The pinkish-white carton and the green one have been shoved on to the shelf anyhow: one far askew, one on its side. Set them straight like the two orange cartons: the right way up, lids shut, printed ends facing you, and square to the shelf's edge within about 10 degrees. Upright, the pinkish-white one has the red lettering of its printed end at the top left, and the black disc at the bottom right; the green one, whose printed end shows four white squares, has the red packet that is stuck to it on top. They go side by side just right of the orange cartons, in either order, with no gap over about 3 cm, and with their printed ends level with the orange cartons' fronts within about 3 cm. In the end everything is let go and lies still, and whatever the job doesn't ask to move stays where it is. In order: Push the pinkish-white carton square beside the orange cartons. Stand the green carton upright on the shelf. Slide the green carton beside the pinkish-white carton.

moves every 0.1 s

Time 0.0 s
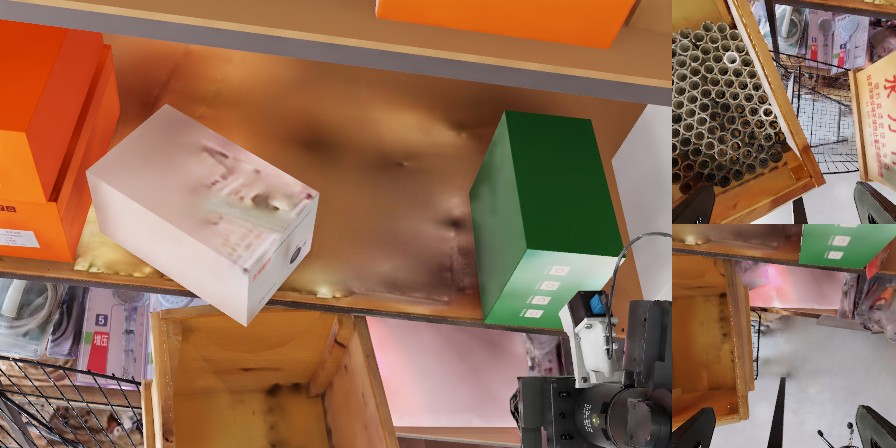C553 R580675332495588546599500510092 L404673314494587549599501512093

L505503508503501500460
L509507515505501501460
L519513528510502501460
L526515536513502501460
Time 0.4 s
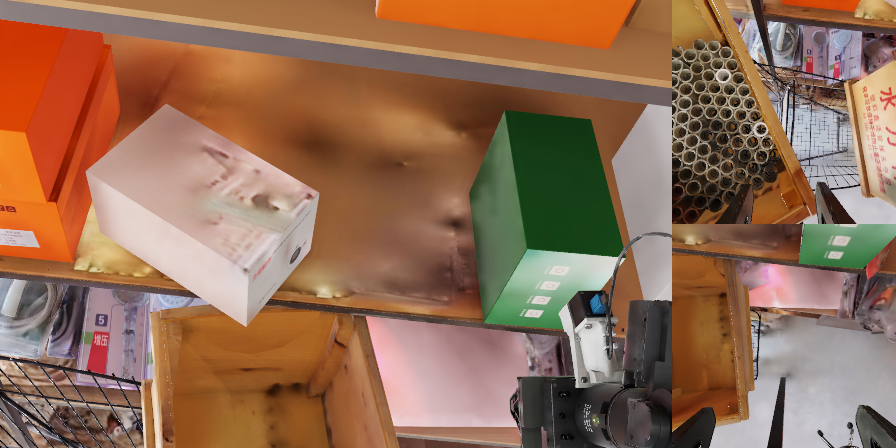C553 R580675332495588546599500510092 L407677322495583556600501508032

L534520545517502500460
L537525551518502500478
L540529554518501499500
L539531555518501499500
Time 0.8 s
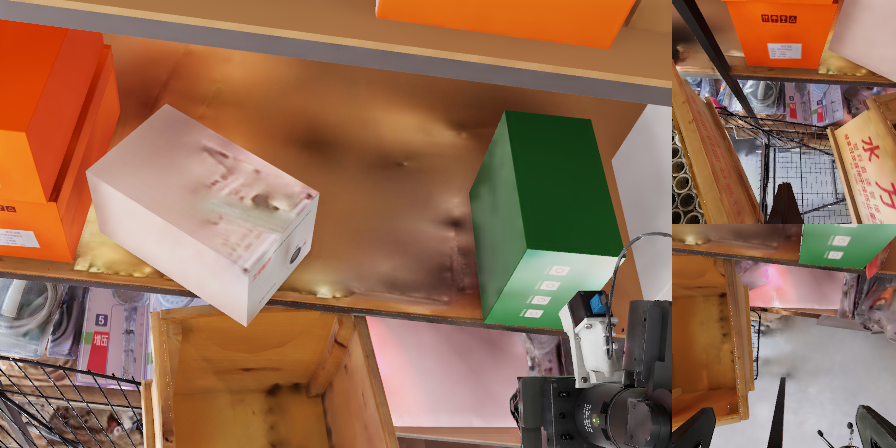C553 R580675332495588546599500510092 L421684343499564576600500502000

L538534557518501499500
L538540557516501499500
L538541557516502499500
L538540558516502499500
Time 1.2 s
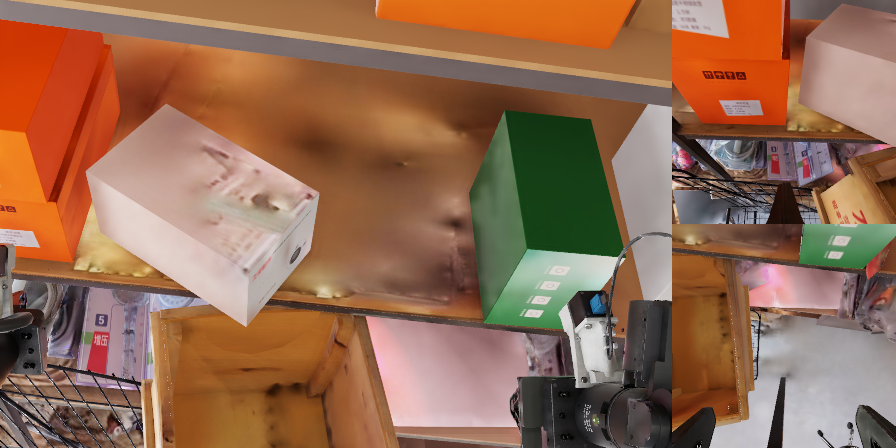C553 R580675332495588546599500510092 L435693365504541591600497497000

L538541557516503499500
L539541557515503499500
L536539551513504499500
L533531548513503499500
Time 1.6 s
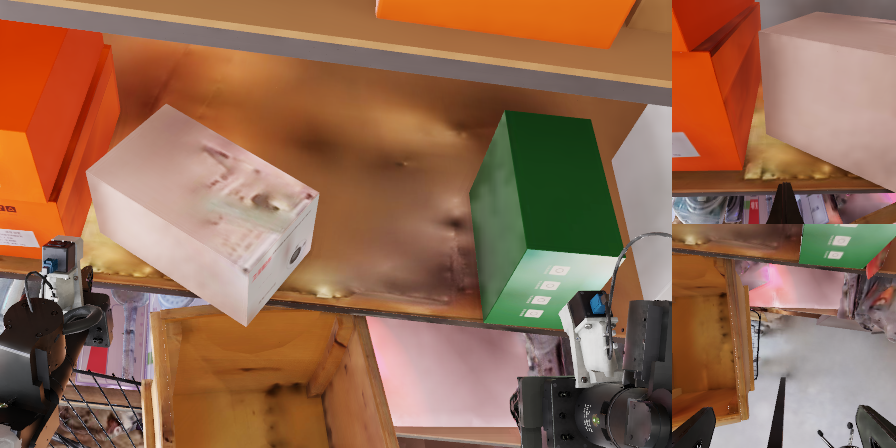C553 R580675332495588546599500510092 L448709384509523597600496492000

L526511540513503499500
L521501532511502499500
L513494519508501500500
L509492511505501501500
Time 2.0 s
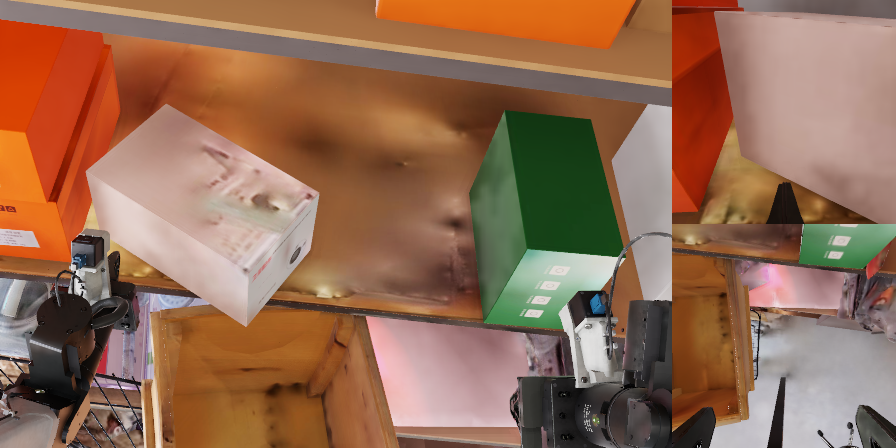C553 R580675332495588546599500510092 L453713393511515598599495490000

L506491506504501501500
L506490506504501501500
L506491505503501501500
L506492505503501501500
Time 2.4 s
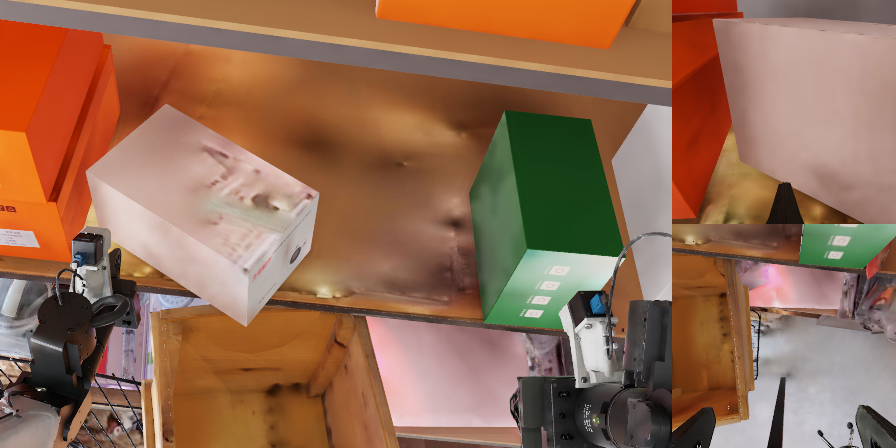C553 R580675332495588546599500510092 L453712394511513598599495489000

L505494503
L503498502
hold
hold
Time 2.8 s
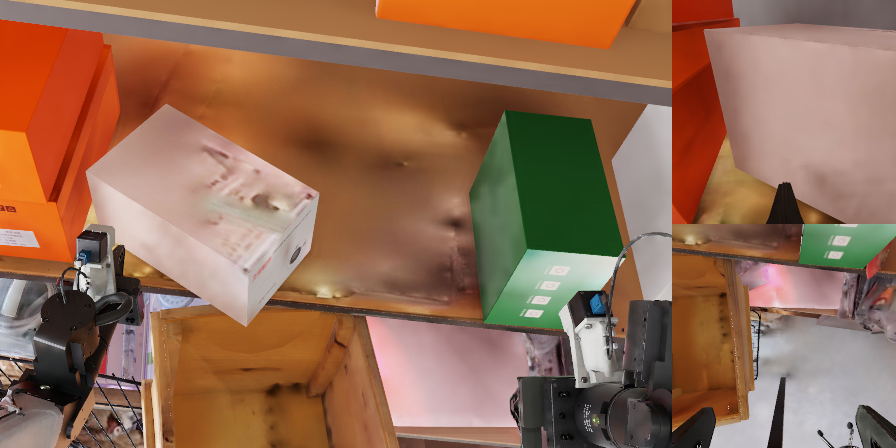C553 R580675332495588546599500510092 L454711394512512599599496489000

hold
hold
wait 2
R500500500500500500460 L502498505
R500500500500500500460 L503498511
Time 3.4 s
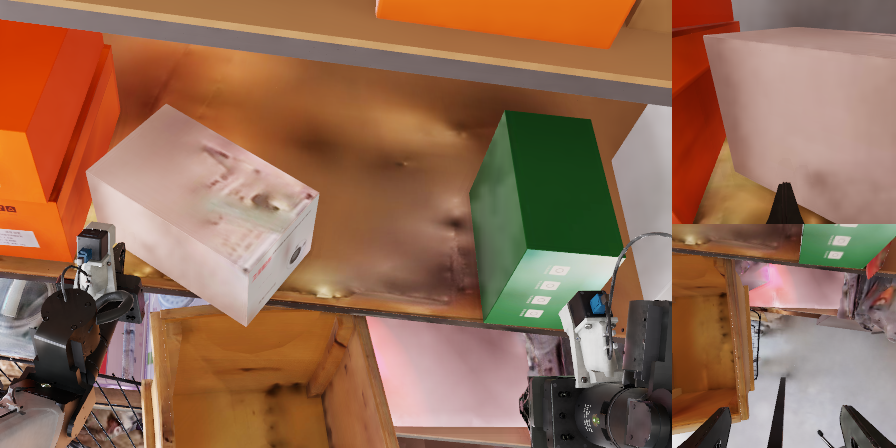C553 R580675332495588546599500510063 L455710395512511599599496489000

R500500500500500500460 L504498515
R500500500500500500460 L504501515
R500500500500500500460 L511499508500504499500
R500500500500500500477 L518496501502507498500
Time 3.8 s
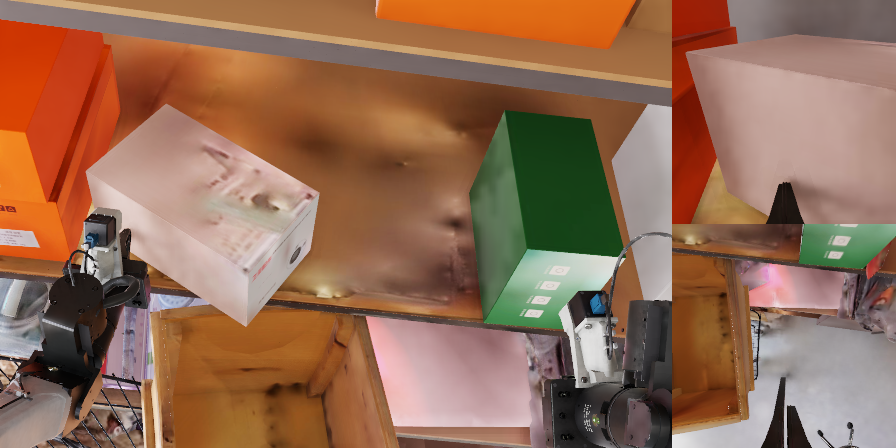C553 R580675332495588546599500510002 L456709400512510599599496489000

L522496506501508498500
L527496514501508498500
L532496521501509498500
L535497522500510498500
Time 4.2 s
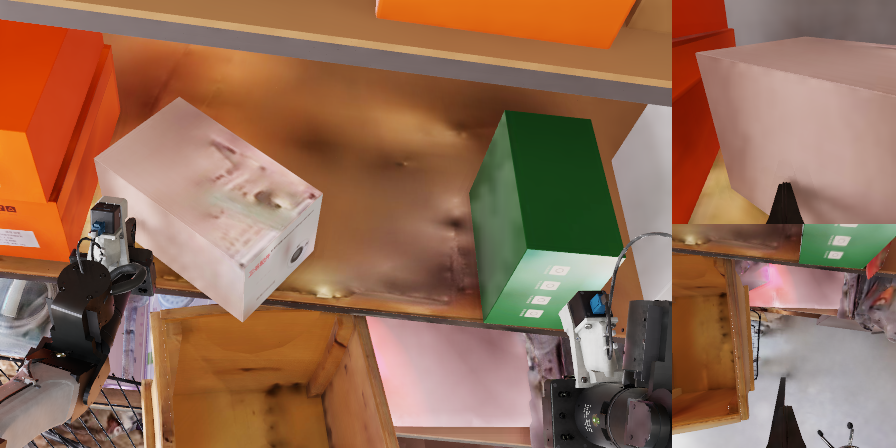C553 R580675332495588546599500510000 L457709405511510599599496490000

L539498521500511498500
L543498520500511498500
L547499519500512497500
L550500518499512497500
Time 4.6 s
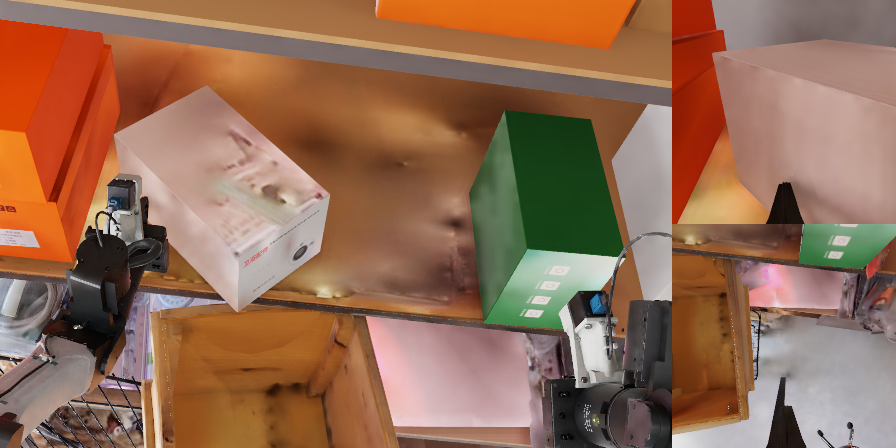C553 R580675332495588546599500510000 L460709415510510599599496490000

L554501516499513497500
L557501514499514497500
R497501507502501500500 L560502512499515497500
R494502515504502501500 L563503511499515497500
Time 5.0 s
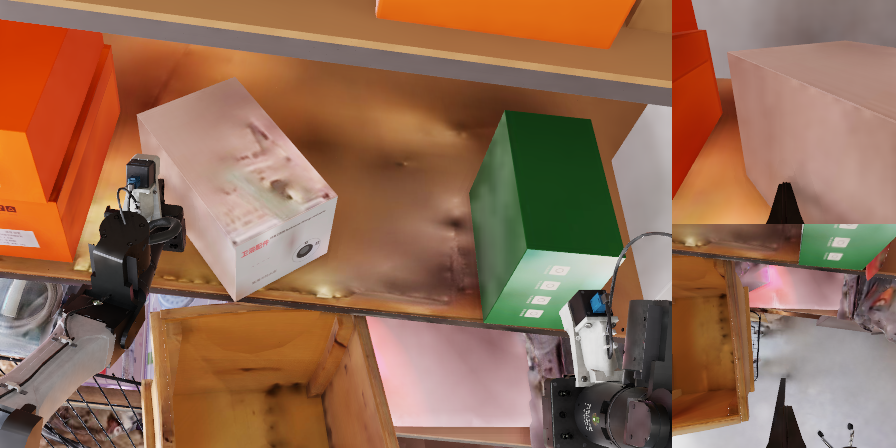C553 R580675333495588548600500510000 L464708423509510599599495491000

R489504527508504502500 L564503507499515497500
R485506534509505503500 L563504503498516497500
R481510544512507503500 L562505500498516498500
R480512552514508504500 L563505498499517497500
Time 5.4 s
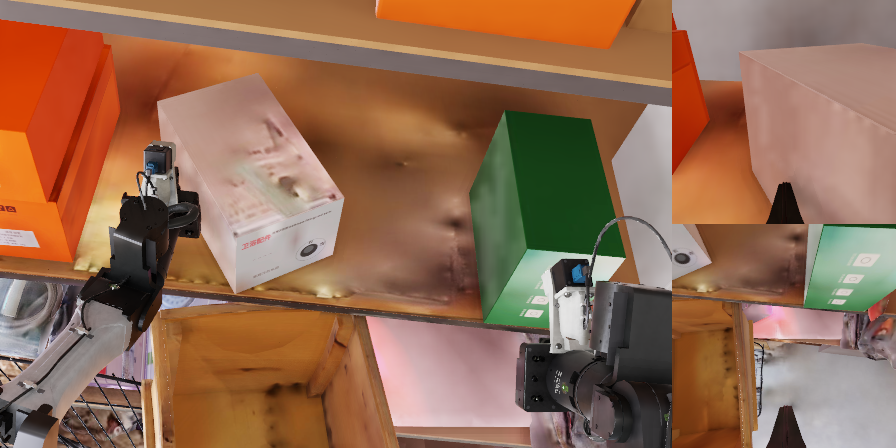C553 R575675347495578562600501507000 L468708428509511599600495492000

R478516559514508504500 L550505493499514498500
R479519562514507504500 L537506488498512498500
R478522564515505504500 L516507485497507499500
R479524564515503503500 L497508483496502499500
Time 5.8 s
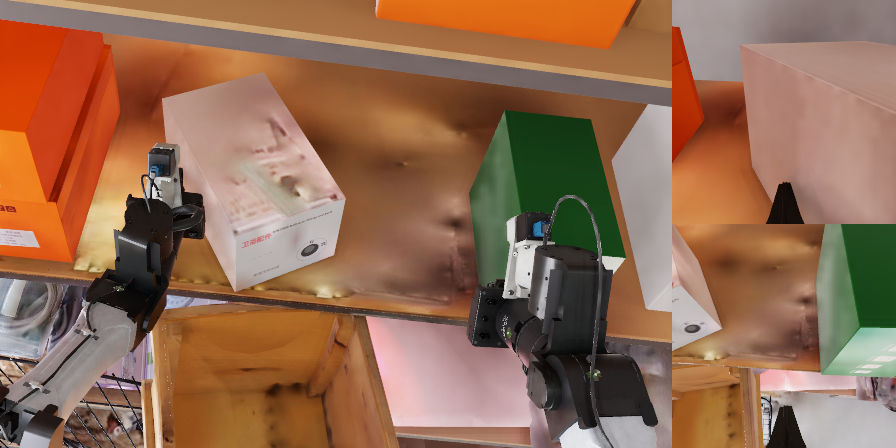C553 R567679372494561579600504504000 L470711428510511599599495491000

R478526563514500503500 L489500464496501499500
R477528563514497502500 L480481449499499499500
R474531562513493502500 L476460437500500499500
R471532561513490501500 L475447432501502499500
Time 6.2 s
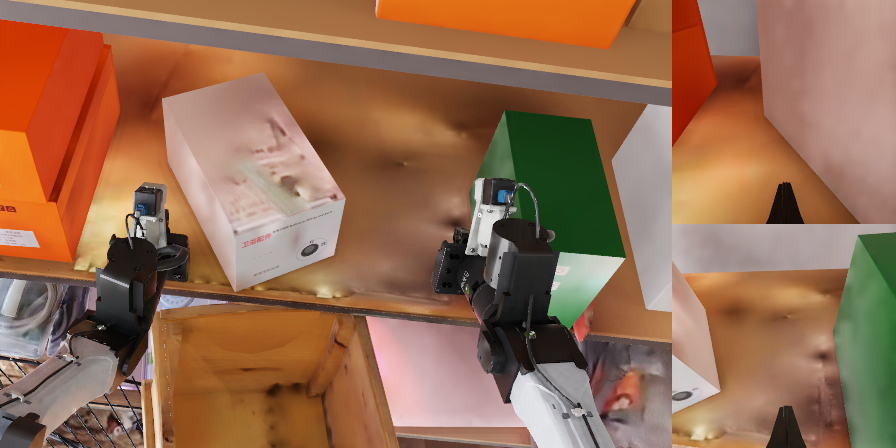C553 R561686396491542590600506507000 L465714411510518598599496491000

R466534560512485502500 L474449430500504500500
R460532560513481501500 L474458429499506501500
R454524560515477502500 L473467429497508502500
R450517558516474503500 L470471430496508502500
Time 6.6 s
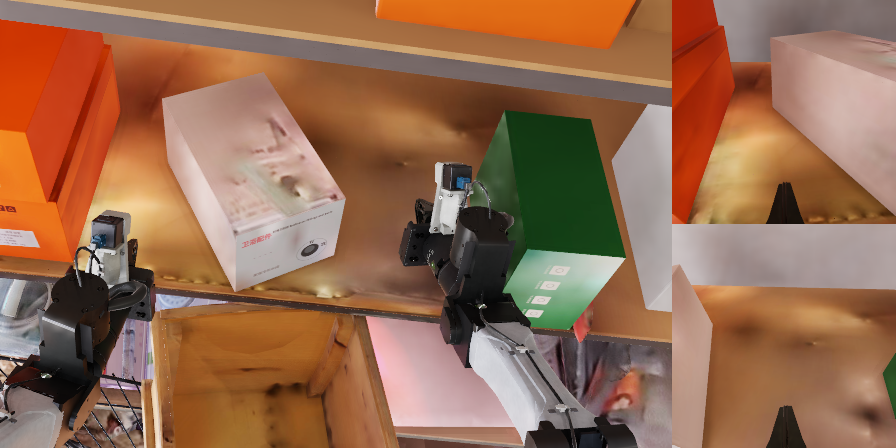C553 R552699417477528593597507522000 L458701388515521597599497485000

R448514552515472503500 L469472430496507503500
R446514547514471504500 L472472430497508503500
R450512537512472504500 L477477438497507502500
R454509529511474504500 L481482447498507502500
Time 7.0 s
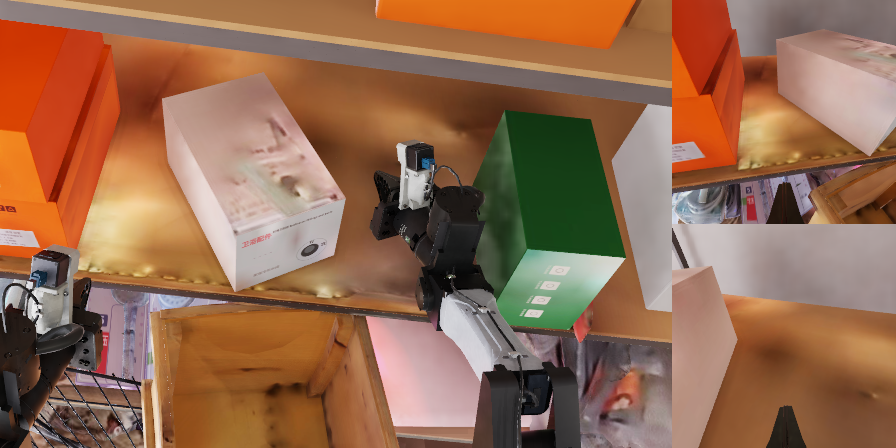C553 R539708434454516587589507546000 L450692368520525595598499479000

R460504519509478503500 L484488454498506502500
R466499513508482502500 L484493456497506502500
R475495505506487501500 L488497469498504501500
R481494499504491501500 L493499482499503500500
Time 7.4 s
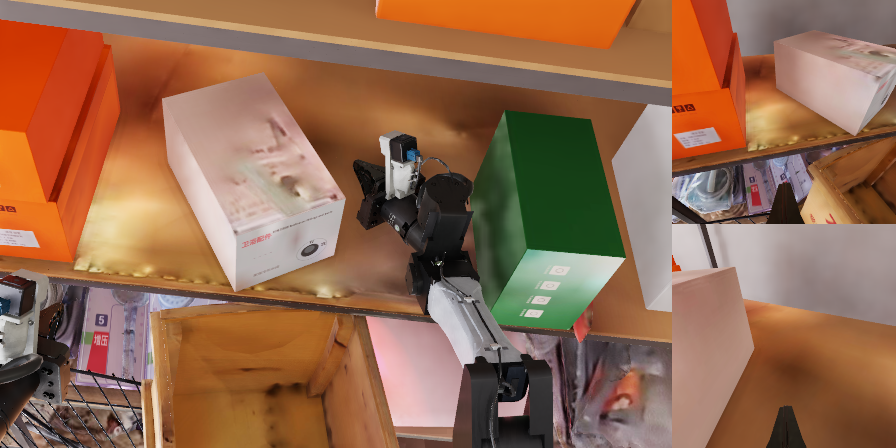C553 R533709440442509581581506558000 L446687357524526594597501475000

R485496497503493500500 L496506490
R487497498502495500500 L495510492497501500500
R488497498502496500500 L494509493
R489499498502496500500 L494509493
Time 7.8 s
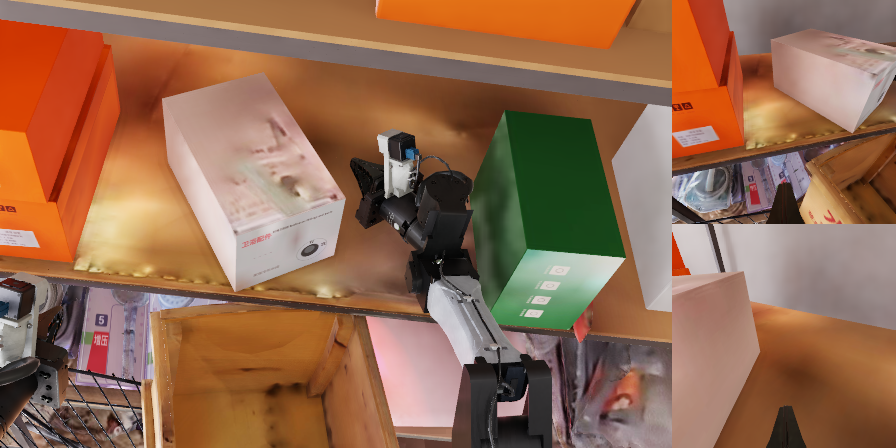C553 R532708439440508579580506560000 L446688356525527593596500474000

R491501498501497500500 L496505494
R494501499 L498500496
R498499500 L499498498
R500497500
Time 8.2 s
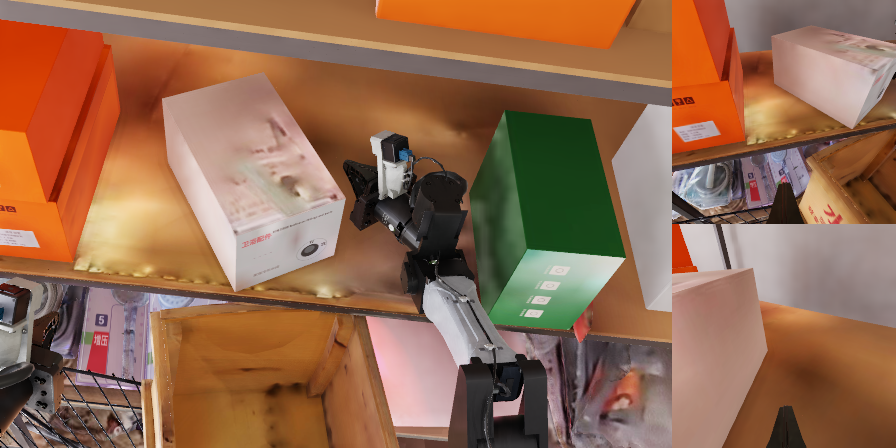C553 R529709439438508578578506562000 L445689355526528593596500473000

R501497501
R501498500
R501498500
hold
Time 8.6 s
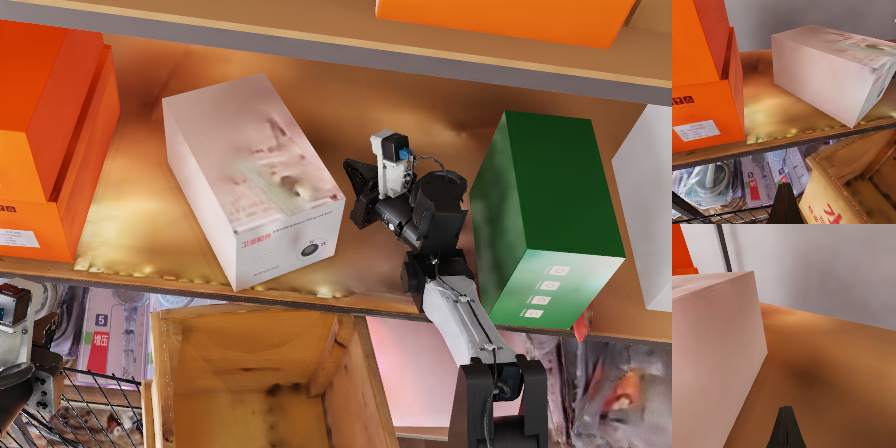C553 R529708439438507578578506562000 L445689355526528593596500473000

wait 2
R493501501500497500500
R484501502500494500500
R477502502500492500500
R473505499499491500500
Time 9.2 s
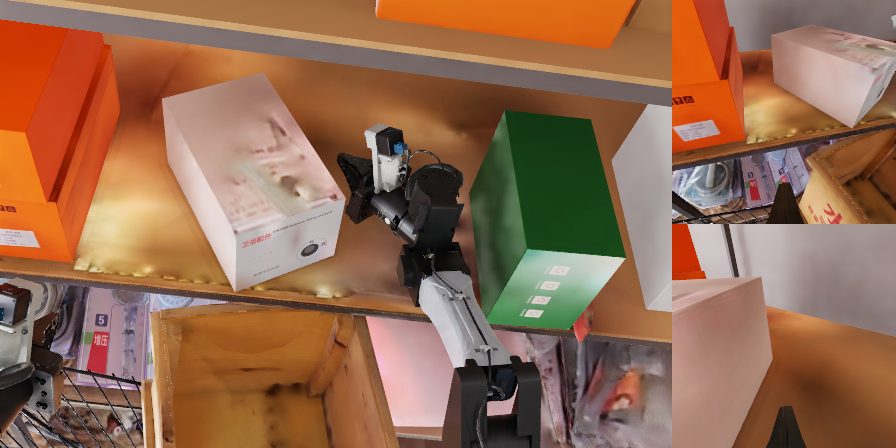C553 R526707440434506575575505566000 L445689355526528593596500473000

R474506496498493500500
R477505494499496500500
R479502493499496500500
R479502492499496500500
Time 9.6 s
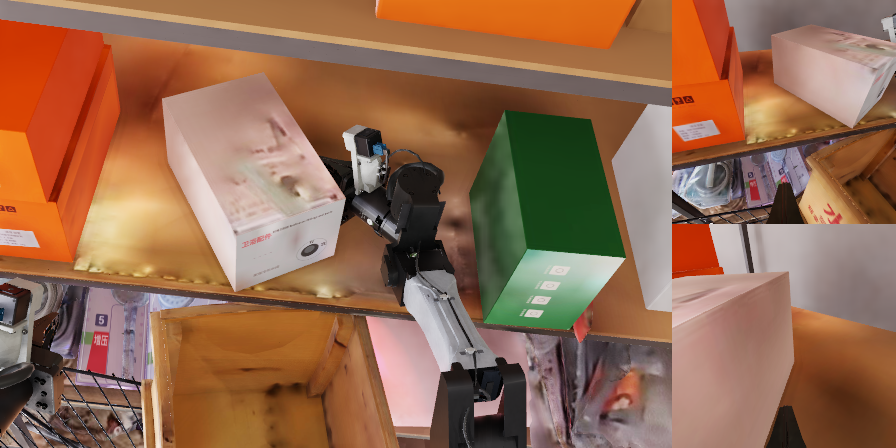C553 R518708439430506571572505570000 L445689355526528593596500473000

R475502489499494500500
R466502485499491500500
R458502480499491500500
R449502475499491500500
R443503469498495500500
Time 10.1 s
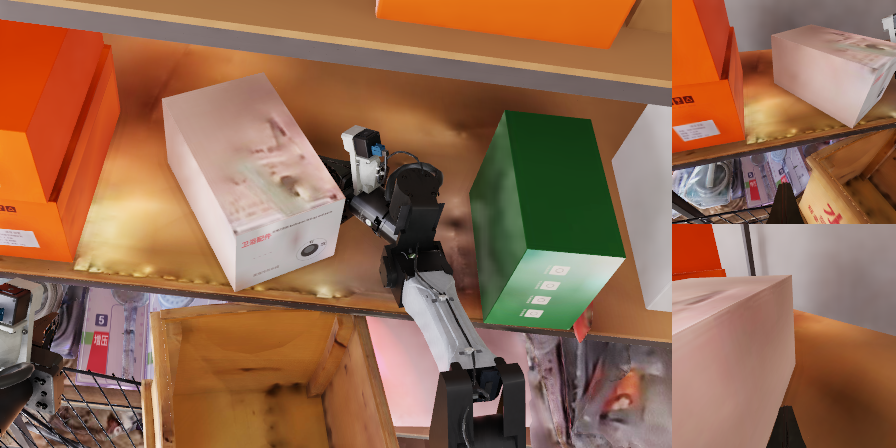C553 R518707439431504572572504569000 L445689355526528593596500473000

R437504464497500500500
R428505458496501500500
R416505453495499500500
R408505451495497500500
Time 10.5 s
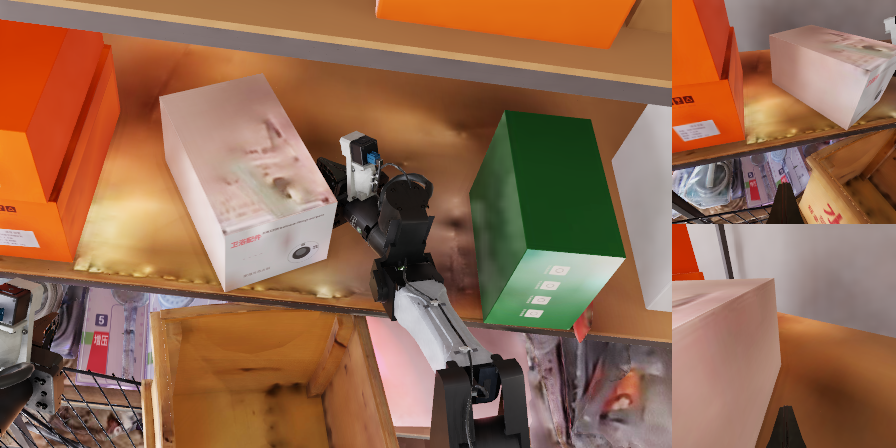C553 R519707438442504581582502558000 L445689355526528593596500473000

R500500500500500500500
R500500500
R493499498501495500500
R496502498
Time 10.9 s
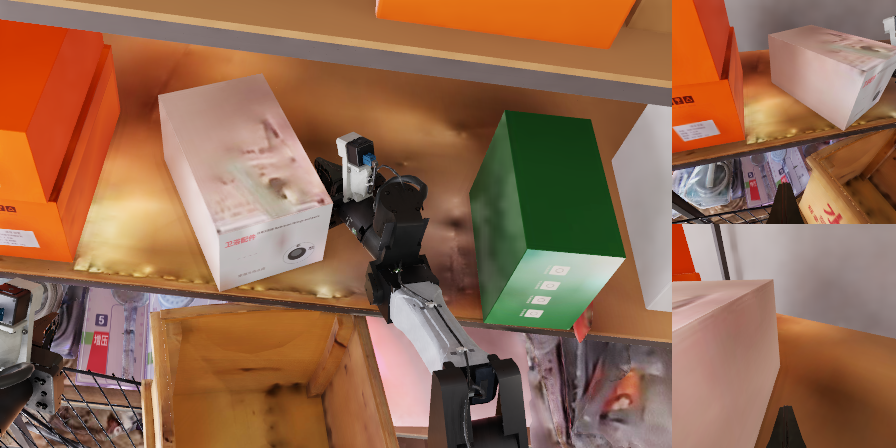C553 R518707437444503582583502556000 L445689355526528593596500473000

R496502498
R496502498
R496502498
R493503497
R490502495
R483502491498493501500
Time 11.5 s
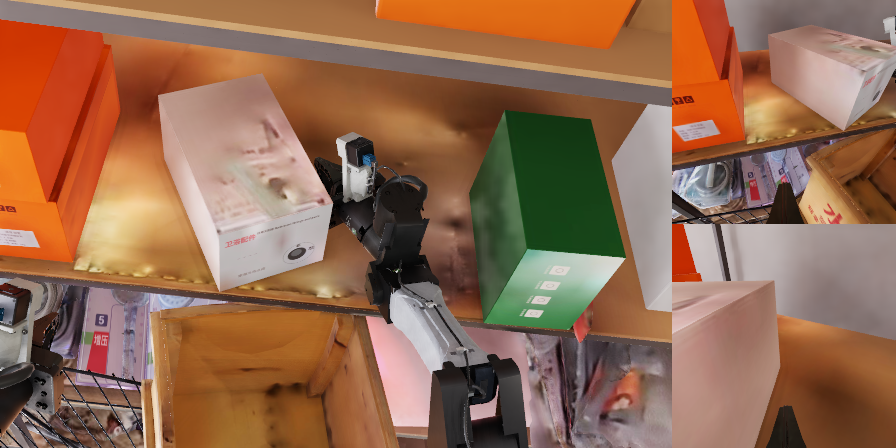C553 R518707437443503582582501557000 L445689355526528593596500473000

R475503488497488501500
R464502482495480501500
R453501476494473500500
R448500471495474501500
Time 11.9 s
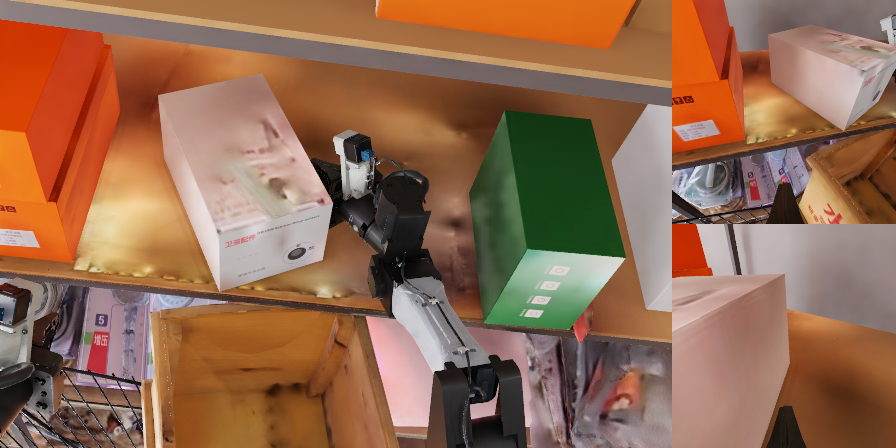C553 R516708437437506577577503563000 L445689355526528593596500473000

R444499466497477502500
R441499463498485502500
R438501461498492501500
R433503458496499501500
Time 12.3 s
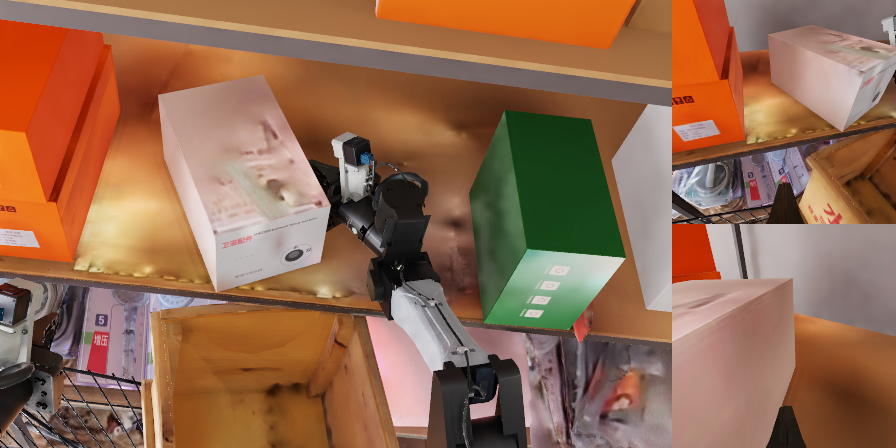C553 R516707436438504578578503562000 L445689355526528593596500473000

R424504454495501500500
R415504452495500500500
R412504453496499500500
R415502456497497500500
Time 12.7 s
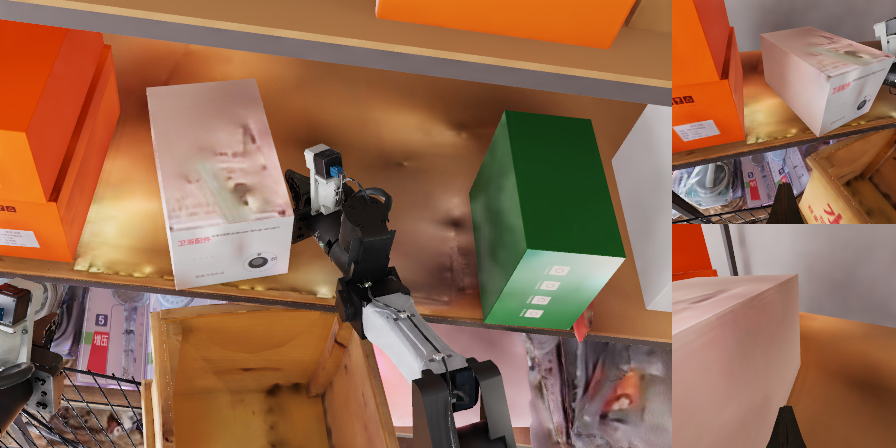C553 R507708431445505583584504555000 L445689355526528593596500473000

R500500500500500500500
R500500500500500500500
R500500500
hold
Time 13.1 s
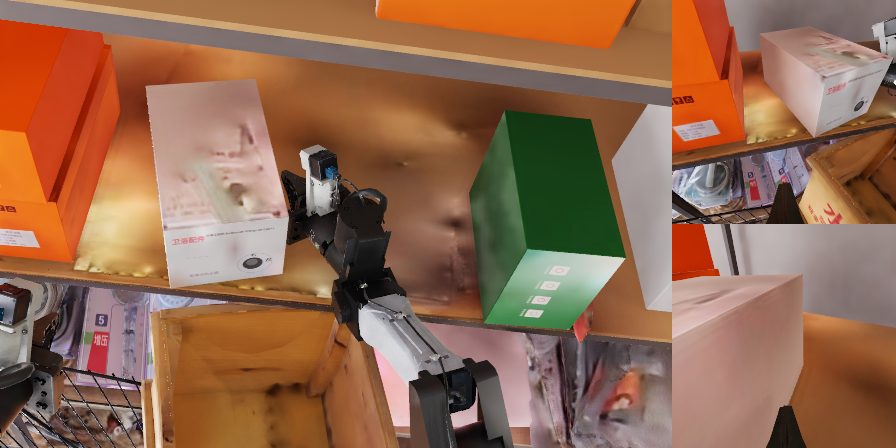C553 R506708431445505584584504555000 L445689355526528593596500473000

hold
hold
hold
R502500501
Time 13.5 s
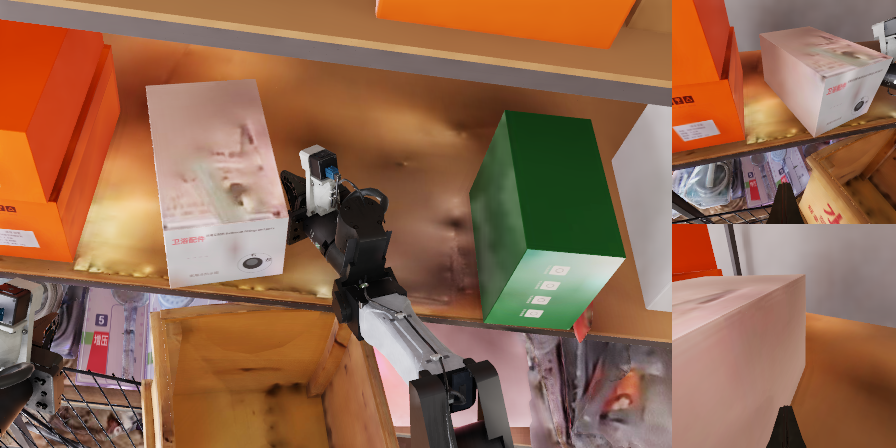C553 R506708431444505583583504556000 L445689355526528593596500473000

R502500501
R502500501
R499500500
R496500499
R489500495
R482499492499499500500
R471499486498498500500
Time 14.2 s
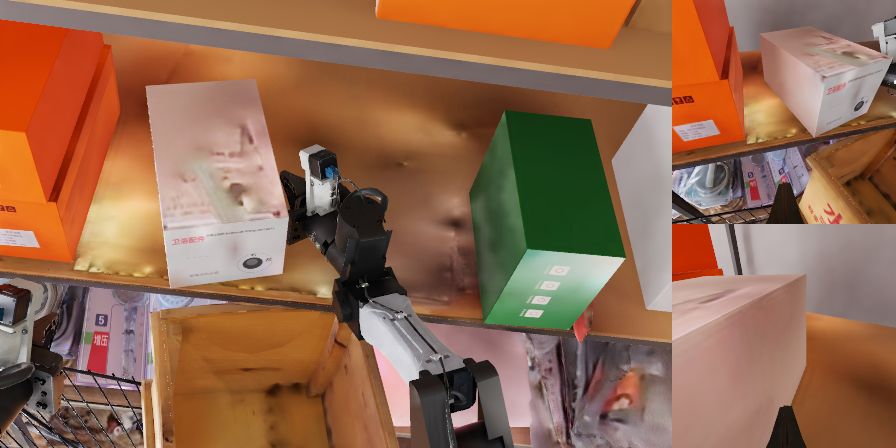C553 R506708431444505583583504556000 L445689355526528593596500473000

R461499481498497500500
R454498477498496501500
R447498474498494501500
R442498471498492500500
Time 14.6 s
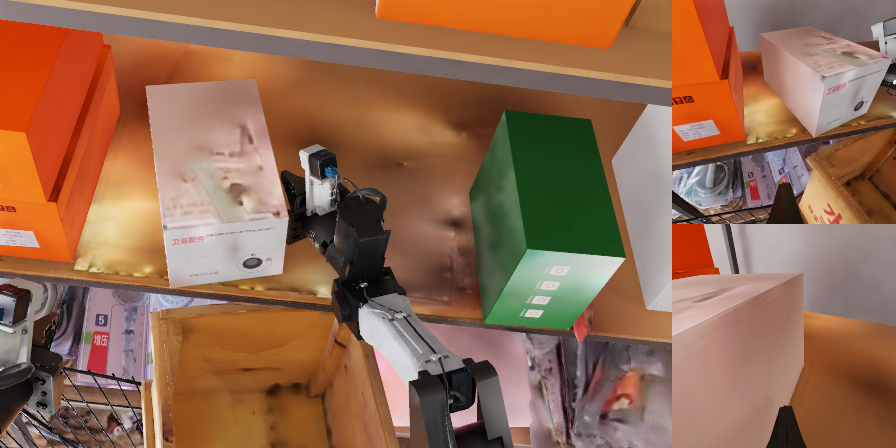C553 R506708431445506584584504555000 L445689355526528593596500473000

R437498469498490501500
R433498468499490501500
R431498467499490501500
R500500500500500500500
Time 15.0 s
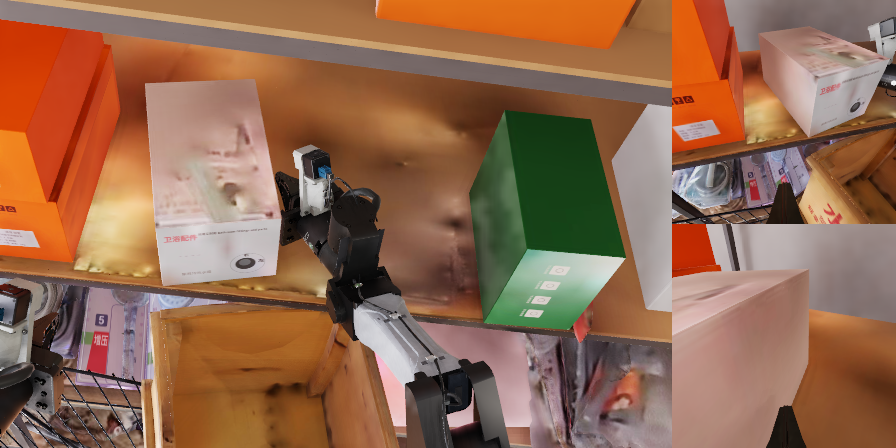C553 R504709430446507584584504554000 L445689355526528593596500473000

R500500500500500500500
R497500498
R497500498
R497500498
R499501490499495500500
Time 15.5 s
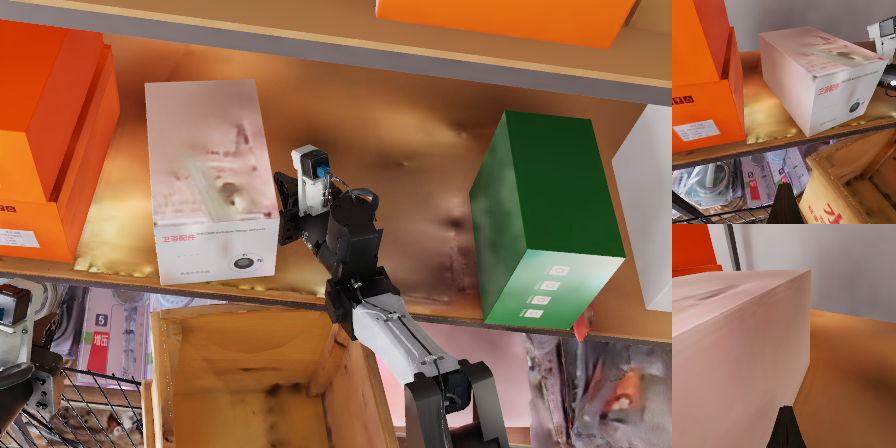C553 R504709430445507583584504555000 L445689355526528593596500473000

R500502482498490499500
R504503469496484498500
R507494460497480497500
R505477461500480498500
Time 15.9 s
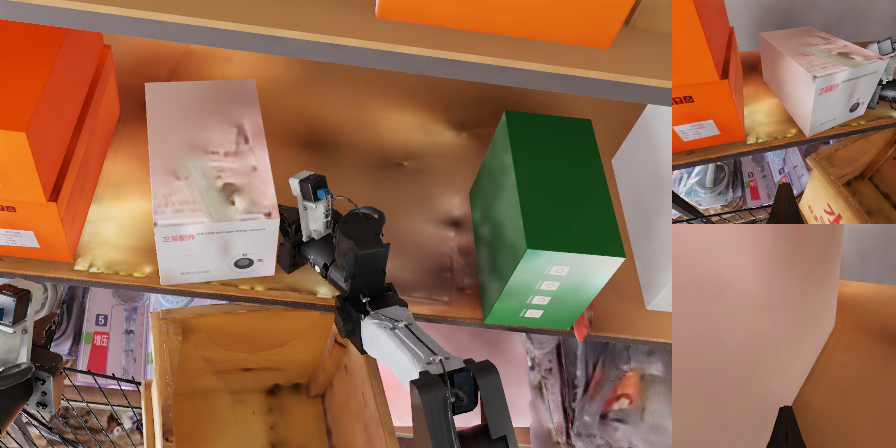C553 R503718422433516572574508567000 L445689355526528593596500473000

R506466468503483499500
R499470480504489500500
R492477488503494500500
R488482492503497500500
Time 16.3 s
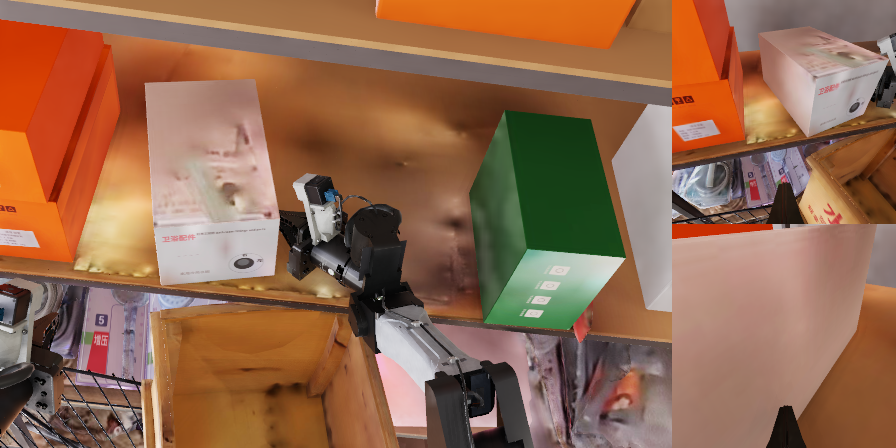C553 R503715417425516564566508575000 L445689355526528593596500473000

R485481494503498500500
R477478488504494501500
R469478482504491501500
R460477474505487502500
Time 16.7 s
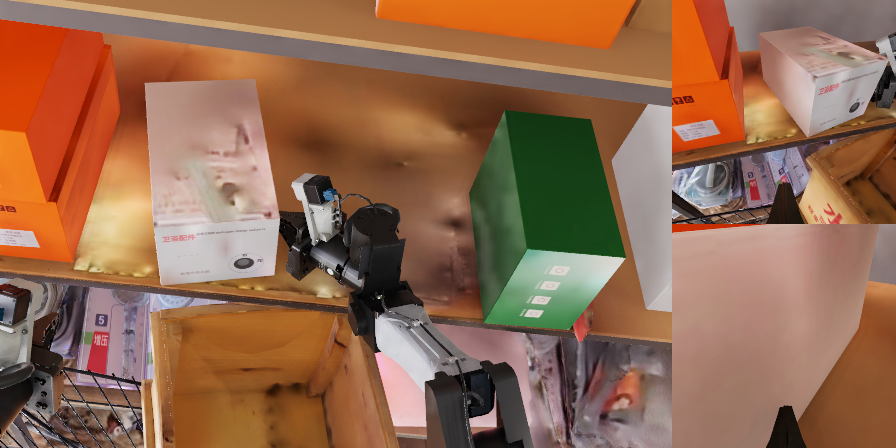C553 R503715417425517564566509575000 L445689355526528593596500473000

R451476467505483503500
R444476466505483503500
R437475464506484503500
R430475464506485503500
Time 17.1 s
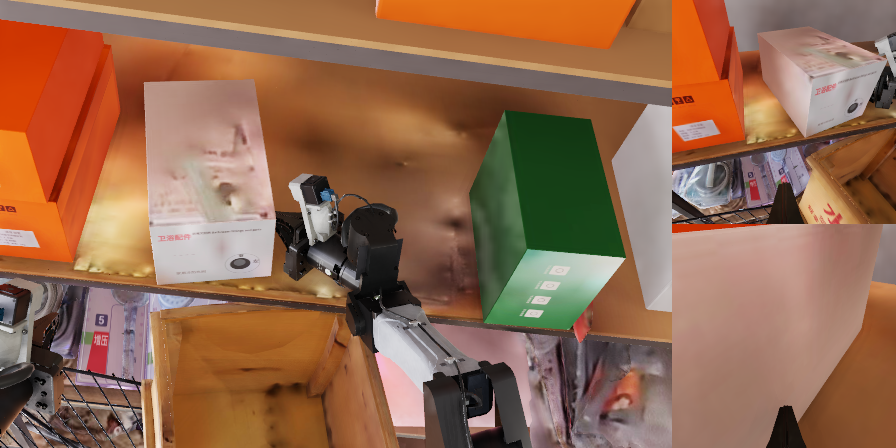C553 R501715416424517563565508575000 L445689355526528593596500473000

R425475464506486503500
R425476466505487503500
R430477470505489503500
R437478474504491503500
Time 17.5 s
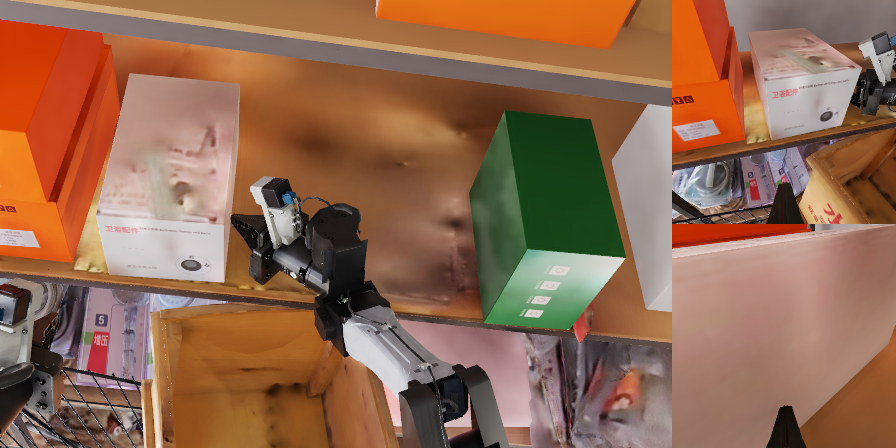C553 R488714412422516560562507578000 L445689355526528593596500473000

R441479478504493503500
R444480479504494503500
R445481480504494503500
R449482480504495503500
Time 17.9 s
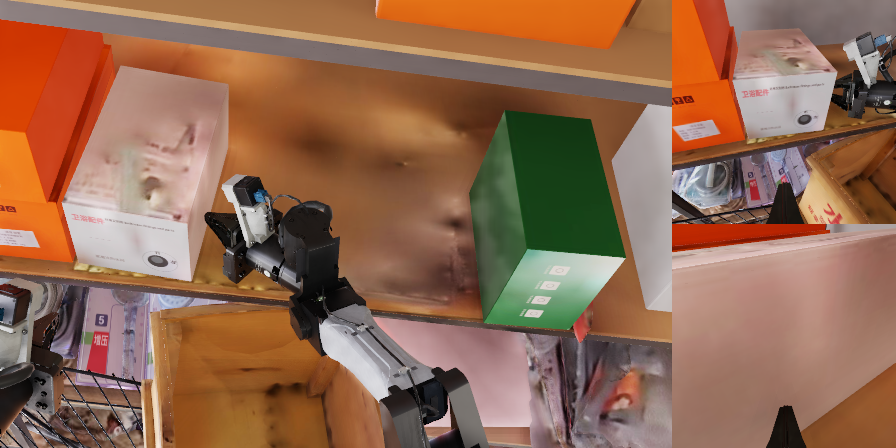C553 R479713412421516559561506579000 L445689355526528593596500473000

R452482480503495503500
R500500500500500500500
R500500500
R497500496
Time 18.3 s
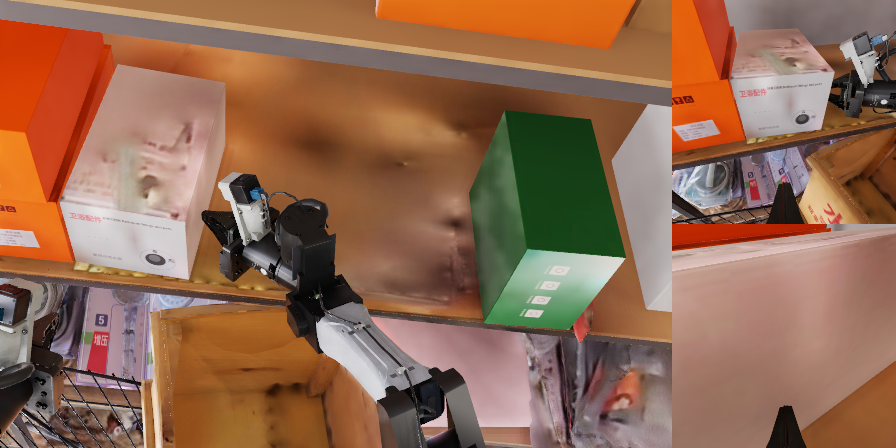C553 R479713413421516560561507579000 L445689355526528593596500473000

R497500496
R506499493500499500540
R515499490500499500540
R527487483496500499536
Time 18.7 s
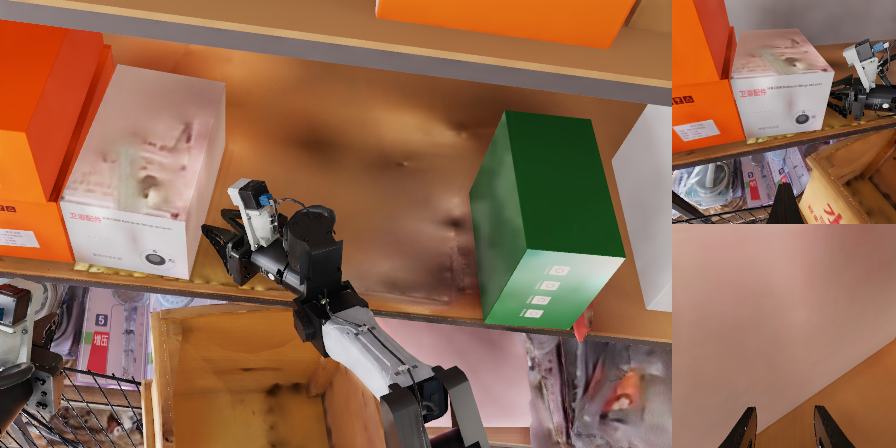C553 R482718412422518560562507578042 L445689355526528593596500473000

R535464480494502499513
R553437484491508500506
R568421490491513501500
R576415492491516501500
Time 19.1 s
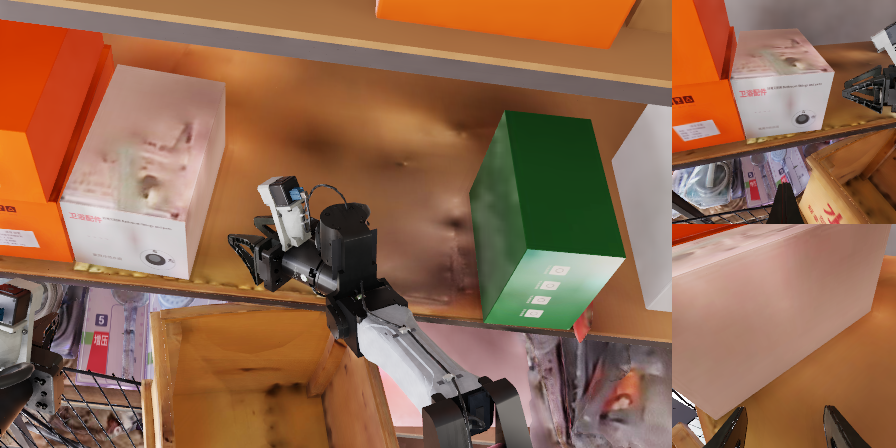C553 R496708406426531560566517573051 L445689355526528593596500473000

R578418490491517501500
R577428488490518501500
R578436489490518501500
R580438491491519502500
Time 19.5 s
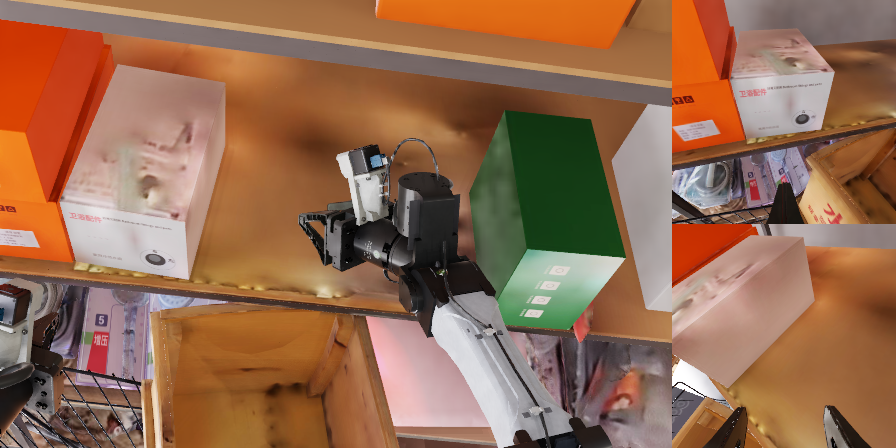C553 R520691401436544563577528558051 L445689355526528593596500473000

R582433492494520502500
R584431491496520503500
R585431489498519503500
R586438488498518503500
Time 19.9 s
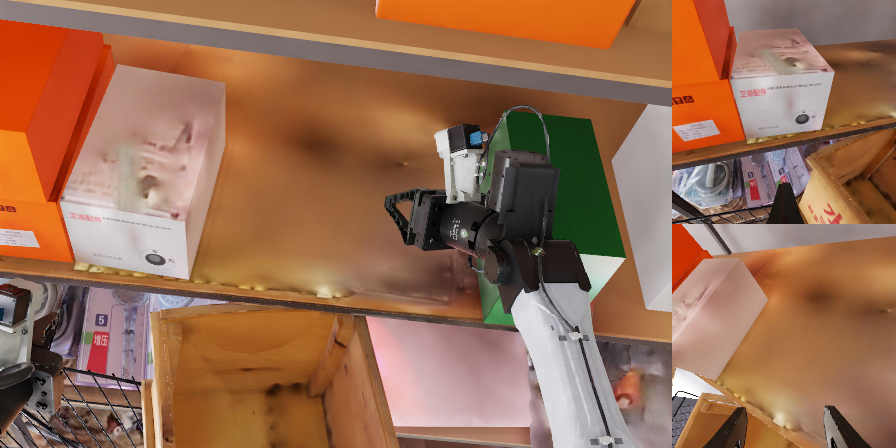C553 R547678399449553568586536536051 L445689355526528593596500473000

R586445487498517504500
R585453486499516505500
R584460487500515505500
R580474488499513506500
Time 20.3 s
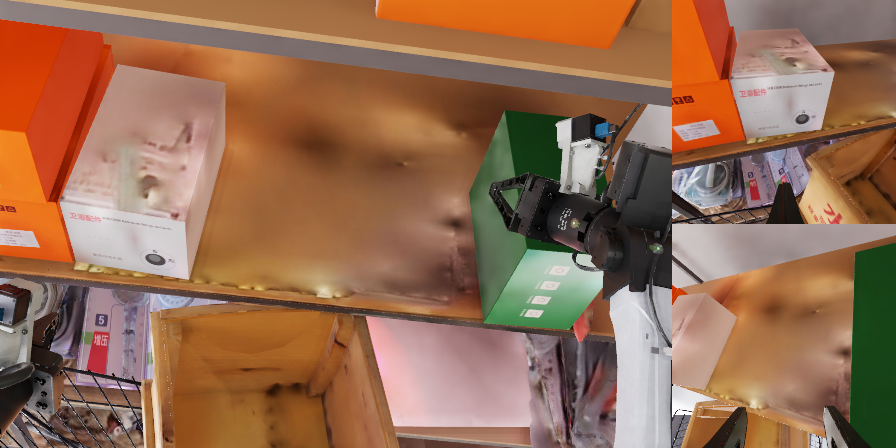C553 R577665395461554575590541517051 L445689355526528593596500473000

R577484492499512506500
R566498495498509506500
R556503497498507506500
R546506498498505505500
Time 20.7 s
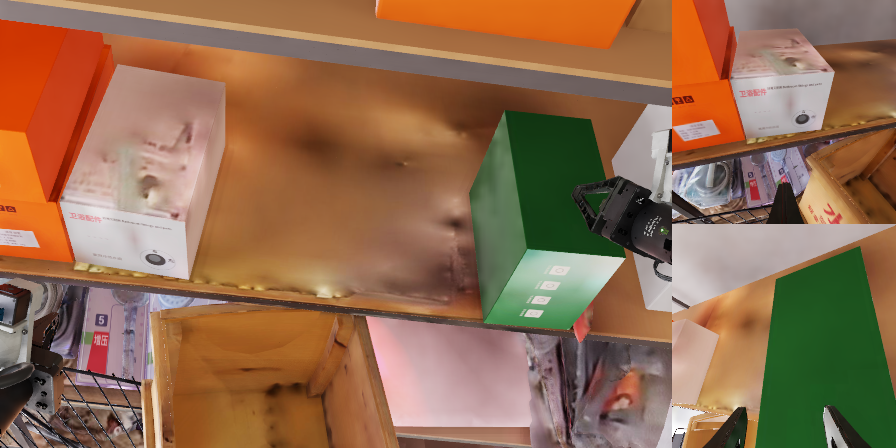C553 R600664394467553578588547505051 L445689355526528593596500473000

R541507499498505504500
R533517504496505503500
R527525508494506502500
R516529510493506501500
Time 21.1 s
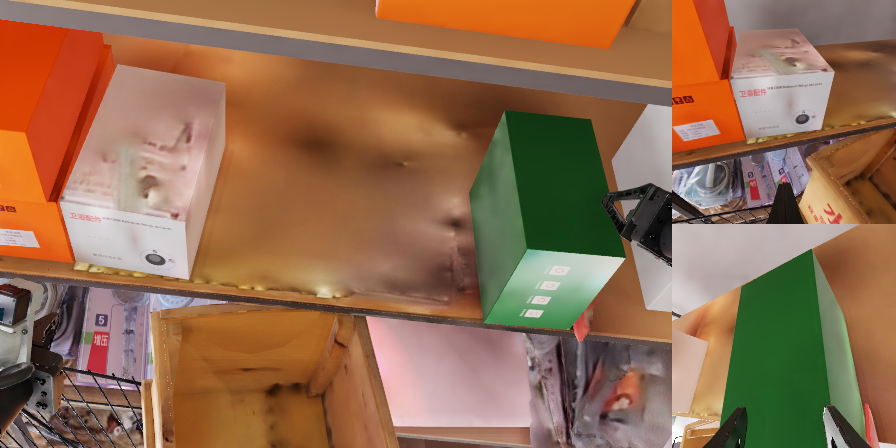C553 R610670396469556577586551498051 L445689355526528593596500473000

R510529509493506501500
R509518505495506500500
R506513502495505500500
R504510501496503499500
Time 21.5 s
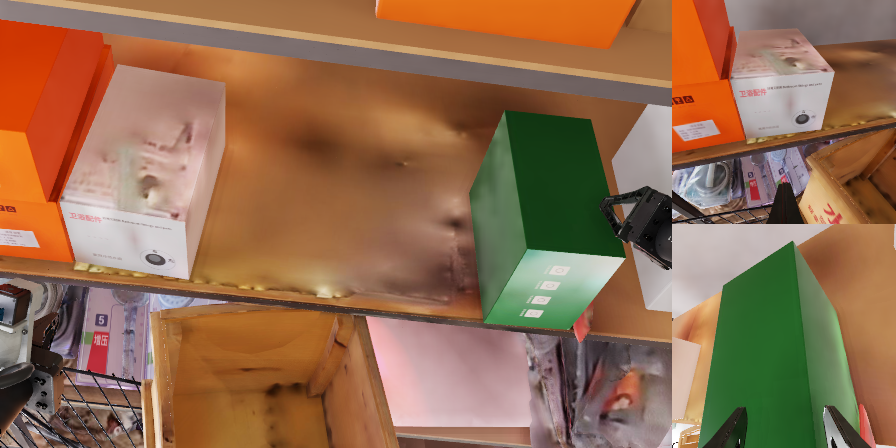C553 R611674398471558576585552494051 L445689355526528593596500473000

R503509500497503499500
R503505500498502499500
R502504499498502499500
R501502499
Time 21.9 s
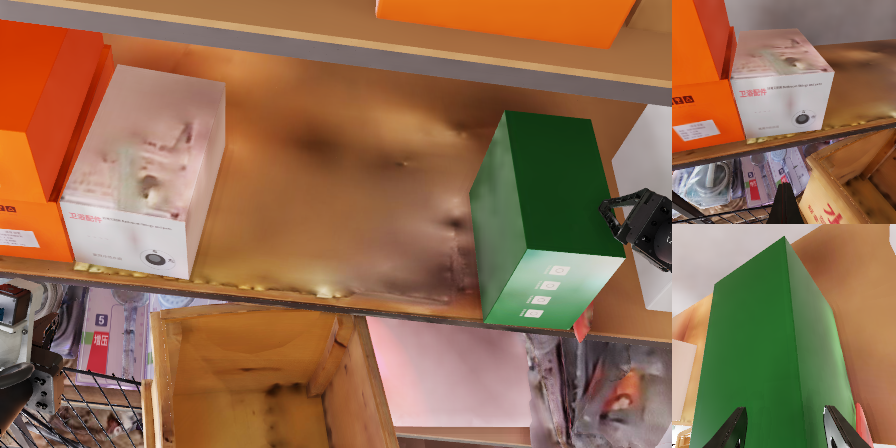C553 R612675398472559576586551492051 L445689355526528593596500473000

hold
hold
hold
hold
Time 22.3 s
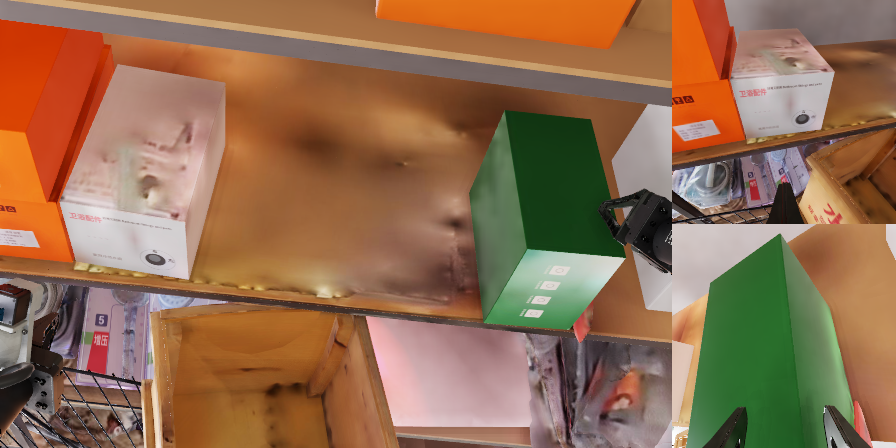C553 R612676398473560575586551491051 L445689355526528593596500473000

hold
R498501505
R496503511
R494505516
R494509519
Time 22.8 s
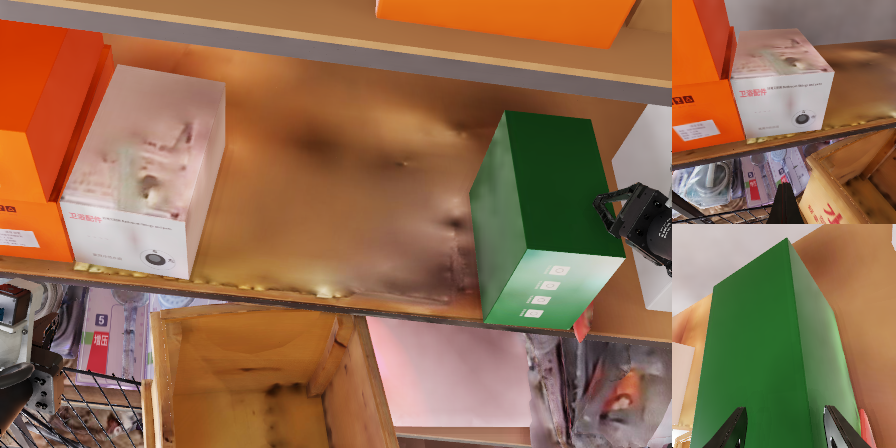C553 R610676401472559576586551492051 L445689355526528593596500473000

R494513515
R493515512
R488509506500499501500
R480500498500497503500
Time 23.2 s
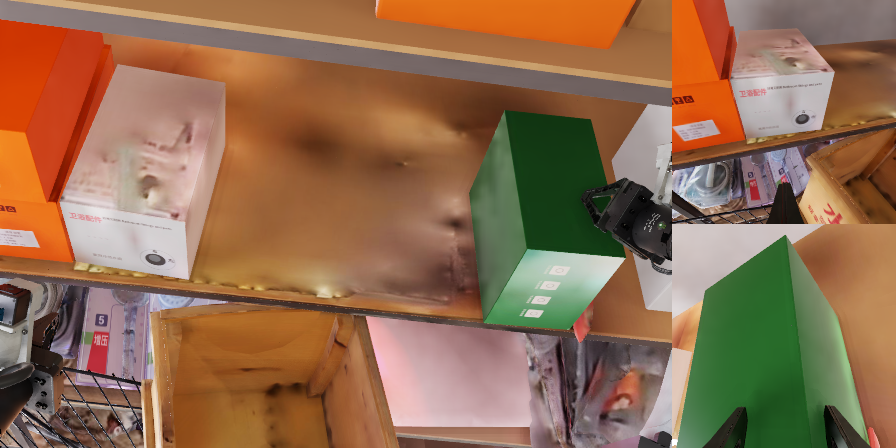C553 R609680405472558576586551492051 L445689355526528593596500473000

R474494497500494504500
R469490496500491506500
R465488496500491503500
R464489499501491500500
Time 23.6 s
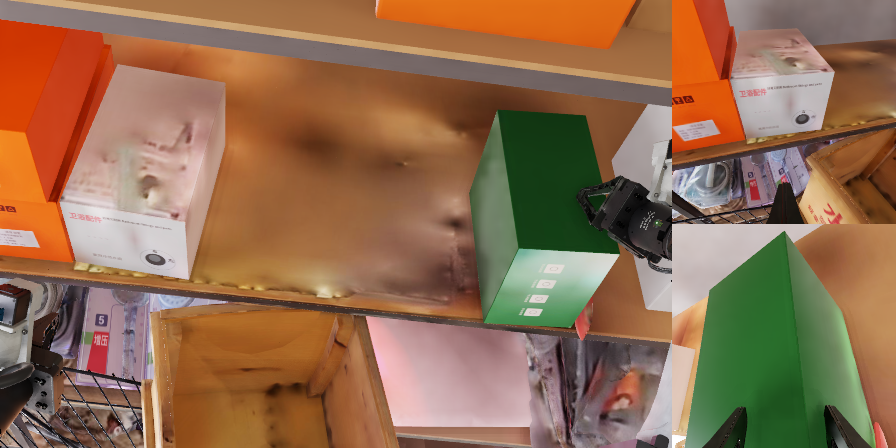C553 R606678404472559575586551492051 L445689355526528593596500473000

R463493500500493493500
R459495500499494488500
R452494499499494482500
R446494498498494478500
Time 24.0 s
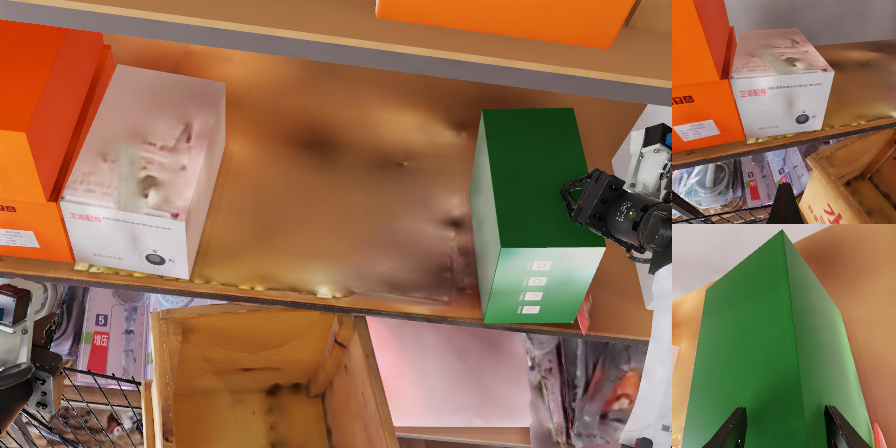C553 R599675405481563575592537492051 L445689355526528593596500473000

R445499498497494474500
R451504497496497471500
R460509496496500468500
R472513496496503465500
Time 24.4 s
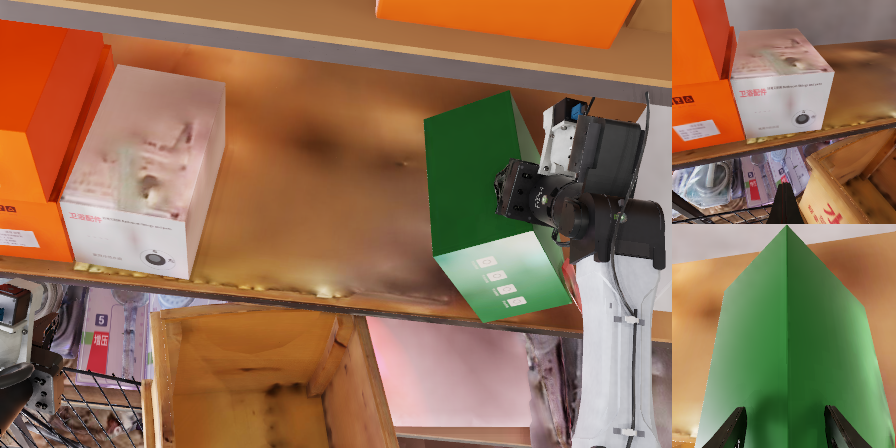C553 R577673405492567574599511500051 L445689355526528593596500473000

R484514495496506463500
R495514495497508463500
R503512495497510462500
R511508495498512461500
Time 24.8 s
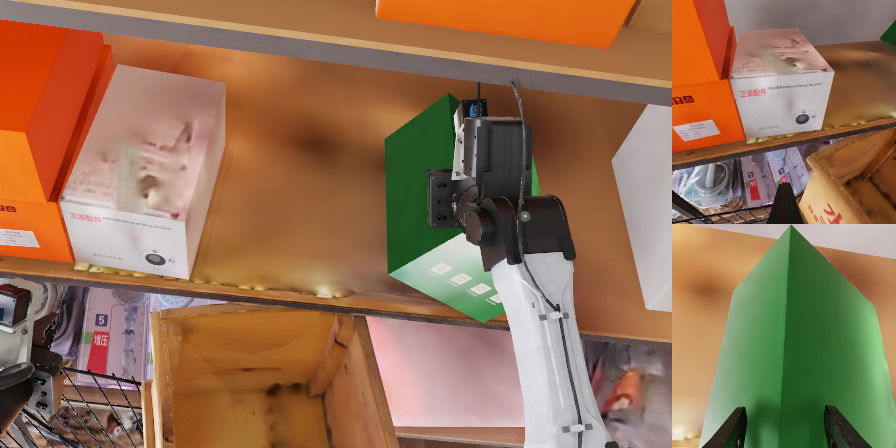C553 R561677404509567574598482504052 L445689355526528593596500473000

R516506496499514462500
R515509498499514463500
R515511501499514465500
R516511501499514466500
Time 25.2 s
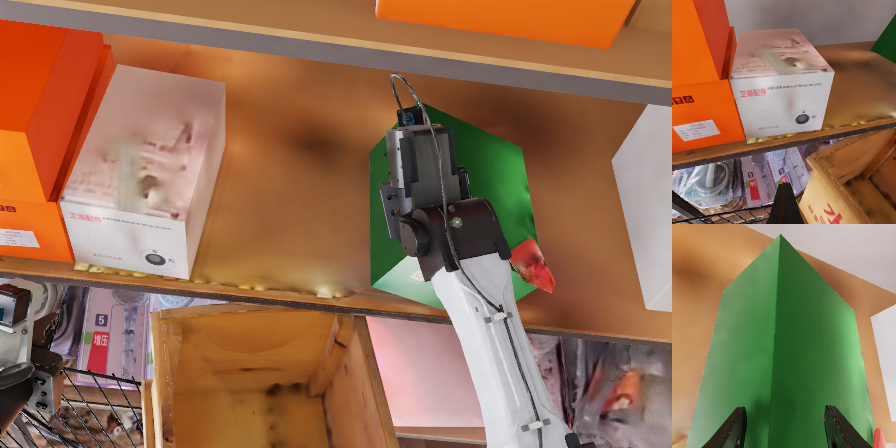C553 R552679404528561574589455503052 L445689355526528593596500473000

R519509501500514467500
R523506501501515468500
R524504500501515469500
R524504499501515471500
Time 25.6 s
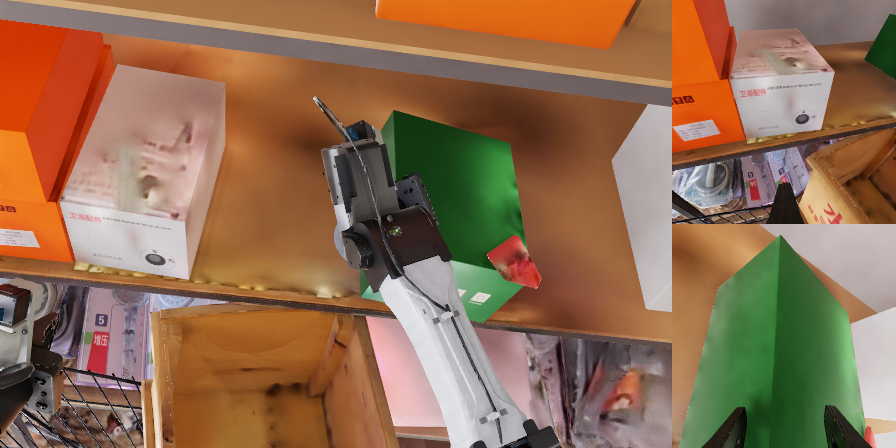C553 R545684404541554574577437502052 L445689355526528593596500473000

R522505499502514472500
R522504499502514472500
R523503498502514474500
R523502498502514475500
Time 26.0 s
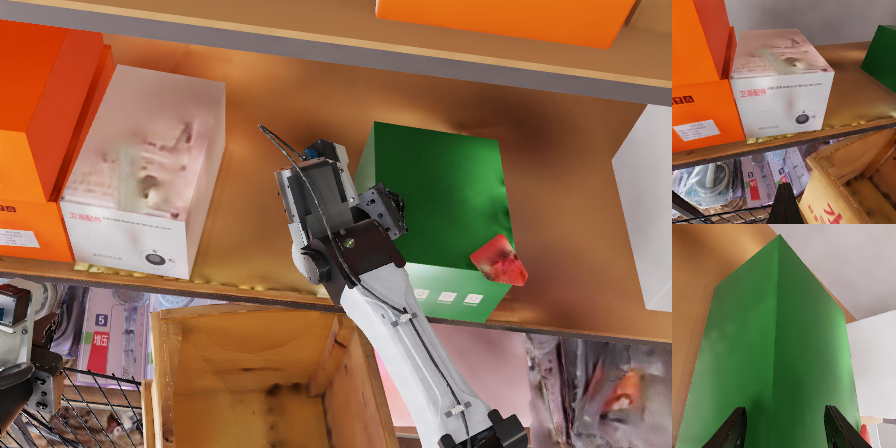C553 R540690403551546573565424503052 L445689355526528593596500473000

R525500498503513477500
R526497499504513479500
R527495498504513480500
R524500498503512481500
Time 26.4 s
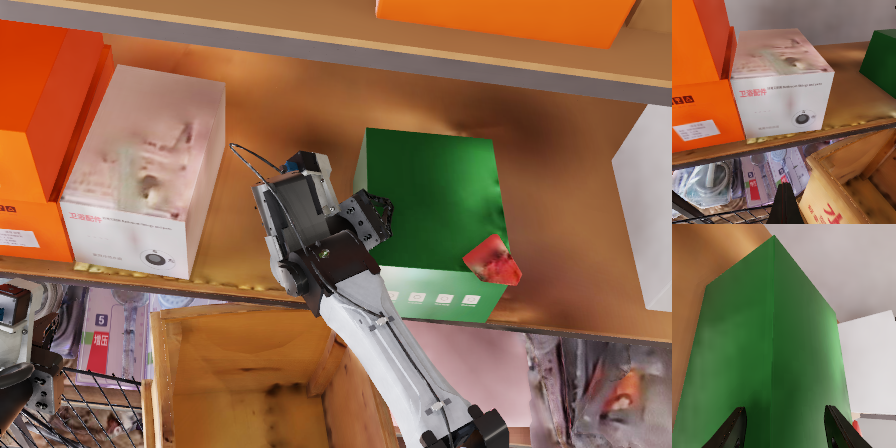C553 R538692403557537573555417499052 L445689355526528593596500473000

R524500498502511484500
R525500498500510487500
R512501496498506491500
R499502494497503494500
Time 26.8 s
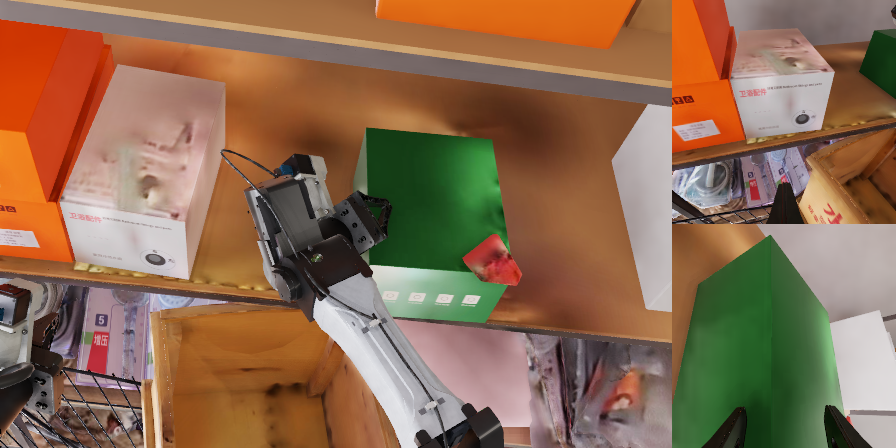C553 R538692403560534572550414499052 L445689355526528593596500473000

R489501493497500496500
R482501495498498500500
R482480492503497508500
R485460488506498516500
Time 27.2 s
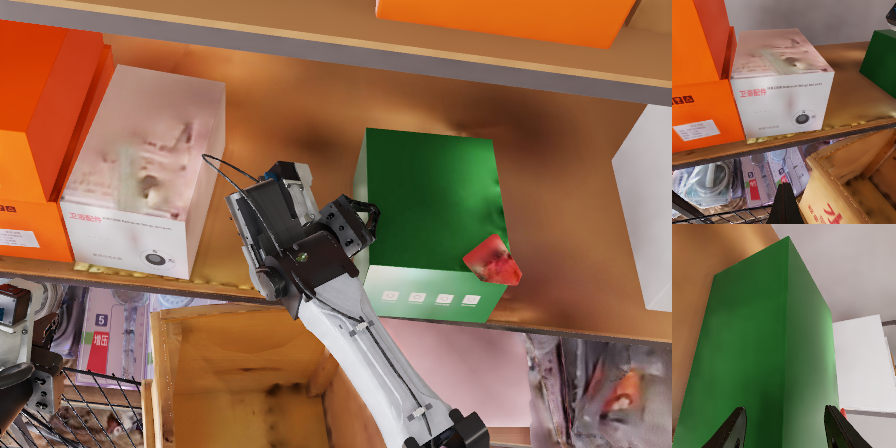C553 R533690399559537572549413505052 L445689355526528593596500473000

R492464492507499515500
R496478500508501513500
R498501503502500506500
R498506503500500503500
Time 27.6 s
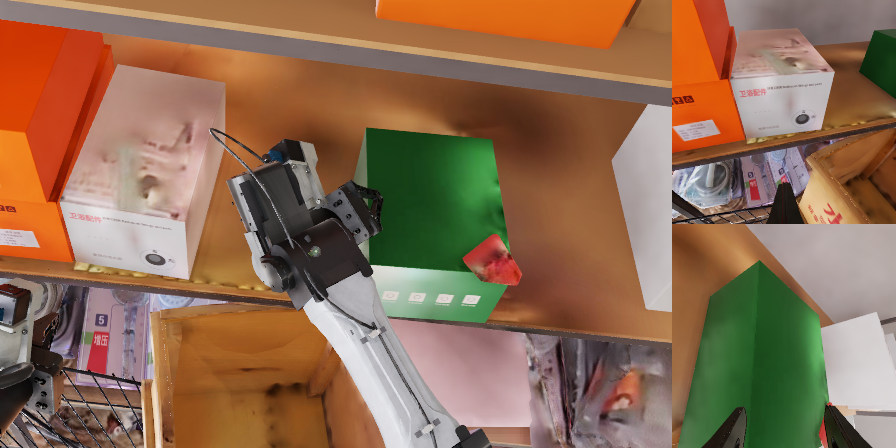C553 R532681397555539574558419499052 L445689355526528593596500473000

R499507503
R499506503
R500505502
R501502502
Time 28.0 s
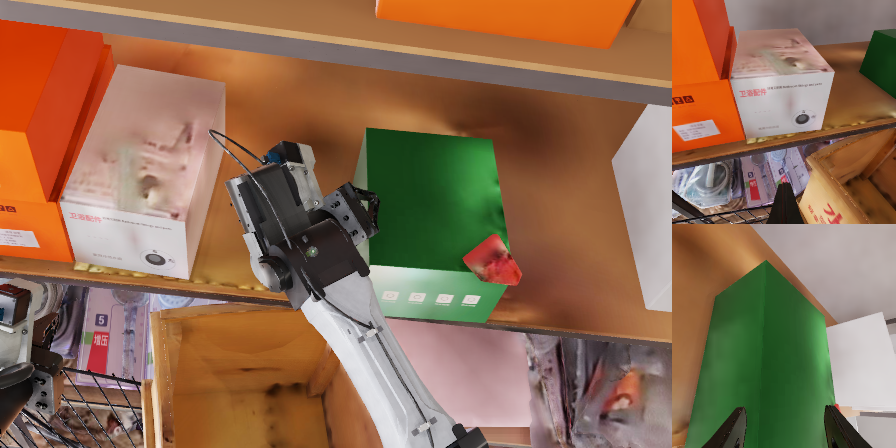C553 R531682398554540574559419500052 L445689355526528593596500473000

hold
hold
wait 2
R509493499502498503460
R516487497504495505460
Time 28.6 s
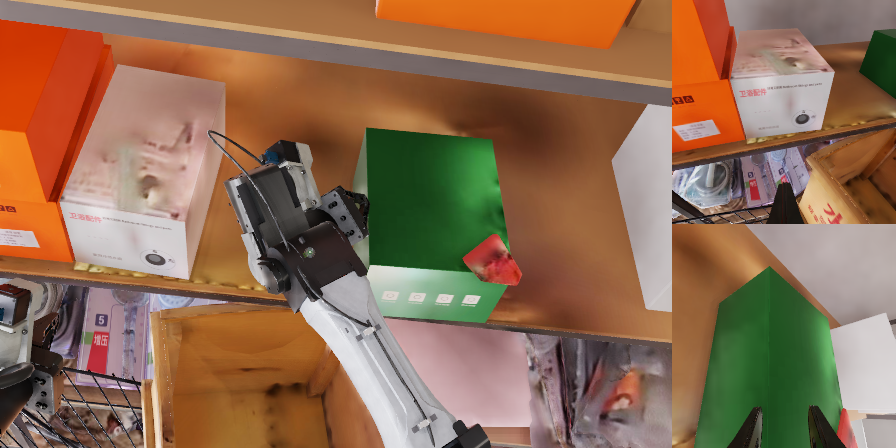C553 R530685400552539576562421499022 L445689355526528593596500473000

R538474487505490508469
R556451482509486513487
R574444478511480518500
R580452479511475520500
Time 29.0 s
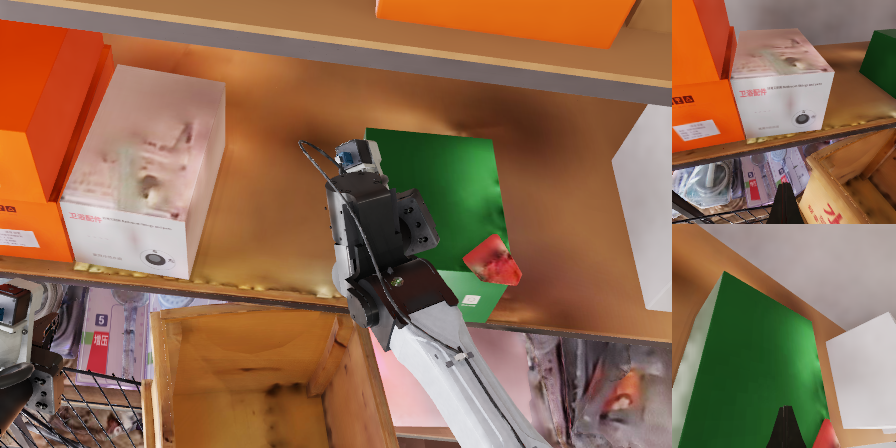C553 R550674397538536585575434495000 L445689355526528593596500473000

R577478482508469520500
R568499487506463521500
R554518492504458522500
R542526495504455524500
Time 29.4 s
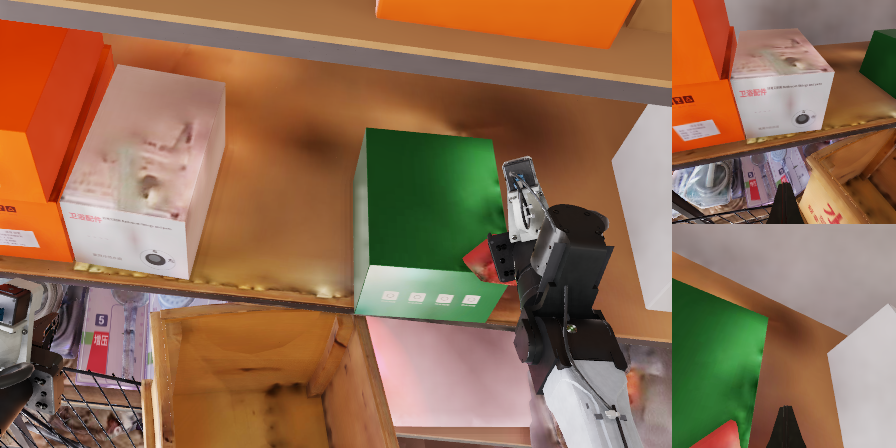C553 R585672395510532594589454505000 L445689355526528593596500473000

R525534498504454527500
R514540502503453528500
R497565510498454530500
R484577515496456532500
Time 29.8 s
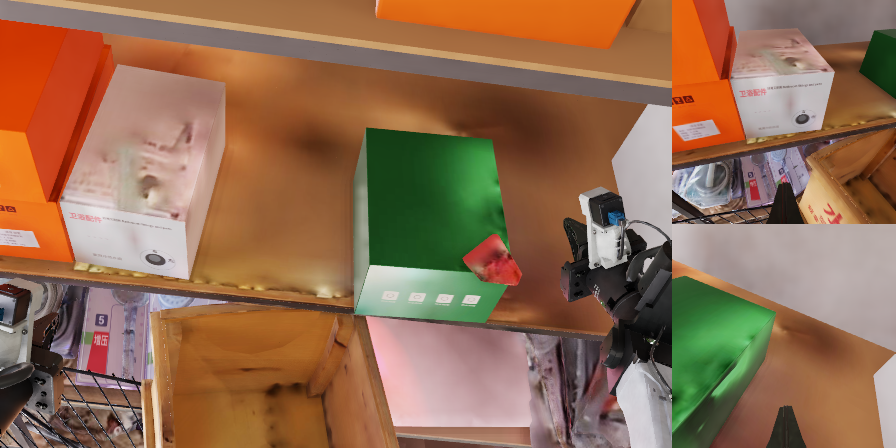C553 R599687401469523592591478535000 L445689355526528593596500473000

R469567515496463530500
R459552514496470526500
R461530509497479519500
R463517507497485514500
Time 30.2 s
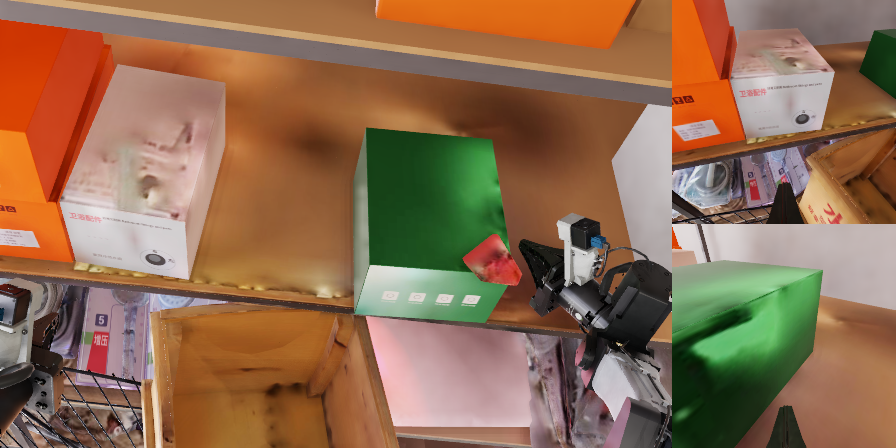C553 R592708407443514581582501557000 L445689355526528593596500473000

R473505503498490508500
R484497500499494504500
R491494498501496502500
R493494498501496501500
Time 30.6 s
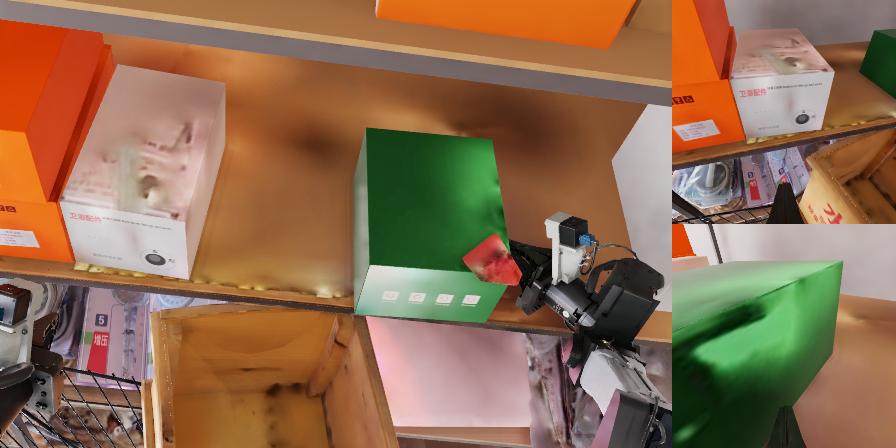C553 R588709408439513578579506561000 L445689355526528593596500473000

R493494498501497501500
R493495499501497500500
R494497499
R495497499
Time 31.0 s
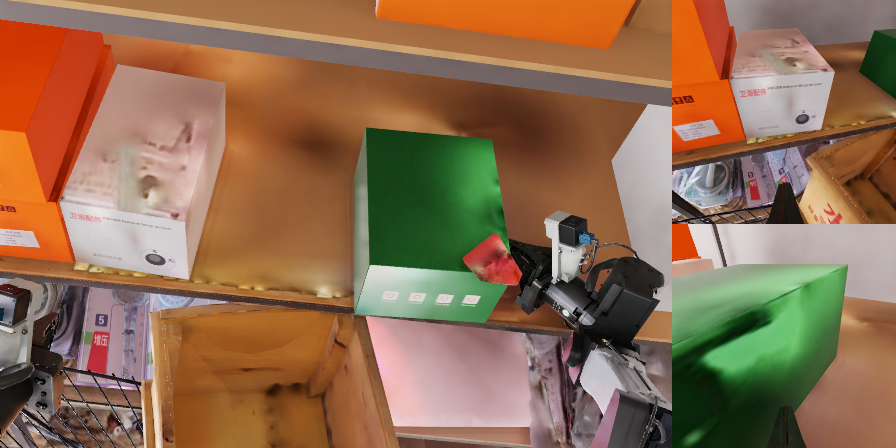C553 R587709408437512577578507562000 L445689355526528593596500473000

R497498499
R498498500
R499498500
hold
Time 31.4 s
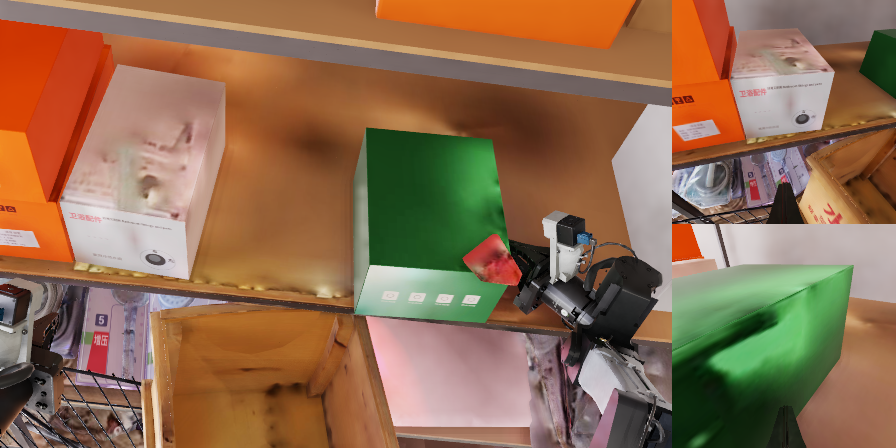C553 R586709408437512576577507563000 L445689355526528593596500473000

hold
R501498500
R501498500
R501498500
hold
R500498500
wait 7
R495499501
R489499502
R484499502
R482499502501499500500
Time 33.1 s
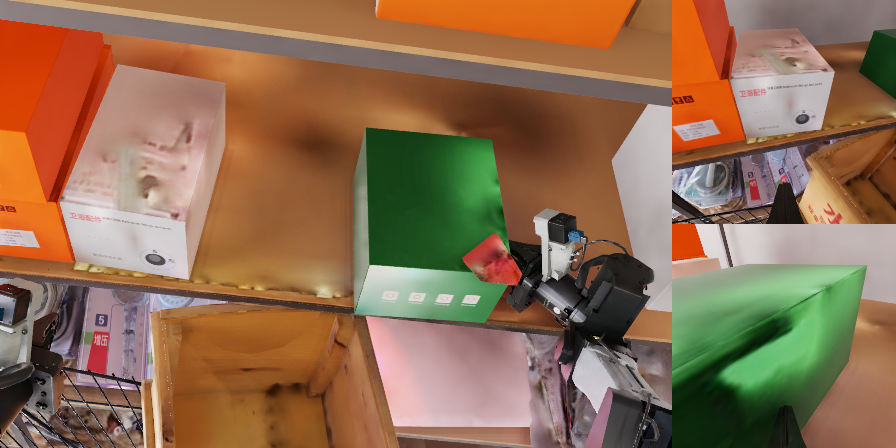C553 R583709408436512576577506564000 L445689355526528593596500473000

R476499498500495501500
R465499493500490502500
R455499491500487502500
R444498489500484503500
R435498490500485503500
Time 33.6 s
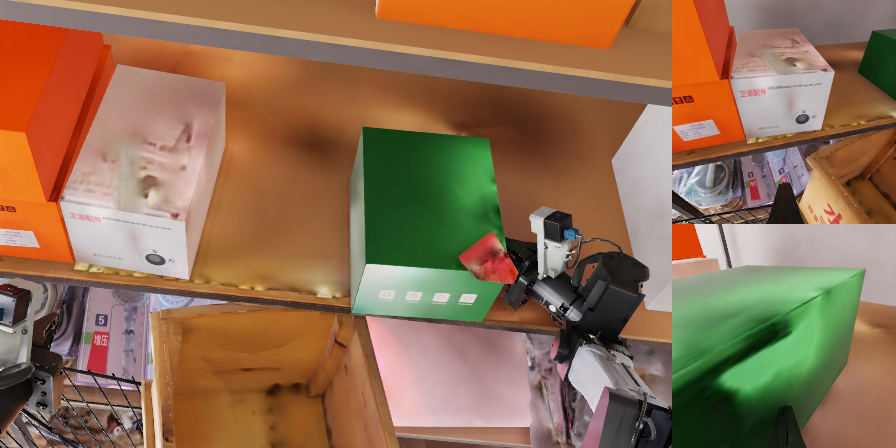C553 R581708409436512576577505564000 L445689355526528593596500473000

R429499491499485503500
R430500490499487503500
R431500489499488502500
R433500489498489502500
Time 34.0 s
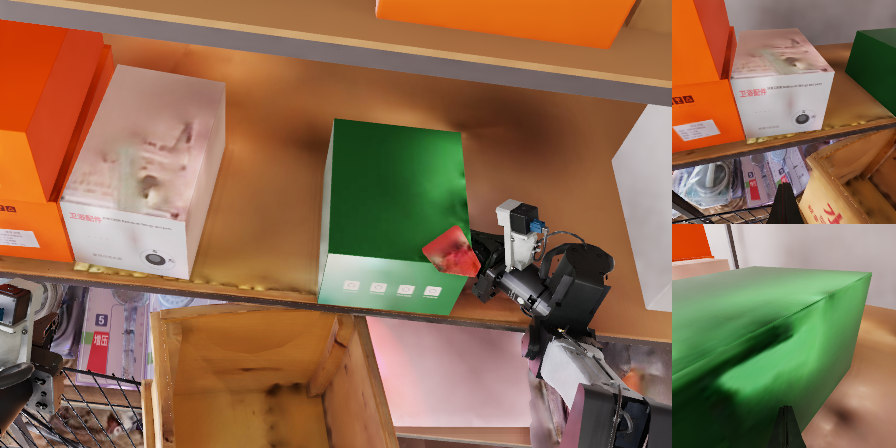C553 R570708411435511575576504565000 L445689355526528593596500473000

R434500488498489502500
R431499487498489503500
R429499486498488503500
R432499486499488503500
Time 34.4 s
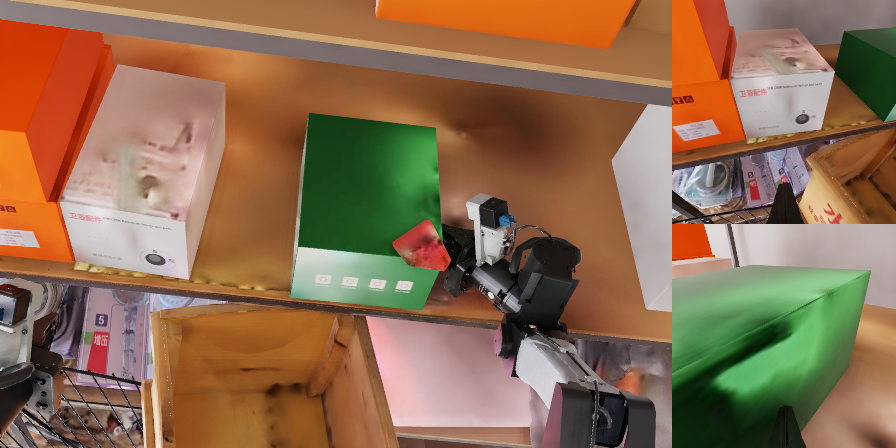C553 R560708412436512576577504564000 L445689355526528593596500473000

R437499486499489502500
R443499486499489502500
R449499487499490502500
R457499486499490503500
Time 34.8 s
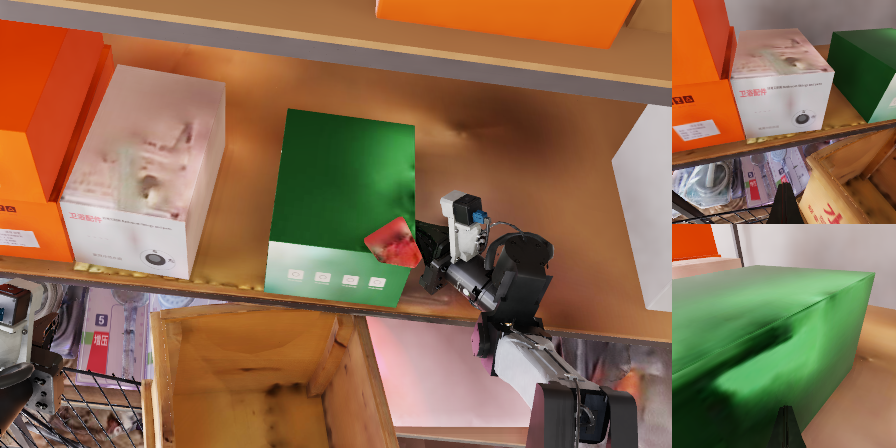C553 R552708413436512576577504564000 L445689355526528593596500473000

R461499486499490503500
R463499485499489502500
R465500485499489502500
R466499485499489502500
R466499485499489502500
R466499485499489502500
R466499485499489502500
R457499486499489502500
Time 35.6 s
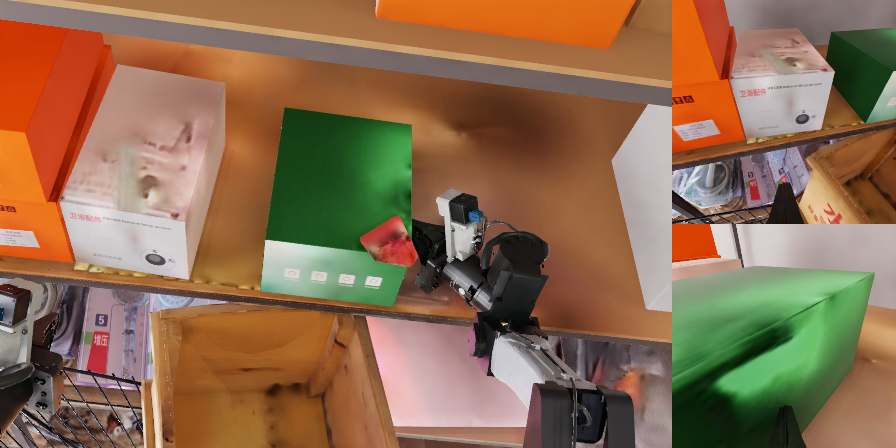C553 R551708413436512576577504564000 L445689355526528593596500473000

R449499487499489502500
R439499489499490502500
R431499489499489502500
R427499489499488502500
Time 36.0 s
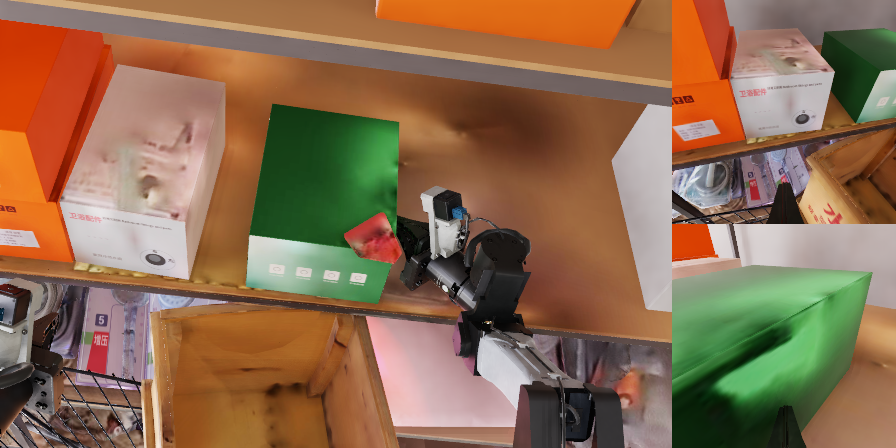C553 R544708414438512577578504562000 L445689355526528593596500473000

R427499490500488502500
R432500492500489503500
R439501494500491503500
R448503496499492502500
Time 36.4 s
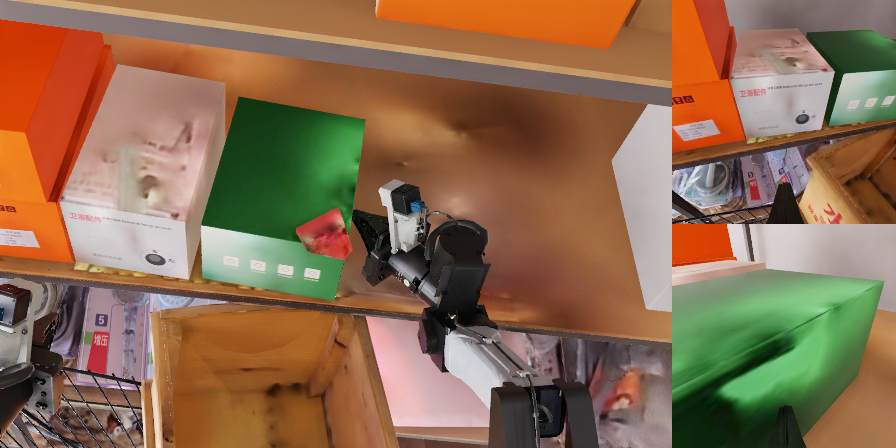C553 R531706414435512575576504565000 L445689355526528593596500473000

R453505495499493502500
R461506494499493502500
R466506492499492502500
R468507491499491502500
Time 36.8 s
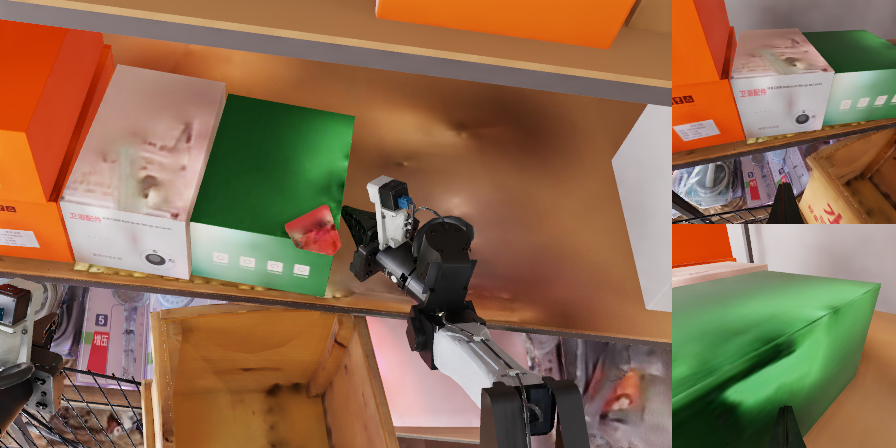C553 R528706415436512576577504564000 L445689355526528593596500473000

R469507491499491502500
R469507491499491502500
R469507491499491502500
R469507491499491502500
R469507491499491502500
R479507492499493502540 L500500500500500500540
R490507494498495502540 L500500500500500500540
R507507492498496501540 L500500500500500500540
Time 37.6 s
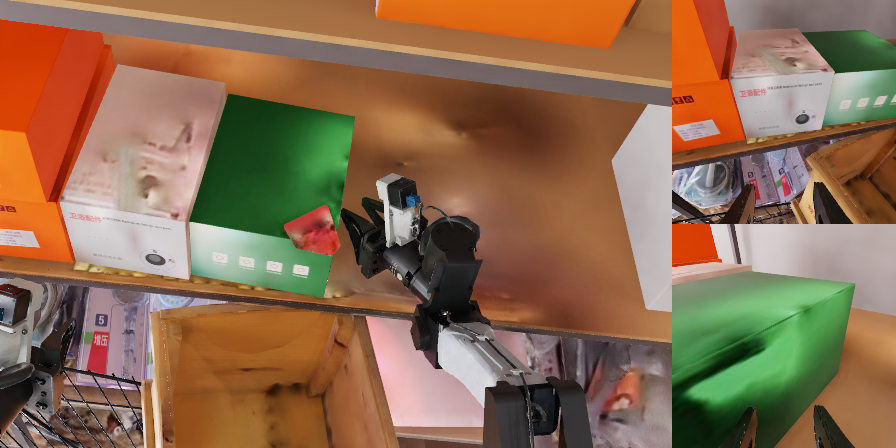C553 R532706417441512580581503559042 L445689355526528593596500473044

R518506489498496501540 L500500500500500500540
R537502480498495501540 L500500500500500500540
R552494473498495501525 L500500500500500500524
R548479453499503499510 L500500500500500500509
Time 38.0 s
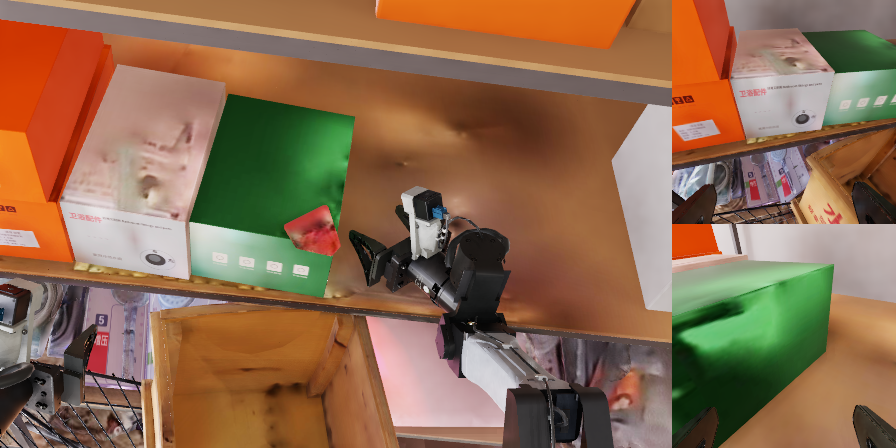C553 R543708411440515578580506560090 L445689355526528593596500473091

R538470435499511497500
R522467422499516495500
R518470422498520494500
R521478425496523494500
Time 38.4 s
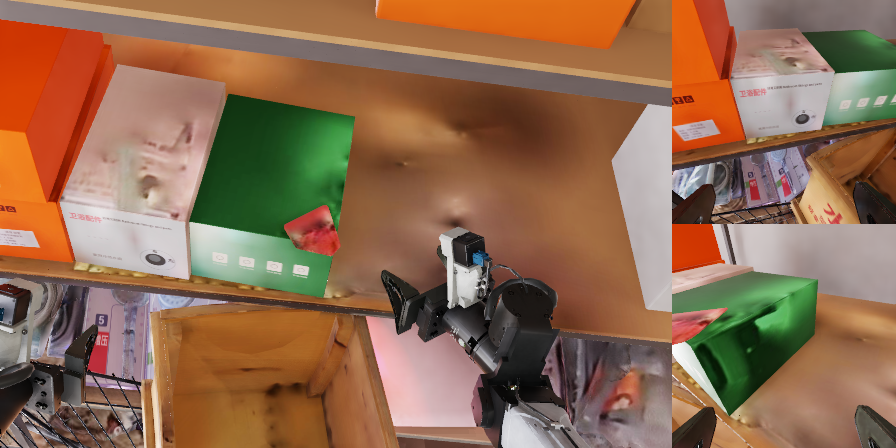C553 R550695385450519585587504550091 L445689355526528593596500473092

R526484427495526494500
R527486434496526495500
R527487440497525495500
R525494455497521497500
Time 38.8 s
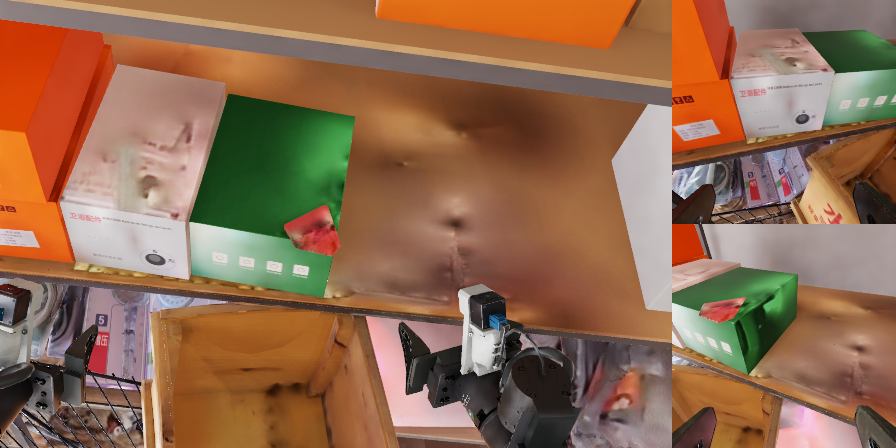C553 R554686361469524592595499532091 L445689355526528593596500473092

R522500467496518498500
R517509484496514499500
R512514494496510500500
R510517500496507500500
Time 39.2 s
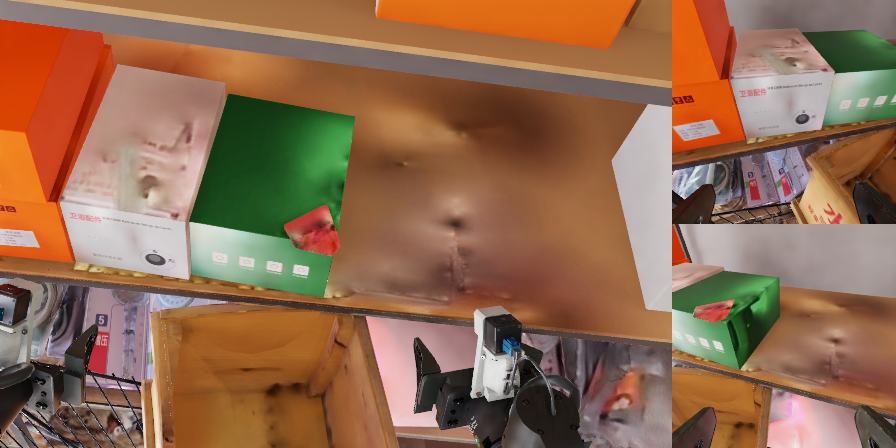C553 R557683355479524595597497522091 L445689355526528593596500473092

R507518500496505501500
R506518500496504501500
R505517499496503501500
R503511500497502501500
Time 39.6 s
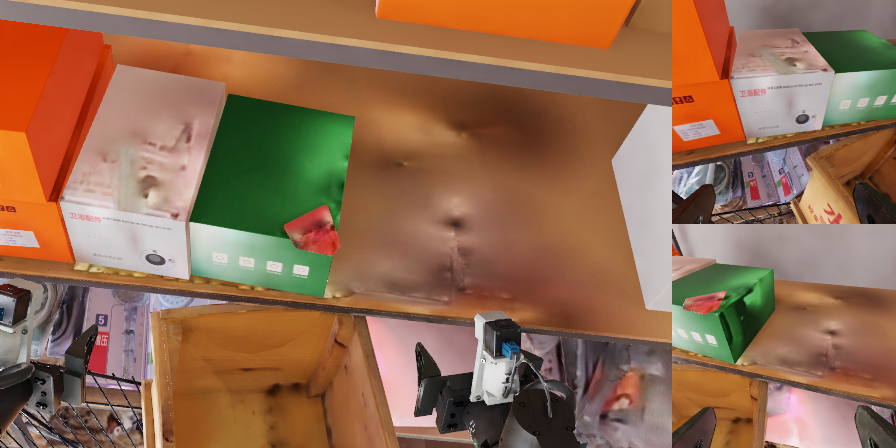C553 R559686355482527595598498520091 L445689355526528593596500473092

R502506501
R502504501
R501504501
R501503501
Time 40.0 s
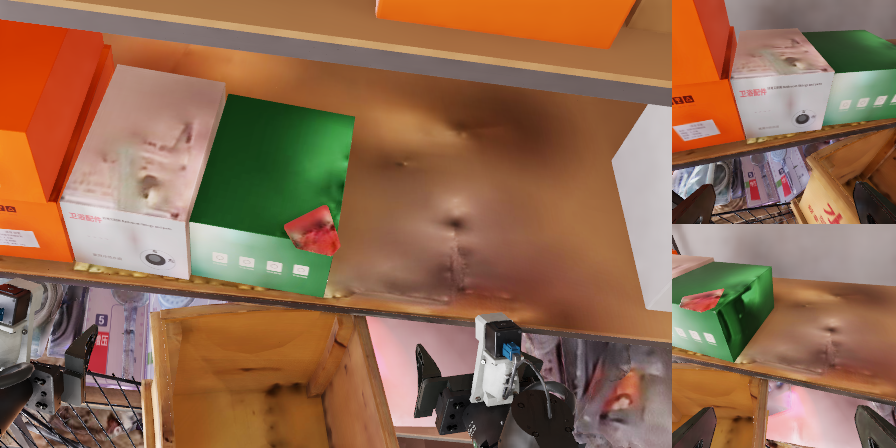C553 R559687355482527595598499519091 L445689355526528593596500473092

R501502501
hold
hold
hold
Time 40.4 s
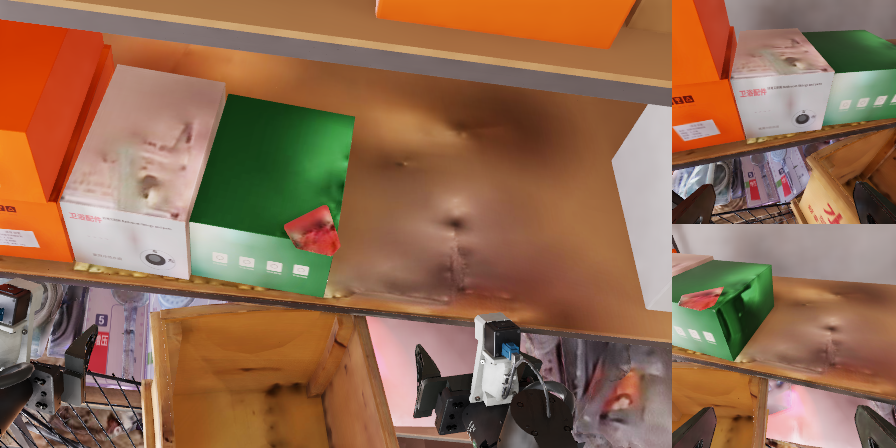C553 R559687355482528594598499519091 L445689355526528593596500473092

hold
hold
hold
hold
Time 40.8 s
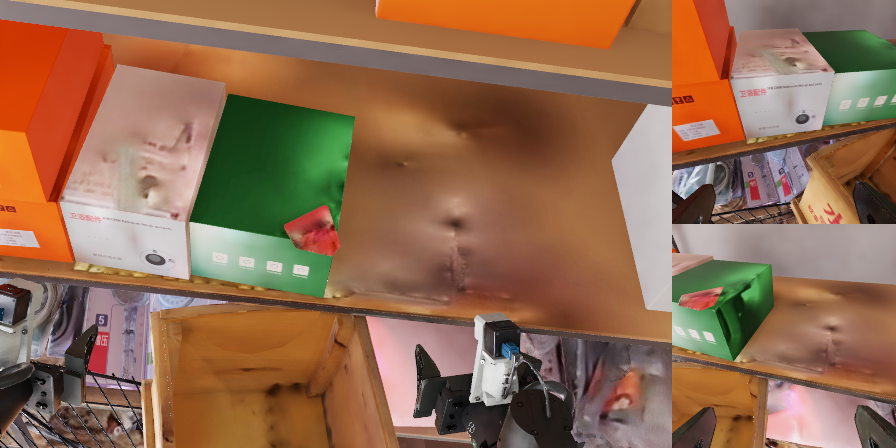C553 R559687355482528594598499519091 L445689355526528593596500473092

hold
hold
hold
hold
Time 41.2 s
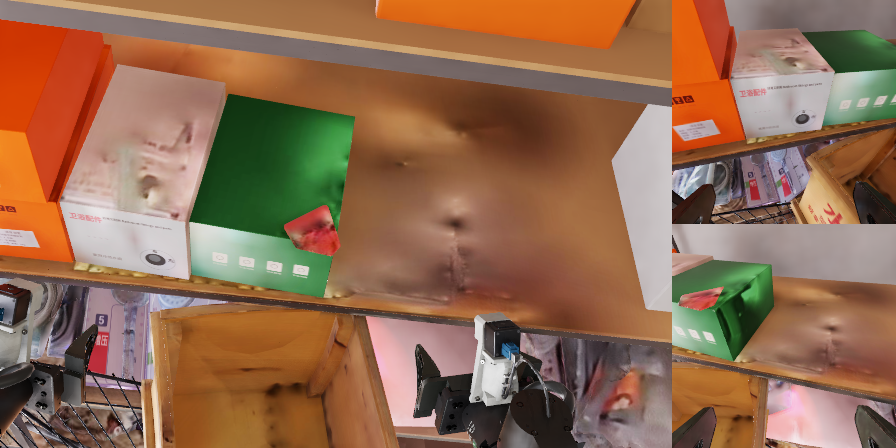C553 R559687355482528594598499519091 L445689355526528593596500473092

hold
hold
hold
hold
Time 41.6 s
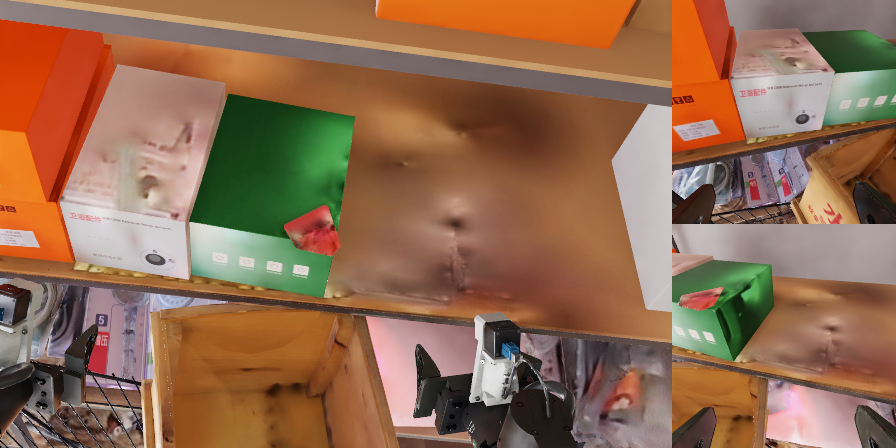C553 R559687355482528594598499519091 L445689355526528593596500473092

done
